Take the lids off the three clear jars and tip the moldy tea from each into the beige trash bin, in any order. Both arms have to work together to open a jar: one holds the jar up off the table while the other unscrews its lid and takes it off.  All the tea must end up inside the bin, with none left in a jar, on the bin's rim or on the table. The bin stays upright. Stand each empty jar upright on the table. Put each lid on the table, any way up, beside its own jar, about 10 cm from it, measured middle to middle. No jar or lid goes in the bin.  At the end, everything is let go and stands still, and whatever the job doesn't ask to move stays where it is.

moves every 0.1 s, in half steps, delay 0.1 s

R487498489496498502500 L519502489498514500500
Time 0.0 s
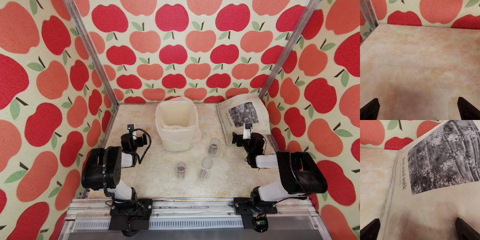C550 R596689381501537593600494501094 L433694380492540591599498510094

R474498476490496503500 L538504475496526500500
R446482452488490503500 L574504446496552502500
R423470433488486505500 L601498424498572502500
R412462420490482505500 L614496411502584502500
R414468414490480503500 L615498405502588502500
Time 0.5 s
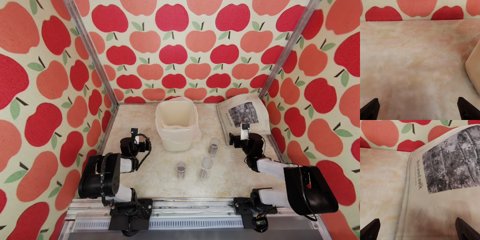C550 R584680374491536593599495512094 L444694370516541590598498483094

R417476410486478501500 L615502401504588502500
R419480408486476499500 L617504397504588500500
R421480408484474499476 L613506394506588498500
R421470410484472501476 L610506390506588496500
R421456411484472501487 L608504386505588492500
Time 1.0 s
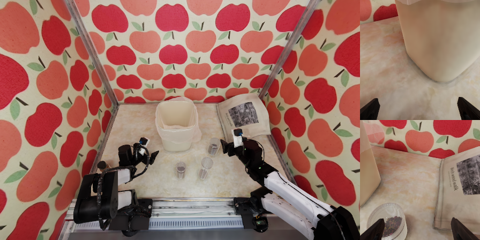C550 R563671356469537588594496535071 L463695353558539572578499438094

R419446412486470503500 L606500384507588489500
R421444408484468503500 L604498382507588487500
R425446407482466503500 L598498381507586485500
R432444415482468501500 L588496389505578486500
R434444421484470501500 L579496400503572486500
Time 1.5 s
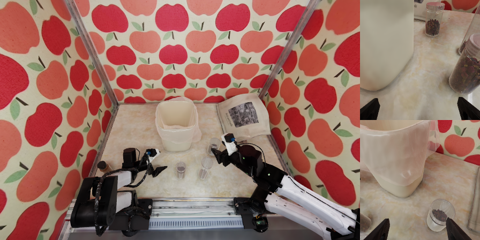C550 R544658337444541572579502561071 L480696334587533536538500408094

R452456441488480501500 L559492426501556488500
R467470458490488499500 L542486449503542488500
R489488481494498498500 L524484472503526490500
R500490494 L513486483501516492500
R504488500 L507486489500510494500
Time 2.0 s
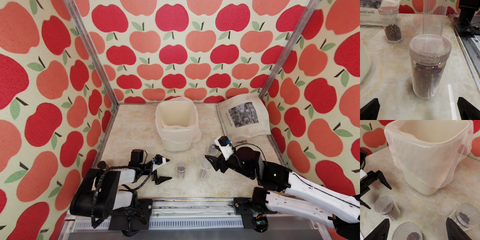C550 R536653328436544562571505570071 L488697324594530514515499401094

R504486502 L506486494500508494500
R504484502 L506486494500506494500
R502484502 L506486496500506494500
R502484502 L504488496500506494500
R500486500 L502490498
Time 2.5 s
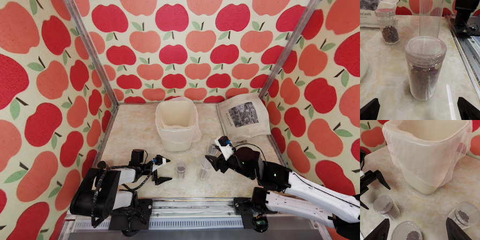C550 R536652329436544563572505569071 L488695324595529512513499401094

R500492500 L502494498
hold
hold
hold
L504502506502498500500
L511502509506496500500
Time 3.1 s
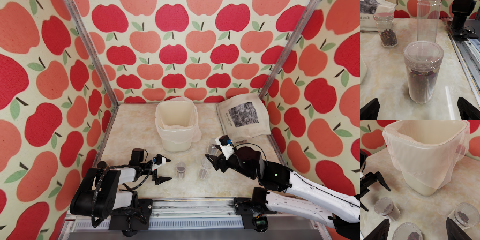C550 R536652329436544564573506569071 L489694323596527511511499401094

L527504514510494499500
L537508515510490499500
L545518517506488500500
L546518523504484502500
L548516525502484502500
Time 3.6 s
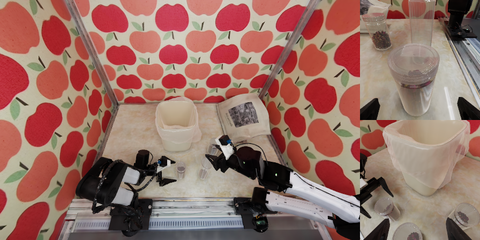C550 R536651329436544564573506569071 L497699321596527506507498400094

L550510524502486500500
L540504523504488500500
L534498526504488500500
L520488529508486497474
L510492525506486498474
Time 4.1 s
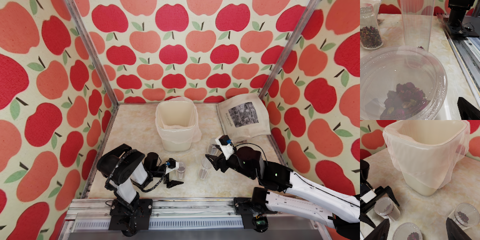C550 R536651329436544564573506569071 L505701321596528506507498400083

L499498520504488500486
L497500516502490500500
L497500514502492502500
L499500512502492502500
L499500510502492502460
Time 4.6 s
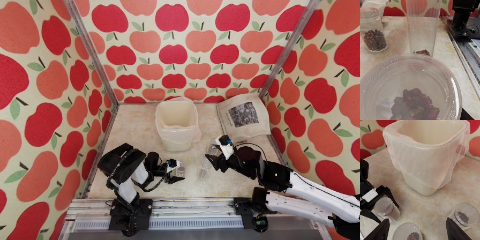C550 R536651329436544564573506569071 L505700322596528508509499400069

L499500508502494500460
L498500504502496500460
L500500500500500500460
L500500498500500500460
hold
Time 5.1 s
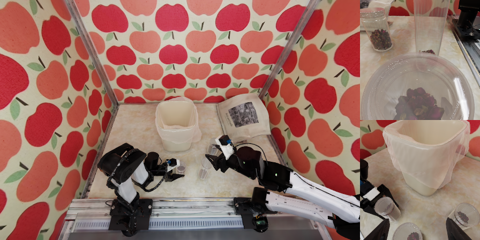C550 R536651329436544564573506569071 L505700324595529512512500401054

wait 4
R485504489498498498500 L498496496496502500490
R468508478496494494500 L498494494494502502490
R435516455495488490500 L495488492489494511490
R411528438495488484500 L495484490485488517490
R403534429497488482500 L492484495490472525490
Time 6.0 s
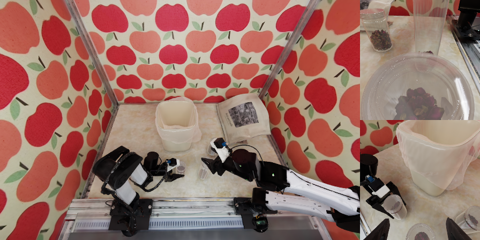C550 R526653321432548556565504576071 L505696323595529513514500401054

R407526433499490486500 L486496501491456535490
R435516457502498494500 L484490495494452532490
R456500473502502502500 L479482493500452530490
R479494493502508506500 L479470491506460522490
R490494501502508504500 L481458491509466515490
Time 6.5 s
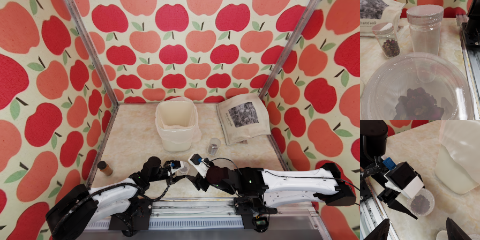C550 R512659309433556549558499582071 L507686317588535531529510405054

R498494506502508504500 L484458499511474509490
R498494506502506502500 L486460503510480505490
R500498506 L487478511504484506490
R500498504 L491486515502488504490
L495488512500492502490
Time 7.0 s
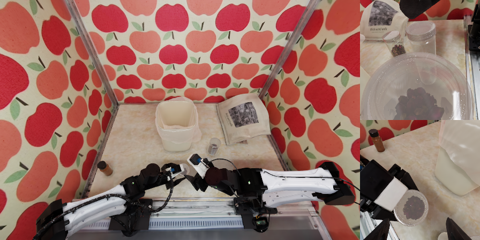C550 R512658310433555550559499580071 L505680315585535539536516408054

L499480510502494498490
L501478510504496498490
L501476510504496496490
L503478508
L502484504
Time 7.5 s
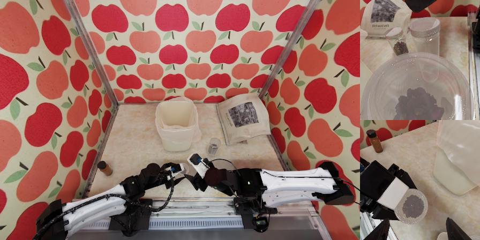C550 R512658310434554552560498580071 L505679316584536541537517409054

L502492502
hold
hold
hold
R484504503498504504500
R467508508498506506500
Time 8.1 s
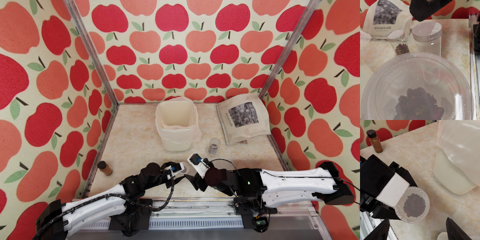C550 R511658310434554552561499580071 L505679316584535541538517409054

R457520515498510504500
R453524521498510504500
R466520523500510504500
R477512520500508504500
R491500519500508504500
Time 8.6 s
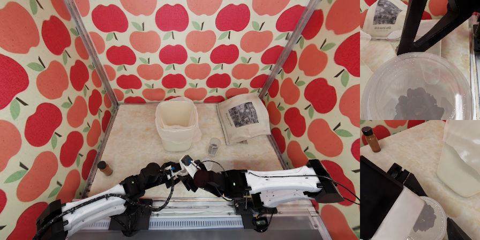C550 R504665312436555553563498577071 L505679316584535541538517409054

R497496514500506504500
R501496512
R503498512
R503500510
R503500510500504500460
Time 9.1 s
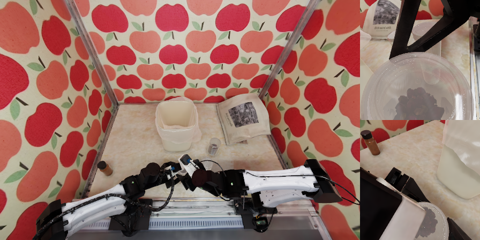C550 R503664313436554554564500577071 L505679316584535541538517409054

R503500508500504500460
R498500500498498502460
R498502496498498500460
R498502496498498500460
R493500492500486500490 L502500494500508502490
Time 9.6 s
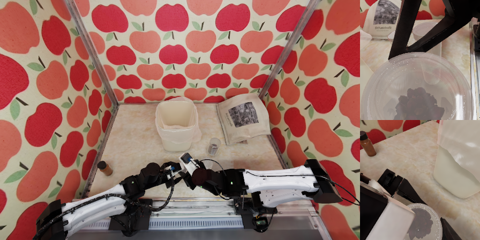C550 R504664314437554556566499575055 L505679316584535542538517409054

R489500489502474498490 L505500490498518502490
R489500483504450496490 L507500479498536502490
R490504471507428491490 L512498467496554502490
R493504460509414491490 L511500461496562504490
R495504454511408491490 L511502457496566504490
R495506452511406491490 L507502457496566504490
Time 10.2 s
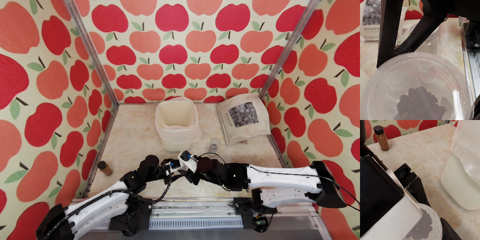C550 R503663316426555537542495591055 L505678318589538526522514404054

R497508452511406491490 L503504458496566504490
R500508452511406491490 L501506454494566504490
R504506450509406491490 L499506454492566503490
R501496456507412491490 L497506460492560503490
R501490464507420491490 L498502466490556501490
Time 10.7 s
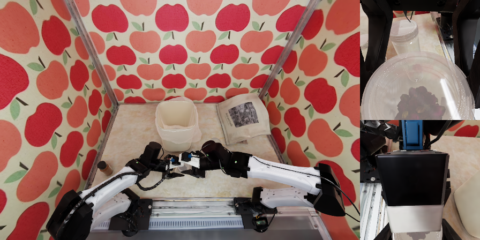C550 R504664316420559505499489599055 L505679317590544497491510401054

R500486466506434496490 L498500468492544499490
R498484468504448500490 L498500470492534499490
R498482466500466504490 L496500466492524497490
R498474472498482506490 L496502470490518497490
R498470474497494508490 L496502472490512497490
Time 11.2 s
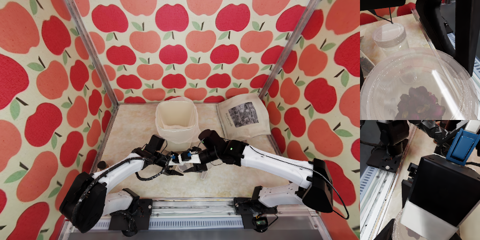C550 R504662315423563489476488596055 L506678317588544482475511404054

R498466476497504508490 L496504474488510499490
R498466476499504508490 L496506476488508499490
R499470480499502508490 L494508478488506501490
R499478484499498508490 L495508482490504501490
R501490486 L495506486492504501490
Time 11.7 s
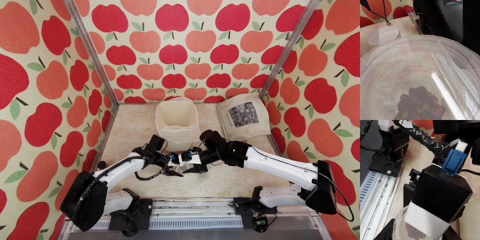C550 R504659314421560491480487597055 L505678316588543479472509404054

R503494486 L497504488494504500490
R505494486 L497504492
R505496488 L500502494
R505500488 L500500498
R505502490
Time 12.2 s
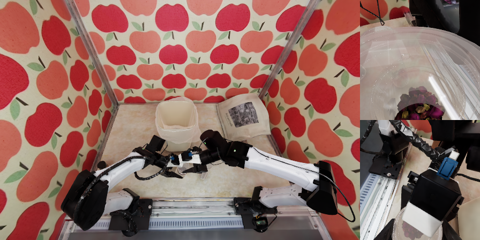C550 R503658314420559491480487597055 L505678314587542476470507405054

R503502492
R503502492 L498504502
R502502494 L498504502
R500502496 L498504502
hold
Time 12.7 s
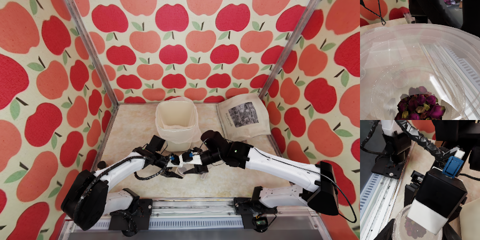C550 R504658312420559490479488597055 L505678314587542476470507405054

hold
hold
hold
hold
hold
R522500496
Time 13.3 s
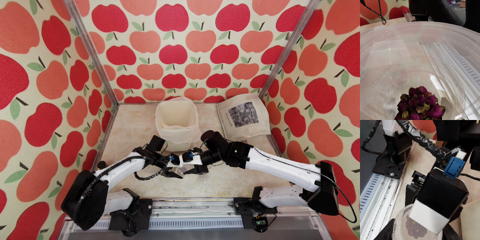C550 R504658312420559490478488597055 L505678314587543476470507405054

R545498491500500498490
R573502483504508496490 L485500511503492510490
R589510479506518494490 L470498522505484520490
R530542494509534489490 L441478546521472535490
R463568515511548483490 L423456566535464546490
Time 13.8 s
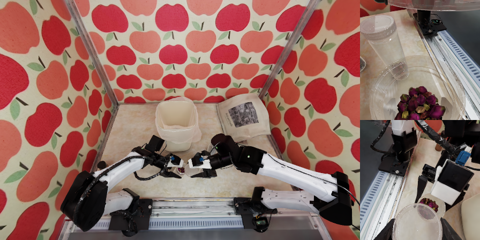C550 R514656307418557494482484597055 L501679317584551483477506403054

R408594535503562480490 L411432571546464553490
R390602560495576482490 L406426565546464557490
R396598580489588491490 L404420557544466559490
R398574586490592505490 L402416553542466557490
R398560588491590517490 L402406555544466557490
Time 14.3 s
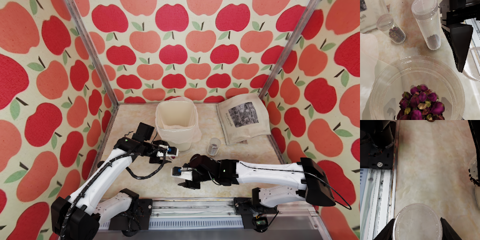C550 R497681308432572513510491599055 L487661331565573521491534406054

R400558586492588523490 L402398559544464557490
R416562580494580525490 L411394573544464557490
R427564574496574524490 L420394586544464555490
R446562562498558522490 L438408607540468557490
R462560551501546518490 L448416618538472559490
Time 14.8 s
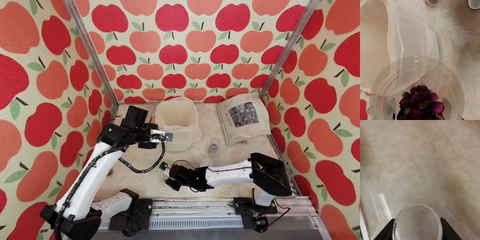C550 R482701317439571535549500587055 L473639346532578553493558419054

R479552540503532514490 L468426633537478561490
R488548531507522508490 L480432640539482563490
R494536527506516506490 L494440639539488569490
R502532522506512502490 L502444638539492573490
R507526520506512500490 L507442628538494579490
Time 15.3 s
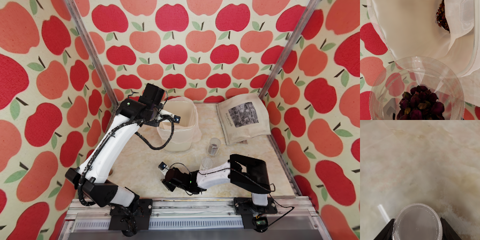C550 R479709319439569539557504582055 L474630371498573568471565430054

R511520519508510497490 L509442620538496583490
R511516519508510495530 L509442598532498588490
R513514519508510495530 L510442581529498590490
R513514519506510494527 L511444561524496582490
R513516519506510494500 L511450547520494575490
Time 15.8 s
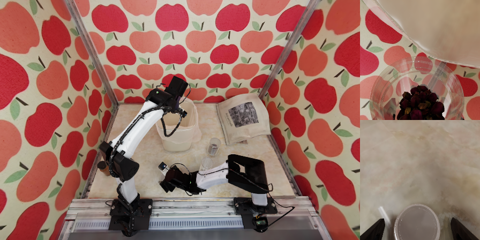C550 R479710319438568540557504582084 L480626390468554578435548441054

R513516517506510494500 L506458530514494557490
R513516517506510494500 L502464522513492541490
R513516517506510494500 L495468512512492525490
R513514515506508494500 L495472508511492513490
R509512511504506496500 L497478508510494505490
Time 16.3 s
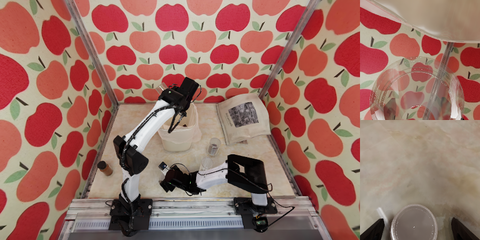C550 R480711320440568542559502581084 L481622393456541580424531442054

R507506508 L498484506510496503490
R504504506 L500490506508496501490
L500492506508496501490
L500492504506496500490
L500496504
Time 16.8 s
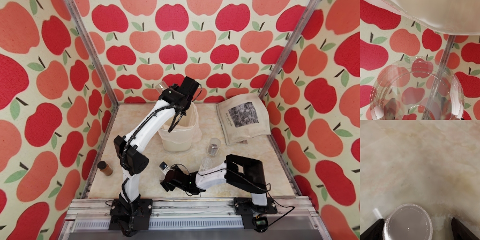C550 R480711321441568544560501580084 L481620394454538580425532442054

hold
hold
hold
hold
hold
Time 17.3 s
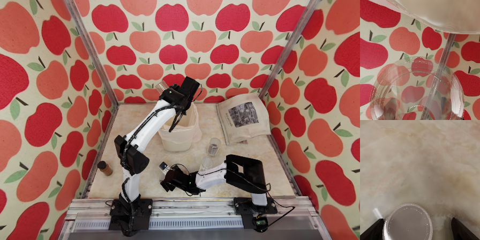C550 R480711321441568544560501580084 L481621394454537580425532442054

hold
hold
hold
hold
hold
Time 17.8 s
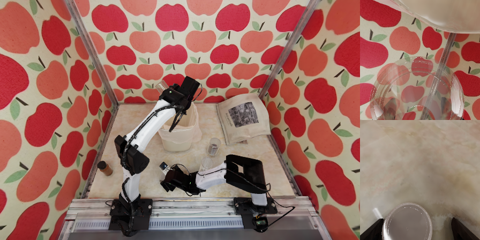C550 R481712321441568544560501580084 L481620394454537580425533442054

R502490498500500498500 L497504484505500486490
R504480498500500496500 L496506470510498471490
R514454493499500492500 L488512441518496445490
R523426490499500490500 L484498415526496422490
R545390481505494486500 L476490397533494407490
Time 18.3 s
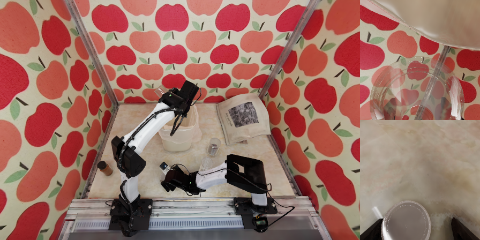C550 R483711321445571543561498580084 L480626388457542580433545441054

R556360474513490485500 L478486395537494403490
R574350467521478480487 L480498397537494403490
R594358467526470474487 L485510401535494405490
R612378472524468472492 L489520403535496405490
R624394475518466471500 L491524402535498405490
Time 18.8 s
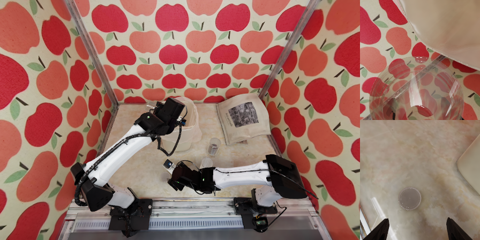C550 R494682315443570543550489586072 L473627365476542588470583452054

R630408474508466477500 L495534408535498403490
R630412470501466484500 L498540416535498401490
R630416470491470493500 L509554431533496399490
R630418470488472499500 L518564443531494397490
R628418471484476507500 L531572460526492396490
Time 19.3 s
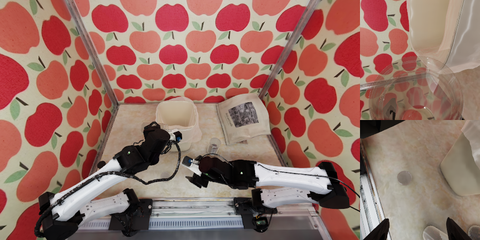C550 R517661312438570535536486592071 L473640347497533594518593468054

R624410469485480515500 L540574471522490392490
R614402470490486523500 L549574482516490389490
R604394472496490528500 L555572488512490387490
R580414474500494524500 L558570494506490385490
R558436476501494518500 L560570496502490386490
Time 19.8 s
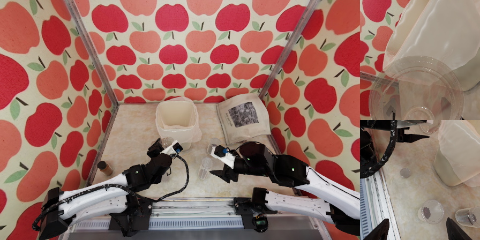C550 R539643311427560533538495593071 L482660342509525596567570475054

R532462476501492510500 L560572498498490390490
R515480481500492504500 L558574498494490390490
R509484485500492504500 L552576500490492396490
R507478487502494506500 L546572501491492400490
R505478490505494508500 L536570501492496418490
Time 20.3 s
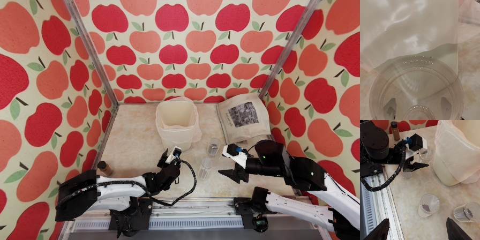C550 R543641309425559531536497593071 L492682341515527595593528478054

R505476490505494508500 L530568500493498432490
R505478492504496506500 L520552499496500450490
R504482496 L514542497499502464490
R502492498 L508528497500502474490
L502524496501504484490
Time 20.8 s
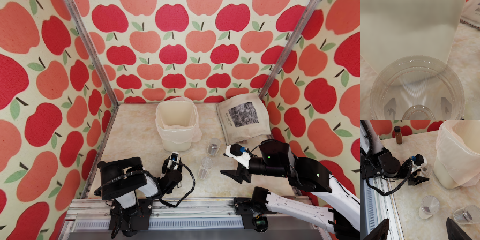C550 R543638308423556530534496594071 L495698341517529594598507480054

L500516496501504490490
L498514494500504494490
L498508494
L495508492
L493508492
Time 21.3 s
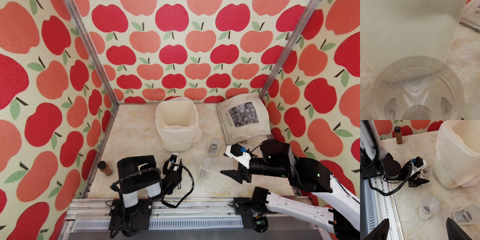C550 R543638308423557530534496594071 L496700342518528594598502480054

L493506492
L493506492
L493508492
L493506492
L494506494
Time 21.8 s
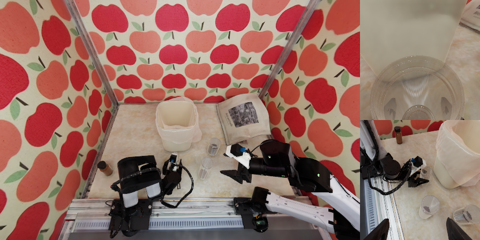C550 R543638308423557530534496594071 L495700341520527594598501479054

L496506496
L496506498
L498506498
L498506498
L498506498
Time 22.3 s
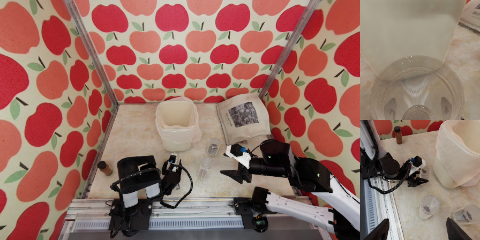C550 R543638308423557530534496594071 L495700341520528594598501479054

L498506498
L498506498
L498506498
L498506500
L498504500
L498504500
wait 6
L500502500500500502540
L500502498500500502540
L500502500500500500535
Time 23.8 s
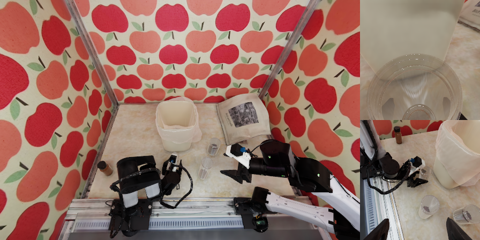C550 R543638308423557530534496594071 L494703340519531593597507477090

L506484506505498490500
L509480507505498486500
L510478505505498486500
L510480505505498488500
L497484488503496492500
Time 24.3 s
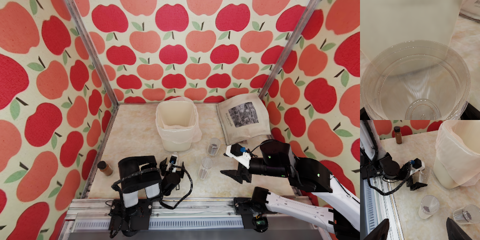C550 R543638308423557530534496594071 L494703340520531593597506477093

L486486471504492496500
L470486448500490504500
L453492433499488512500
L449486440501488512500
L450486448501488512500
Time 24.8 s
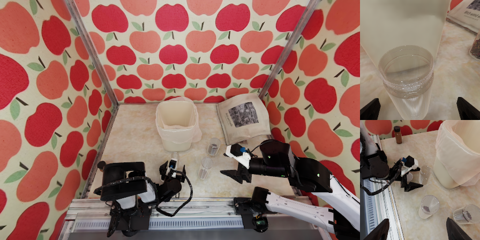C550 R543638308423557530534496594071 L496697330524528593597500475093

L468482450505494510500
L494470448508502505500
L544454445516516501500
L578438444520524499500
L605432458518530499500
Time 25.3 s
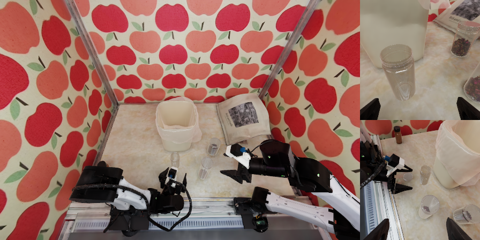C550 R543638308423557530534496594071 L501691318534524591594500465093

L628428471514534497500
L625432485512532497500
L618440491512532497500
L586454496512526499500
L564468497510520499500
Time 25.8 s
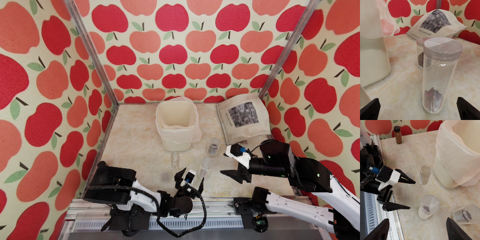C550 R543638308423557530534496594071 L522681314551517584585502448093

L538478497506512500500
L524486498504508500500
L514490501
L508494501
L506496504
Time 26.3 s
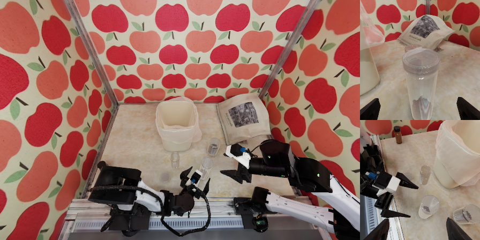C550 R543638308423557530534496594071 L526678313556514582582502443093

L506498504
L504498502
L504498502
hold
hold
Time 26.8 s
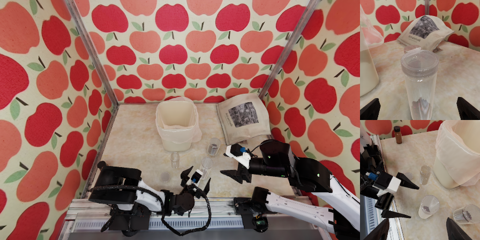C550 R543638308423557530534496594071 L527678313556514581582503443093

hold
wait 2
L509504507500500498500
L519508515500502496500
L533522534500502498500
L543528545
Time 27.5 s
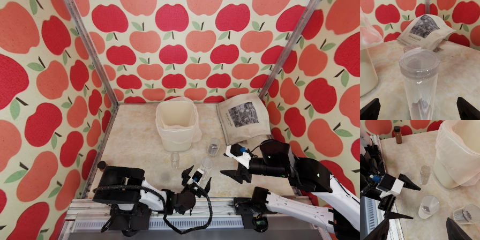C550 R543638308423557530534496594071 L529681316555515582582504443093

L542522549500504498500
L539510543
L530496528500504494500
L523492518502504494500
L512494505500504496475
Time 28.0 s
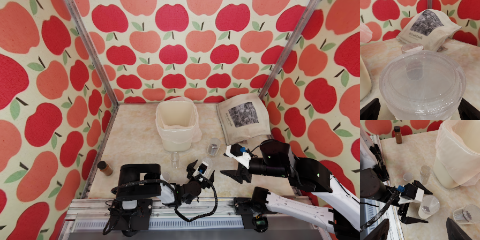C550 R543638308423557530534496594071 L535684325555516582583504444093

L506498502500502498475
L502498498500502498486
hold
hold
hold
L500498498500500498460
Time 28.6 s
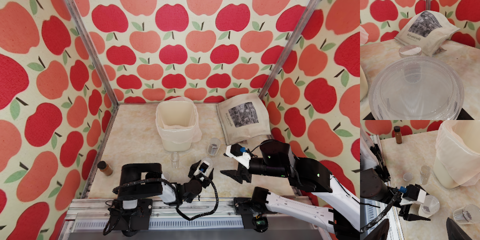C550 R543638308423557530534496594071 L536684326556515582582503443069

L500500498500500500460
L500500500500500500460
L498500500500500500460
L500500498500500500460
L500500498
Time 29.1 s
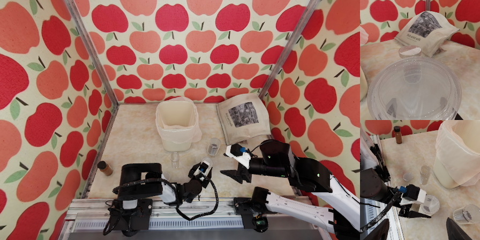C550 R543638308423557530534496594071 L536684326556515582582503443052

L498500500
L498500500
hold
R489506515500504500500 L498486500
R478512528500508498500 L500470500
R463532549498512494500 L493460486498526496490
R451546568495518490500 L486452473493552492490
R458546561495516490500 L478440480502560496490
R467532549495514492500 L483430485510558501490
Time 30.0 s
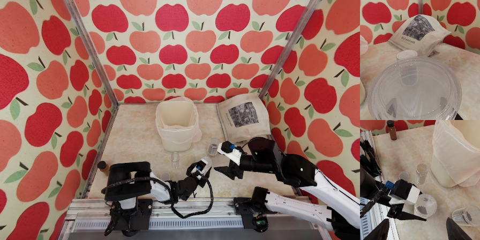C550 R537646316429563533539496592071 L532677325567514573574499432052

R484508527500508500500 L497442486514546503490
R493494517500506504500 L499464484512536505490
R499490510500504504500 L503496484507524508490
R498494506 L501510486503516508490
R498496502 L501504490500510504490
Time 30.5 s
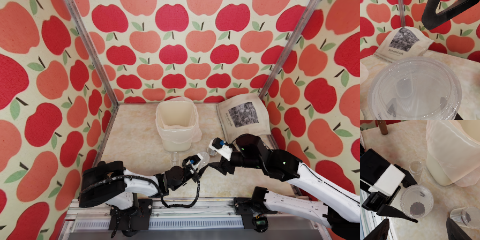C550 R535648319432564534542496591071 L531669324580511560560503420052

R498496502 L498498494500506502490
R498496502 L496496498
R498496502 L496494500
R498496502 L496494500
R500496502
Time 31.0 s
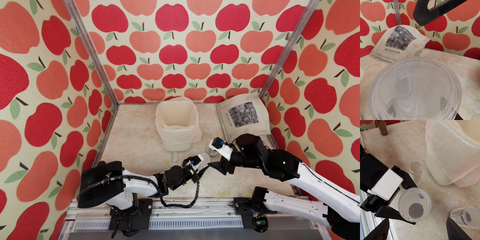C550 R535648320432564535542496591071 L531669324581511558558504418052

R500496500
R500494500
R498494498
R498494498
R500496498
R500496498
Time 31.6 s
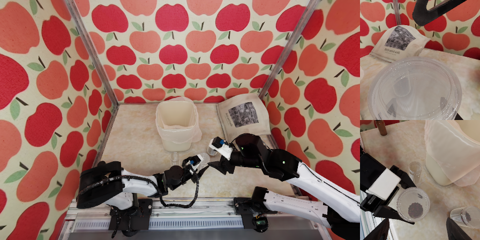C550 R535648320432564535543496590071 L531669324581511557557504418052

hold
hold
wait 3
R484508505502504504500
R469516512504508506500
R457538515502510504500
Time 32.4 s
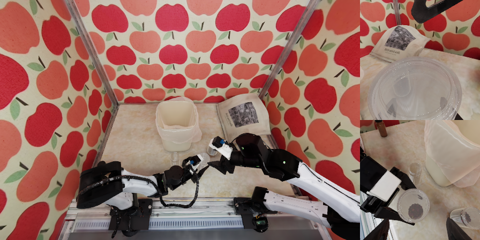C550 R533646320430562536543496590071 L531669324581511557557504418052

R453564517500510498500
R463564519498512496500
R475554518498510496500
R489532515500508498500
R497512510502506502500
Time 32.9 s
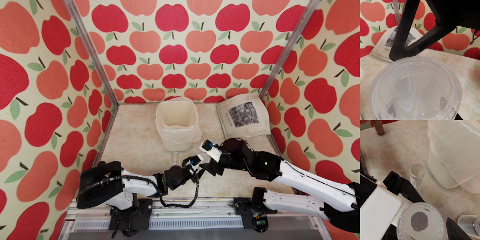C550 R527655321432564537546497589071 L531669324581511557557504418052

R498512506
R500516504
R502518504
R504520502500502496460
R504518502500502496460
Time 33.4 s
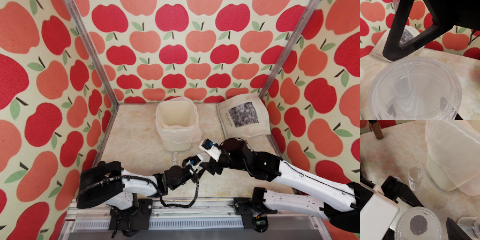C550 R526655322432563539547497588055 L531670324581512557557504418052

R502512500500502496460
R502510498500500496460 L502496500
R502510500500500496460 L502494500
R500510494500488496490 L506494494502510500490
R497508488500476496490 L509496489502520500490
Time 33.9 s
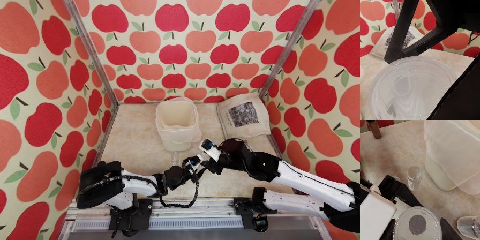C550 R526656322432562539548497588055 L531670324581512557557504418052

R497508480500454496490 L513496479502538500490
R494508468498430494490 L516498467500558500490
R495508464498418494490 L513498461500568500490
R499506462499414492490 L511494457502572500490
R503504458499412492490 L511492453502574498490
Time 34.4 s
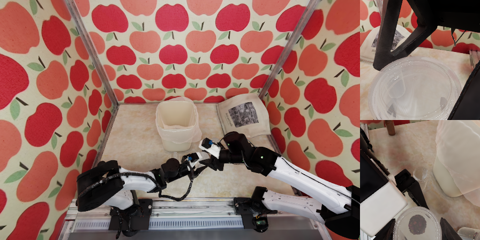C550 R525657324425563519523498597055 L530671325592514538537504407052

R509504457499414492490 L511490453502574498490
R515502461499418492490 L511490459502572500490
R521500464497424492490 L511490463502570500490
R520492468496430494490 L510490469502566498490
R516488473494436494490 L510492473502562498490
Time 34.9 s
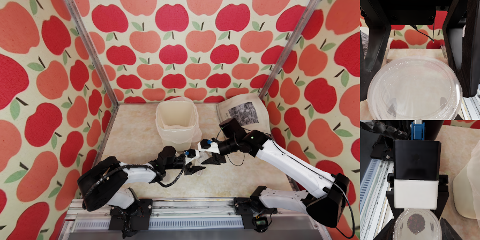C550 R525656323426566486479497598055 L530671323599514504504503400052

R513486479494450498490 L509490479502550498490
R509482481496462500490 L509490481502538498490
R509474479494480502490 L507490481500528498490
R507466483494494502490 L507494483500520498490
R505464488494506502490 L505498488498514500490
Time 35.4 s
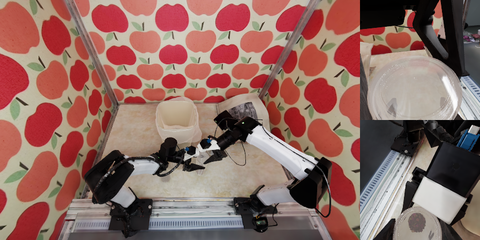C550 R525655322432567472460498592055 L530669322598513487486504401052

R503460492496514504490 L505502490498510500490
R503464492498512506490 L505504490498510500490
R506468494498510504490 L503506492496508502490
R504480494498506502490 L504506494
R504488496 L502502498
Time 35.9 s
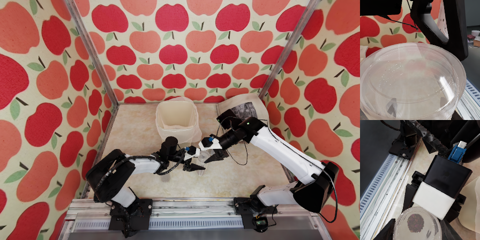C550 R526651322429567476466498594055 L531669321597512481481504402052

R504488494
R503488492
R503488492 L502500504
R503488492
R502488494
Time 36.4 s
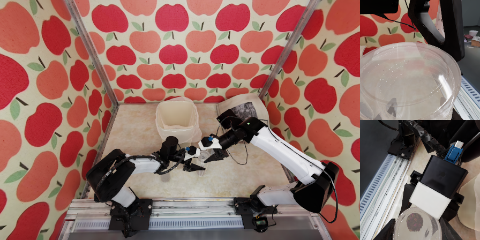C550 R526651322429567476467498594055 L531669321597513481480503402052

R500490496 L500502504
R498492498 L500502504
R498494498 L500502504
R498494498
R498496498
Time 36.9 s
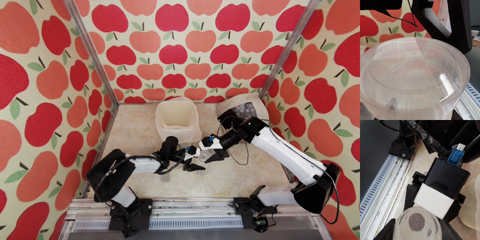C550 R526650321429566476467499594055 L531669321597513482481503402052

R498496500
hold
hold
hold
hold
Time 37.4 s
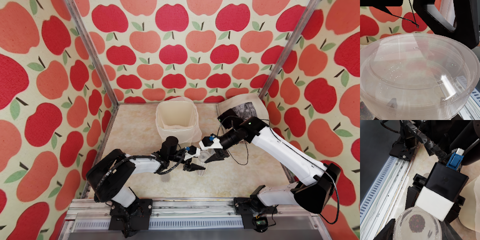C550 R526650321429566475466499594055 L531669321598513482482503402052

hold
R523496492498496498490
R545492483496494498490
R578500492498502500490 L491498509484492503490
R600512501502510502490 L481496519470486506490
R594556519508522503490 L464488531440474508490
R574598527510528503490 L447478542419464512490
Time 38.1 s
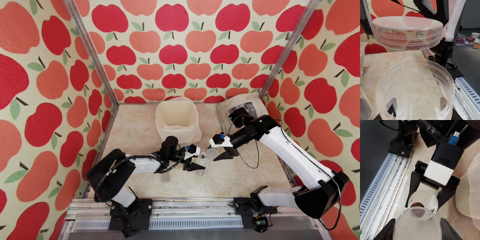C550 R540649324426565483475496597055 L530669324598514485486492401052

R552630532508530505490 L435462537406458507490
R541634545511534507490 L432456531402458505490
R538632553511536509490 L434456525398460501490
R536630556511536509490 L435456523396460500490
R540628551509538507490 L441450522393462496490
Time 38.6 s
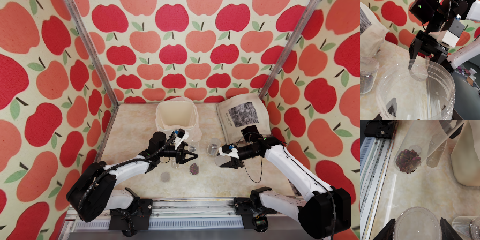C550 R551677327423564501498497600055 L518657331599511505511444418052

R543626545507538508490 L446444524395462494490
R545616537504538506490 L454430533395464492490
R544608531504536504490 L461418541397464491490
R532594522502526502490 L468414552399466491490
R521584513502518502490 L472420558397468491490
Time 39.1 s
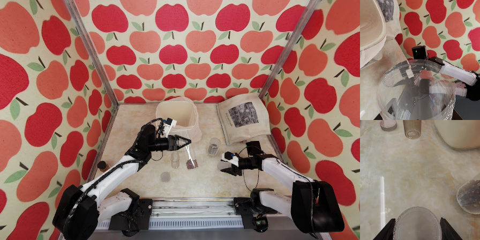C550 R560700330424562517522500598055 L510641339597514521520408466052

R511566507500510500490 L479432566395472492490
R506556502500506500490 L485448571393476492490
R504540500500504500490 L491464575391480490490
R504534494 L493468571391484488490
R505526492498502500490 L497472566393488486490
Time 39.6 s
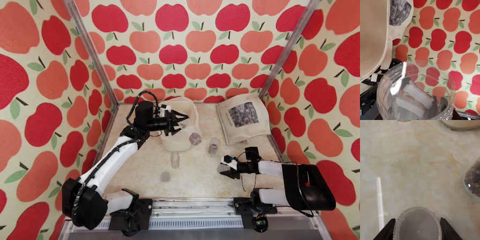C550 R561709331424562519525500597055 L508626357594522527515404525052

R505520490 L499474562395490484490
R503514490494502498530 L500478554403494483490
R501510488496502498530 L502480550411496484490
R501510488496502498526 L500484532431498487490
R503510488 L501486518447500490490
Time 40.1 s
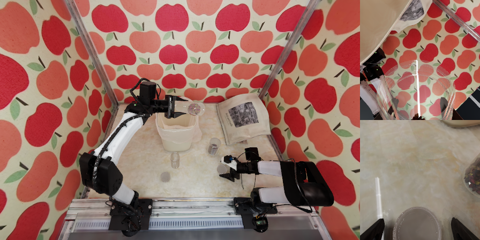C550 R561710332424562520525500597084 L509620373594526521504429570052

R503510488 L498494498465502493490
R503512486 L498494494477502494490
R503512486 L495496492486502495490
R503512488494502498500 L495496492490502497490
R501508492 L496496494494502496490
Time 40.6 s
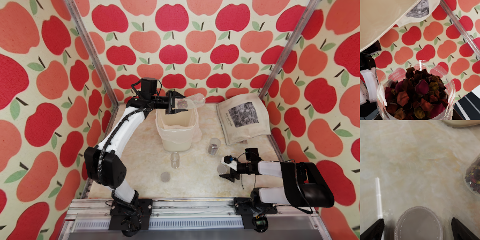C550 R561711330424562520526501597084 L509620373595527519502438579052

R502506496 L496496494494502498490
R502506498 L496496494
R502504500 L498496496
R502504500
R502504500
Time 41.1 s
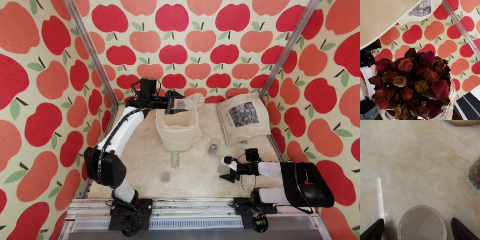C550 R561711330424562519526502596084 L509620373595526517502441580052

hold
hold
hold
hold
hold
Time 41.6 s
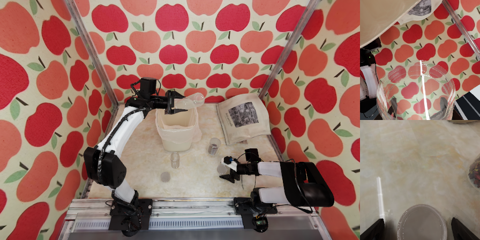C550 R561711330425563519526502596084 L509619373595526517502441580052

hold
hold
hold
hold
R500492494498498500500 L512506495516498505490
R499486490494498500500 L521508488531496510490
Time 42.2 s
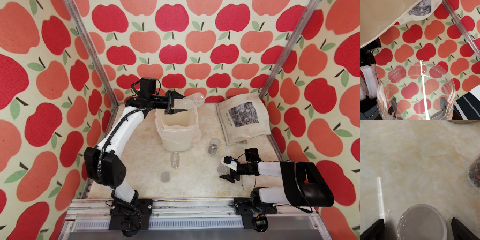C550 R561711330425563519526502596084 L509619373595526517502440580052

R501464488 L540516473560494520490
R503442490496498500500 L555516454584494528490
R509420511506502506500 L558510440599494531490
R516414525513506509500 L554504442606492530490
R512428557524518520509 L546512448606490528490
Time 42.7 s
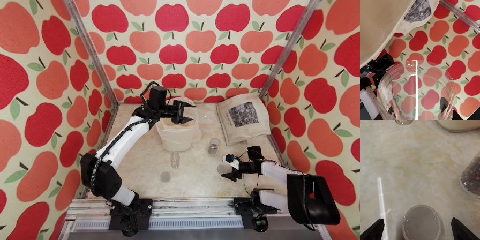C550 R563702331425563523529500596084 L520626361591533526515416553052

R502436584535526534509 L545520453604490528490
R499446592533530540505 L541528455602488529490
R505448592531532542500 L539528457602488529490
R506444588525530540500 L535532457602488529490
R506440584525528538500 L533532459602488529490
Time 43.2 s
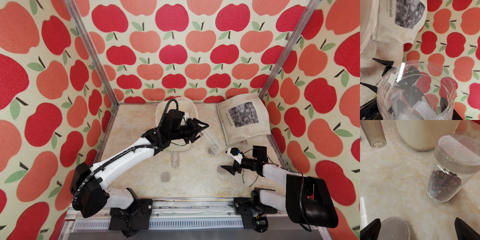C550 R565698343423546544548496588092 L532639345586534539536407503052

R503448570521522535500 L529534462600488529490
R502456560516520529500 L525532462598486529490
R501462544512514523500 L523530464598486529490
R498464534511510517500 L521534464597486531490
R500468524511506511500 L522542466593484533490
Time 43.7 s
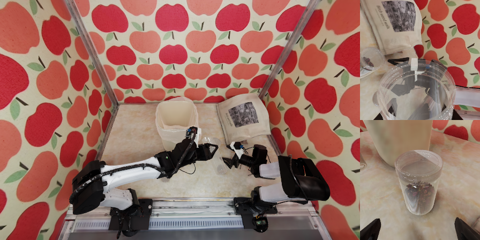C550 R566696352423533555559504581092 L541654331581528551554429455052

R499474516510504505500 L519546464591482535490
R499480512510502503500 L517544461587482536490
R499484508508500501500 L513540459583482536490
R498488506506500502500 L511536459575482533490
R498490504 L507534461566482529490
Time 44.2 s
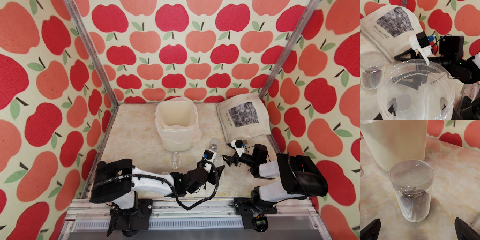C550 R566694353423529557560503580092 L549670318575522563566474430052

R500492504 L502538470552484522490
R500496502 L496544478541486517490
L487544493527488510490
L482544501518490505490
L480532505510490501490
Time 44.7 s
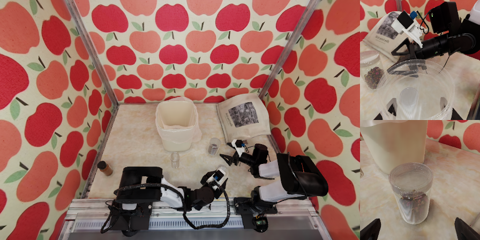C550 R566693354423528557560502580092 L552682312571518568569501428052

L482522503508492499490
L482508503506494498490
L482508501504496500490
L482508501
L482508499
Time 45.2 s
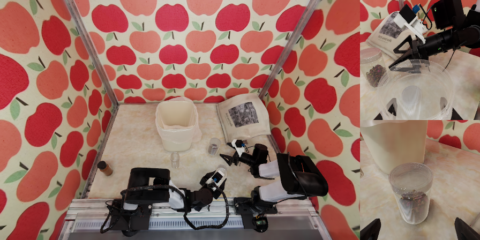C550 R566693354423528557560502580093 L552684312570516570570501429052

L484508499
L484508499
L486508501504496504490
L488508501502496504490
L492508503
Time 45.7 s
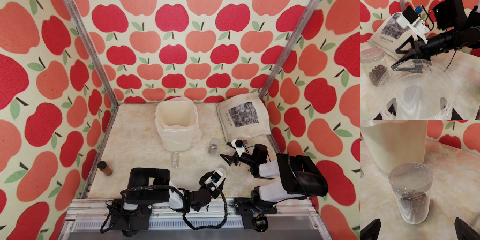C550 R566693354423528557560502580093 L550684313569514571571501430052

L496508500
L498508500
L498508498
L498508498
L500508498
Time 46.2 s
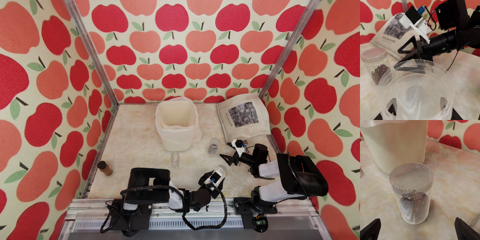C550 R566693354423528557560502580093 L550684313568514572572501431052

L500508498
L500506498
L500506498
L500506498
L500506500
L500506500
L500506500
L500506500
L500506500
L500506500
L500506500
L500506500500500502540
L500504500500500502540
L500502500500500500536
L506476500501500490505
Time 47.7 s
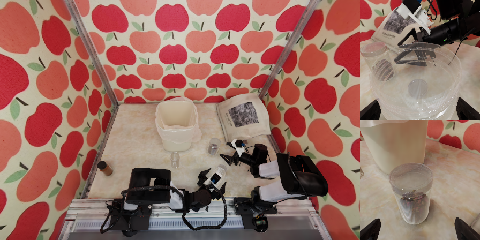C550 R566693354423528557560503580093 L548689313567520572572507431091

L508466499501500484500
L508466499501500484500
L508470499501500486500
L506476500499500490500
L489478487500498494500
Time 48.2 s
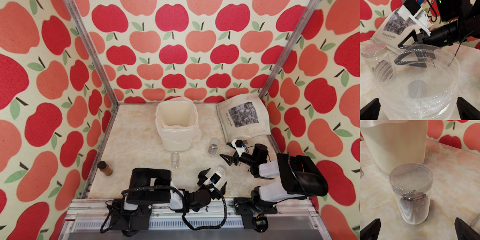C550 R566693354423528557560503580093 L549687313568516572572504431093

L470478474
L440468444500498502500
L415466428501498508500
L430452445510506525500
L450444474517512543500
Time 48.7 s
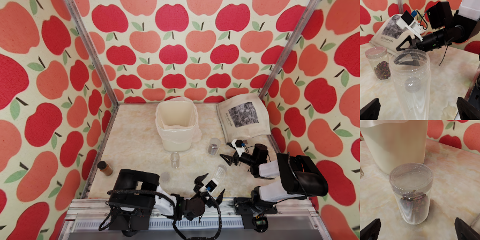C550 R566693354423528557560503580093 L541677299573514567567504426093

L485442515524518558500
L512446529527528570500
L531454544525534574487
L534466548522538579487
L530478550518542581492
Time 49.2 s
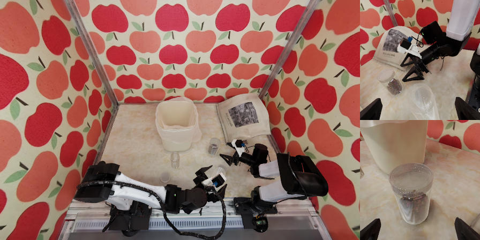C550 R566693354423528557560503580093 L544658307575525561554529421081

L528478550514544579500
L524480548508548576500
L521492547504550576500
L511502545499554574500
L505502544497556568500
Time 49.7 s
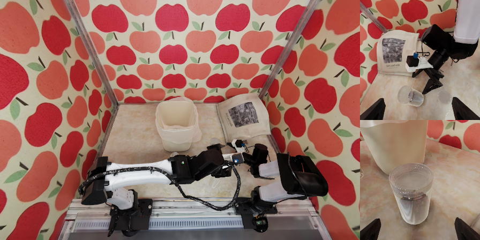C550 R566693354423528557560503580093 L552642322575546548523550416081

L497498544496558560500
L493492543496558552500
L491488543497554540500
L491486543496550530500
L490498529496540522500
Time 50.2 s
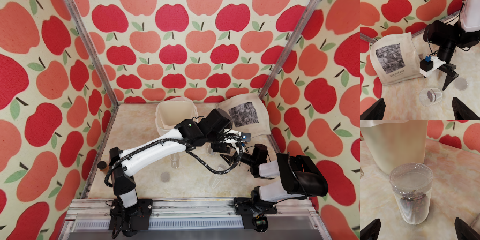C550 R566693354423528557560503580093 L555632338573561529488554417081

L491506517495532516500
L490520495493522515500
L491522489493514513500
L491522489493508511500
L494518494492504507500
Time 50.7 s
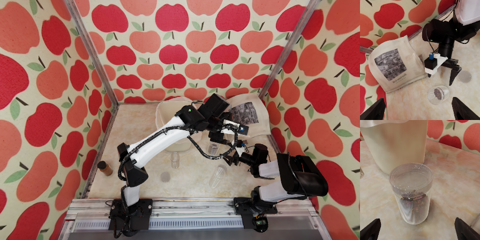C550 R566693354423528557560503580093 L554630341573565521475554420081

L496516496492504507500
L498514498492502505500
L498514500494502504500
L496510500
L496504500
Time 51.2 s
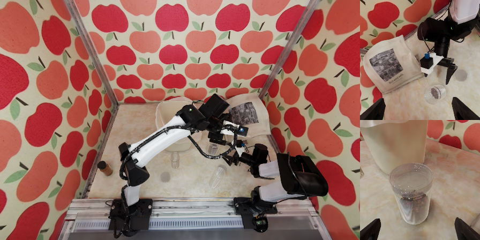C550 R566693354423528557560503580093 L554632340572567518473551419081

hold
hold
hold
hold
R493500509504502500500
R485498517508504499500
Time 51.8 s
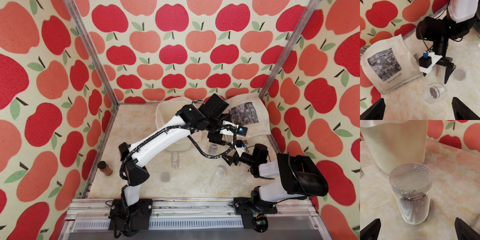C550 R566693354423528557560502580093 L554632340572567517472551418081

R466518529506506500500
R453536538500510500500
R445538542498510500500
R448522552502510500500
R464500551508510499500
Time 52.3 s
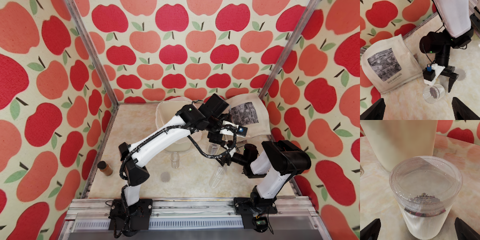C550 R554701357421530553557504582093 L554632340572567517472551418081

R477496542506510502500
R494500525502510500486
R501508512498510500486
R504510506498508500492
R504510504498508500500
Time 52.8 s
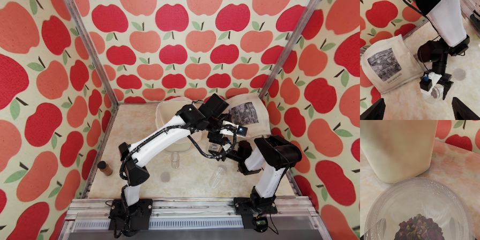C550 R550699362422528556558500581079 L554632340572567517472551418081

R504510502496506500500
R504510502496506500500
R504508500496504500460
R502508498498502500460
R502504498498502500460
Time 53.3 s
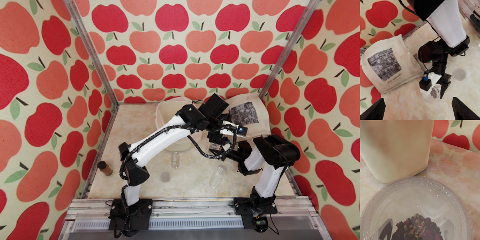C550 R551700363423528557560501580063 L554632340572567517472551418081

R500504496498500500460
R502504496498500498460
R502504496
R500504496
R500504496
R500504496
R500504496
R500504496
R500504498
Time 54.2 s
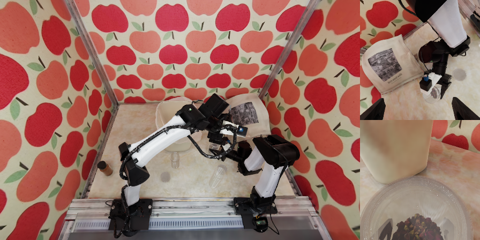C550 R551700363423528558560501580063 L554632340572567517472551418081

R500504498
R500504498
R500504498
R500504498
R500504498
R500504498
R500504498
R500504498
hold
R500504498
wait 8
R502498496496500500490 L487512493492514505500
R502494494492500499490 L475522486485530509500
R499486480490488495490 L448540478471554510500
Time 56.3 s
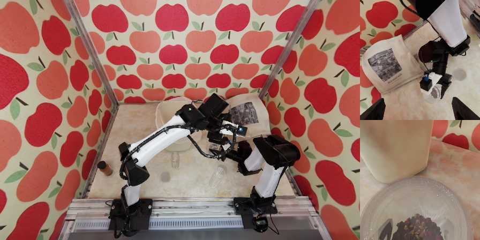C550 R551700362423529557560501580063 L552633341572568514469550419081

R496480468487476491490 L431552467459574509500
R495470460497462486490 L430558469452574503500
R495460460507452485490 L438554470450568496500
R498446466519448487490 L455538465457552491500
R496434466525448490490 L469522464463538489500
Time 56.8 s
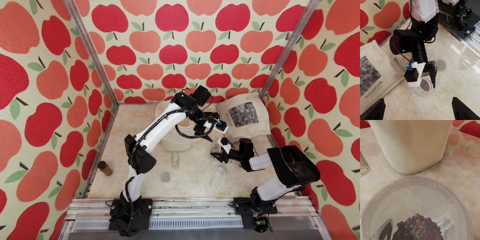C550 R551697355418541540545502589063 L540643346569569477443531424081

R496426466527448492490 L485502459475526490500
R493422464528450494490 L495490462481518491500
R493418464526450494490 L498490470486512495500
R493416462524452496490 L498492476486508497500
R491416461520452499490 L498498478486506499500
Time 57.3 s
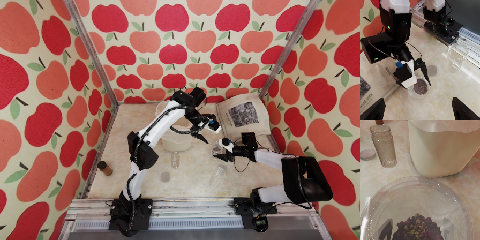C550 R551688348413546519517492598063 L538643344569564468438531428081

R491414459518454499490 L499502480486504501500
R489412457512454499490 L499502484488504501500
R487412457508454499490 L499500488492502501500
R485414461500454500490 L500498494
R483418463496452500490 L500498496
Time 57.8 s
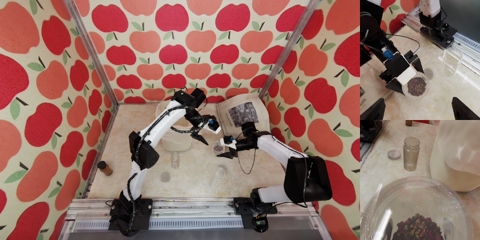C550 R549675343414551497489487599063 L538643341568562462436526428081

R482424473494458500490
R483430481496462500490
R487444487498472500490
R492456495500480500490
R496470496500488502490
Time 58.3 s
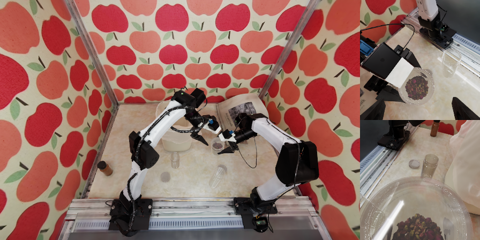C550 R546665341418551475467492594063 L538643341568562462436526428081

R498478500502494502490
R498482502
R498482506506500504490
R497482510506500504490
R497482510506500504490
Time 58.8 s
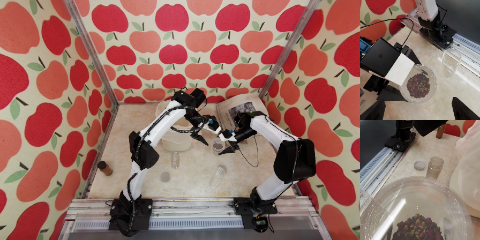C550 R546665340419551472464494593063 L538643341569562462436526428081

R497484510506502504490
R496490506
R498494504
R498494504
R498494504
R498494504
R498494504
R498494502
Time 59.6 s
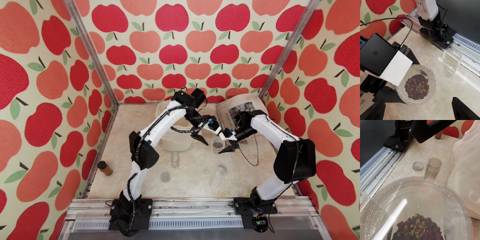C550 R546663341419552473464492593063 L538644341569562462436526428081

R498494502
R498494500
R498496500
hold
hold
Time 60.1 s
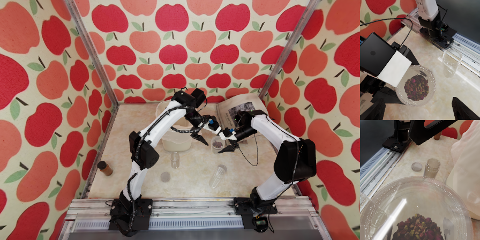C550 R546663341418551474465491593063 L538644341569562462436526428081

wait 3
L514508499502502500500
L530520500504502498500
L542536495502504500500
L551548490502506502500
L542540493
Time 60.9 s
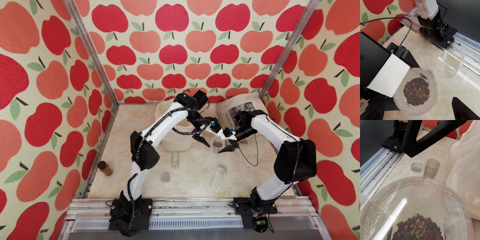C550 R546663341418551474465491593063 L542647339567563461434527430081

L532538498498504502500
L518532505
L513524509
L513524509
L513524509
L513524509
L511524509496498502460
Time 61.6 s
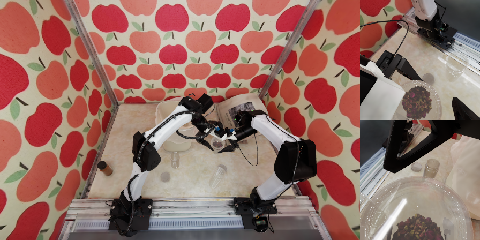C550 R546663341418551474465491593063 L545649338566563460433528431081

L509520507496498502460
L504512504496498502460
L502512502496498502460
L502512502496500502460
R500500502500502502490 L506510506496494500490
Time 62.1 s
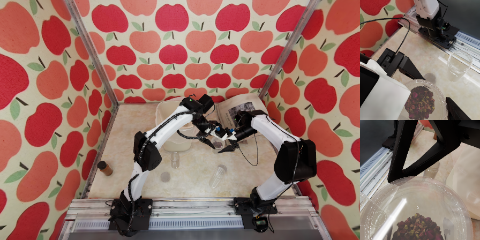C550 R546663341418551474464491593063 L546650338567563461433528431064

R498500504502506502490 L511506509496488498490
R497498510504516504490 L515500515495472492490
R491492515509522507490 L518490521495458488490
R491480519513530511490 L516478523495446486490
R490476523513534513490 L516472527493440486490
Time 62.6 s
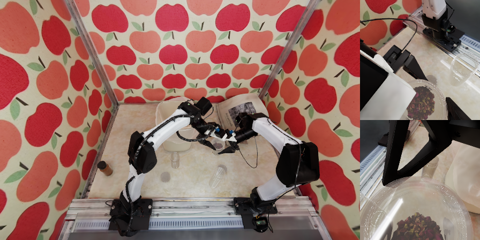C550 R546665341417553481473491596063 L546652338574558466443527422064

R490476527515536515490 L512476529491434489490
R488474531515536517490 L510476531489428489490
R488472533517540519490 L506478532489422487490
R491470535517542519490 L502480532489418487490
R492472533517544517490 L498482532489416489490
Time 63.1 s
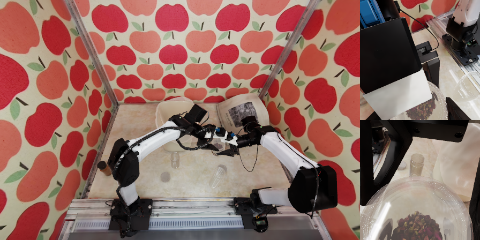C550 R547665340413549504497487599063 L547652338585552490476520405064

R493470535519544515490 L493484535489414489490
R492474533519542513490 L488480529489418489490
R494474529521540511490 L486478523493422488490
R494474527521532511490 L485474519497438490490
R494472527521526509490 L487470517501452490490
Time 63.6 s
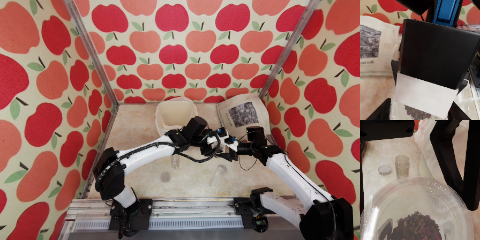C550 R547666339415545526521485597063 L547653337584551520517511402064

R492472531519516507490 L485466517504472494490
R494474529518510505490 L483462511508486495490
R494474527518506505490 L483456509512500497490
R494474527520504503490 L484448507514508497490
R496476524520504503490 L486450507514508497490
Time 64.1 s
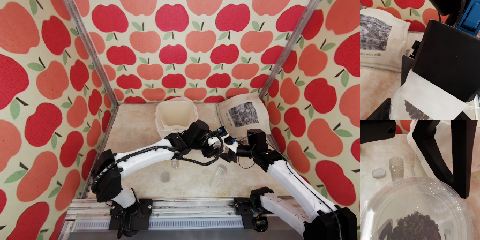C550 R546665339415543531527485595063 L547652337582552526525509404064

R498478524518504501490 L488454505514506497490
R500484522514504501490 L490458505514504495490
R501490518512504499490 L490462505514504495490
R501492516510504499490 L490464503512504495490
R501494512506504500490 L490466501510504497490
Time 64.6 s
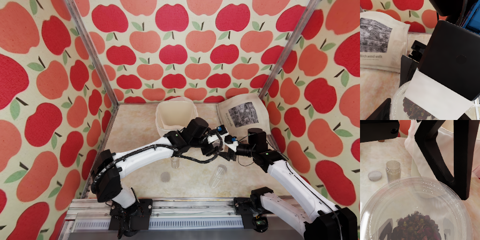C550 R546663341415541534527480594063 L547650338582551525523511403064

R501496508 L492470499510502497490
R502500504 L492474497506502498490
R504504502 L494478496
R504506502 L496484498
R504506502 L498492498
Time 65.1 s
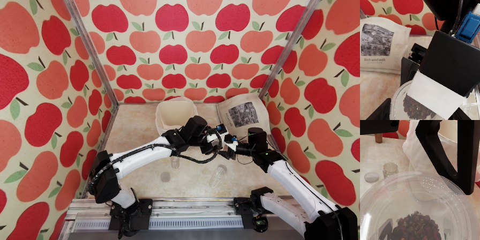C550 R545661342415539535527477593063 L546646338583549526522514403064

R504506500
R502506498
R500504496 L504500504
R500504494 L504500504
R500504494 L504498504
R500504496 L504498504
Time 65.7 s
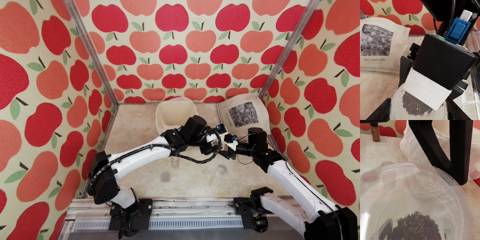C550 R546662343416540536529477593063 L545646338583550525521514403064

R498502496 L504498504
R498500496 L504498504
R498500496 L504498504
R498498496 L504498504
R498498498 L504498504
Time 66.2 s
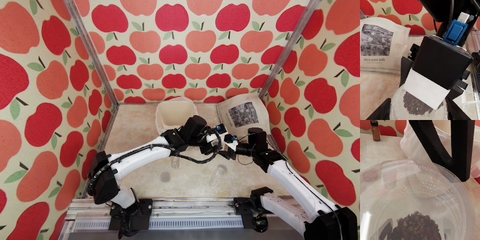C550 R546662342416541536529478593063 L545646338583549525521514403064

L502500504
L502500504
hold
L502504502
hold
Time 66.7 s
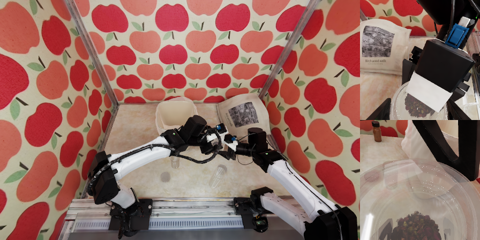C550 R546662342415540535528479593063 L545646338583549526522514403064

hold
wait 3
L480496501
L458492503500502498490
R510494521509504491490 L420506502508502501490
R519490541517510485490 L385522496516504505490
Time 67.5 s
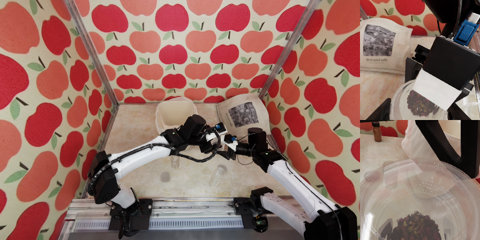C550 R546663342416541535528478593063 L542646341583549528524514404064

R530472584532518466490 L412550502545502515490
R539458617543526453490 L455568517570502523490
R534442636550528440490 L508596533575500533490
R526432636553526436490 L533620544567494541490
R515434627551526430490 L556620556553490538490
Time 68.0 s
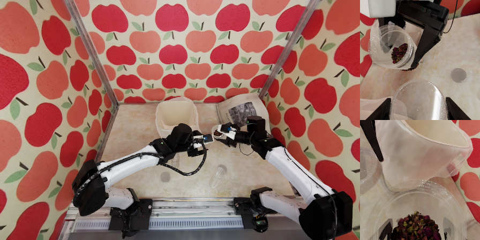C550 R549653363432549554529450582063 L533661343576549542518545413064

R507442618547526426490 L565610559542488531490
R500444606544526423490 L569604565517480519490
R495442599542528421490 L573592569500474506490
R486440585542526417490 L572574573477462486490
R480440578540526415490 L565570571458454473490
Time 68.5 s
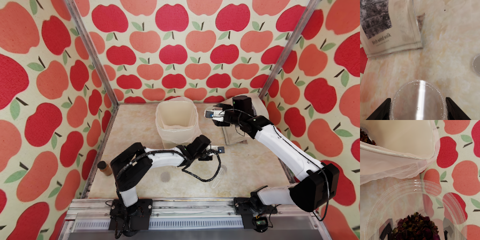C550 R542639383458554573506421561063 L548688353563558552517554418064

R470444562538524413490 L547570561444450468490
R466446553538524413490 L534570552436450469490
R459450539538522411490 L513562545436454471490
R456452531537522409490 L503558538438458472490
R454454523535520407490 L494560525446468480490
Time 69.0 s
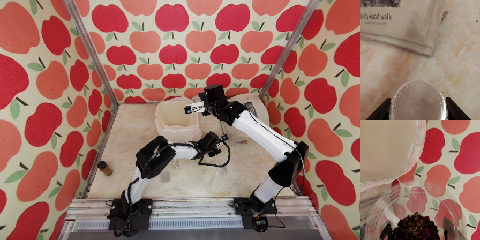C550 R525628393485547587467415541063 L557698365560562551550521416064

R453456515533522405490 L491566515455476485490
R458462507530522414490 L490570503467486492490
R464466501528522420490 L492570497480492497490
R484476497521522436490 L494556494488496499490
R496480498517522453490 L494544494492498501490
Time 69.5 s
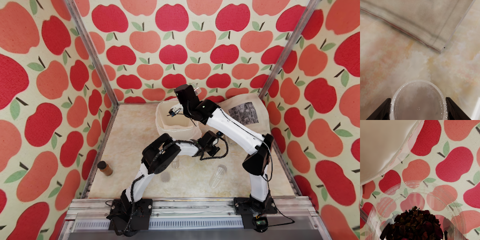C550 R509622395506532594431433527063 L557709367558567546560503420064

R510484499512518469490 L494530494
R518488499509516481490 L491526493
R520494497505514488490 L489522493494500502530
R514496497503512492490 L489518493494502502530
R512498497504510494490 L489520493494502502527
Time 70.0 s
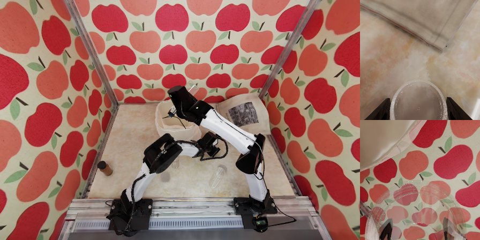C550 R509620395512528595426439528063 L557710368559566546560502420092

R510500497504510494490 L489520493494502504500
R508504497502508494490 L487520493494500504500
R504506498502506494490 L487520493494500504500
R502508500 L487520493494500504500
R500504500 L487520493496500504500
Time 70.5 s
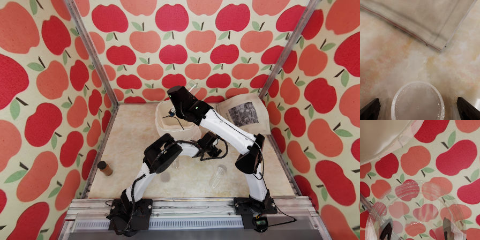C550 R511620395517526595425441530063 L557710368559566546560502420093

L488520495496500504500
R498504500 L490518495
R498504500 L494510498
R498504500 L498506498
R498504500 L498504498
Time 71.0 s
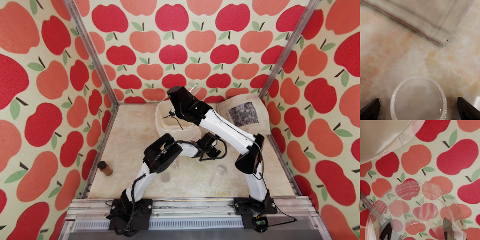C550 R511620395518526595425441530063 L556712367558568545560501420093

R498504500
hold
hold
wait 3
R505508508495494516490 L498492498
R511516515488488529490 L498484496498500502500
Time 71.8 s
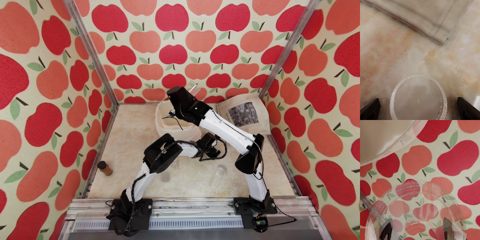C550 R510621395518526595425441530063 L556712367558568545560501420093

R536524527480482556490 L494458494
R567510533478482580490 L491430493498500502500
R593488533479488596490 L492388478495494492500
R592466527486492605490 L500350468495488480500
R574468521488492609490 L508332447483476465500
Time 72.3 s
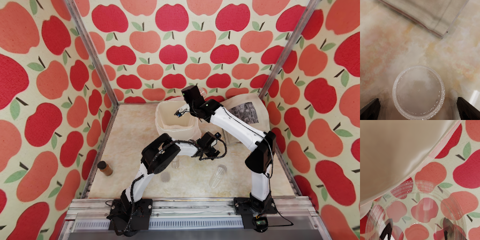C550 R525632403502545589446425539063 L553705365556571543562499422093

R559486518488492609490 L507342425473468456500
R547504517486490607490 L473378408467468464500
R539510515486490607490 L437408406464470477500
R525514508486488607490 L398434417474482496500
R512512503488488607490 L378448429485492509500
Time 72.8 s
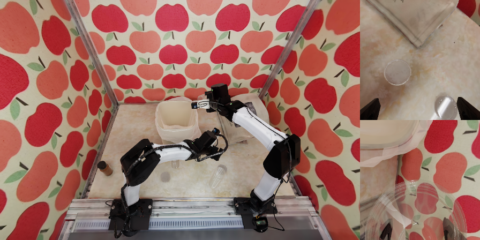C550 R542645407478553582494415553063 L547684348561568540571475434093

R498516494486486605490 L377464433504516526500
R489520489485484603490 L383478434519536539500
R480524479481482602490 L411488436525548540500
R474526474481482598490 L433494435525552538500
R467528466477482594490 L456496445518542529500
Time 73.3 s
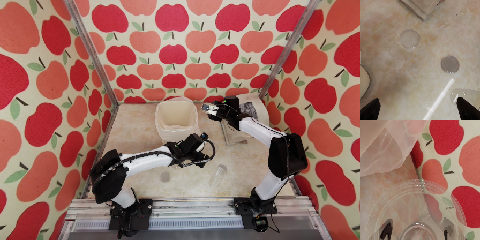C550 R545665405450548572535435567063 L527681337553577536564492423093

R463536461473480590490 L470498452514534521500
R461552455466480585490 L483492465509524511500
R462564449460482579490 L490486479508516505500
R464558446461484569490 L495480488506510500500
R466548446464484561490 L499478490506506498500
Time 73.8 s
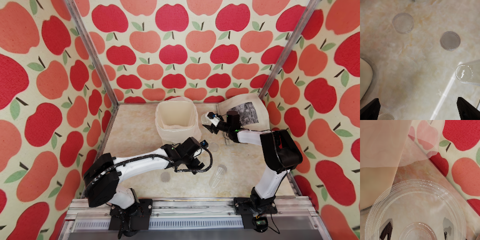C550 R540685394428537558553476582063 L523683332550581532553500416093

R473536458473488548490 L499478492506506496500
R475536466481490538490 L499478492506504496500
R482532479488492527490 L500480494506504498500
R487532489493492519490 L502488496
R490518495497494514490
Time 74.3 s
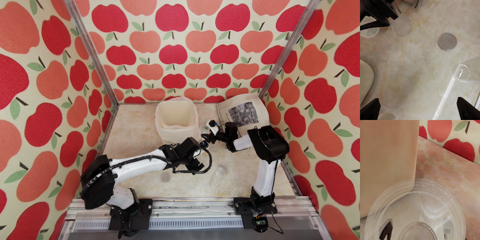C550 R538699388420533551554499584063 L523681331552579532551501414093

R492510495501494510490
R496506494498496506490
R495506492496496504490
R497506490494496504490
R497508490492496505490
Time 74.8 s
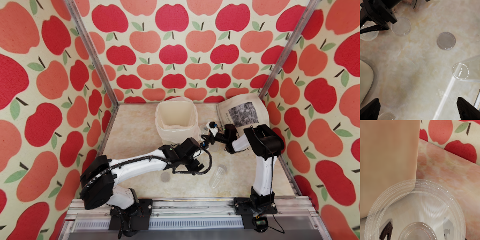C550 R537699389419529551553498585063 L523681331552579532551501414093

R497506492492496503490
R497506492492496503490
R497508492494496502490
R497506492494496502490
R500506496
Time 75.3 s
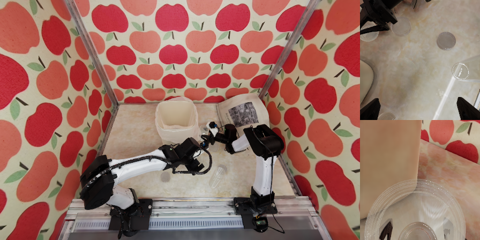C550 R537699388418528550552500586063 L523681331552579532551501414093

R500506496
R500506498
R500506500
R502506500
R502506500
R500506500
R500506500
R500506500
R502504500
R502506500
R502504500
R500504500
R500504500
R500504500
R502504500
R502504500
R502504500498502498532
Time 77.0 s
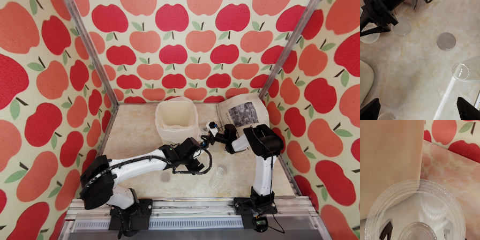C550 R536699387417528548550501586063 L523681331552579532551502414093

R500504500498502498532
R502504500500502498527
R501480508510502501500
R499468510514500503500
R497468508514500503500
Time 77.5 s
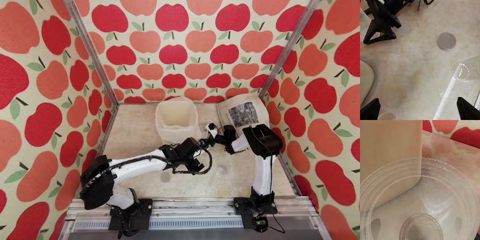C550 R537704386418533547551506586093 L523681331552579532551502414093

R516464493514498503500
R536462477512496503500
R569452455508496503500
R594438443506496504500
R581436452508496503500
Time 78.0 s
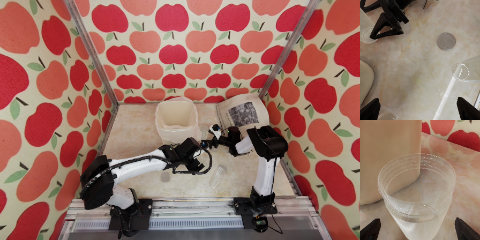C550 R547700381419531550554505584093 L523681331552579532551502414093

R555444462508494501500
R520470474504490502500
R504492478498490500500
R499500482496490500500
R499500486496494502500
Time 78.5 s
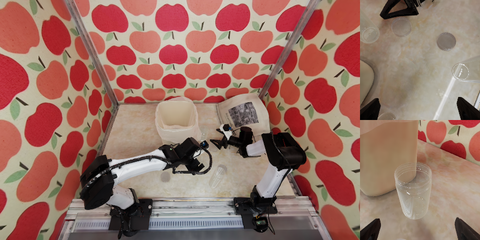C550 R554693378419529550553501585093 L523681331552579532551502414093

R499496490498494502500
R499494492
R500492494
R500492496
R498494498
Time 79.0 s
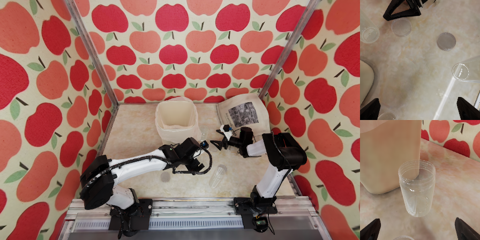C550 R554693377417529548551503586093 L523681331552579532551502414093

hold
hold
hold
hold
hold
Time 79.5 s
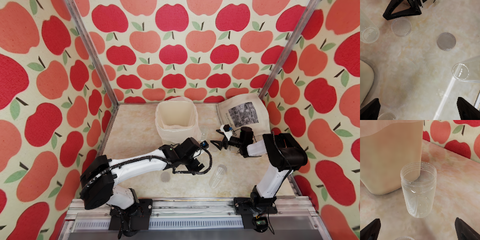C550 R554692376417529548551503586093 L523681331552579532551502414093

hold
hold
hold
hold
hold
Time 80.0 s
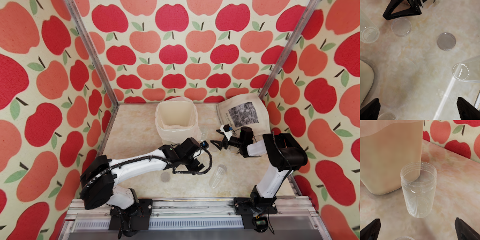C550 R554692376417529548551503586093 L523681331552579532551502414093

hold
hold
hold
hold
hold
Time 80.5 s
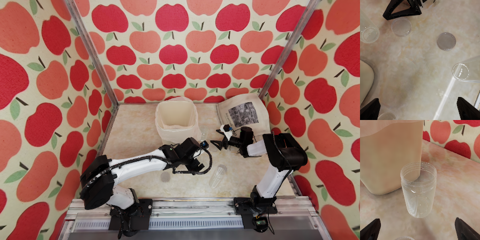C550 R554692376417529548551503586093 L523681331552579532551502414093

done
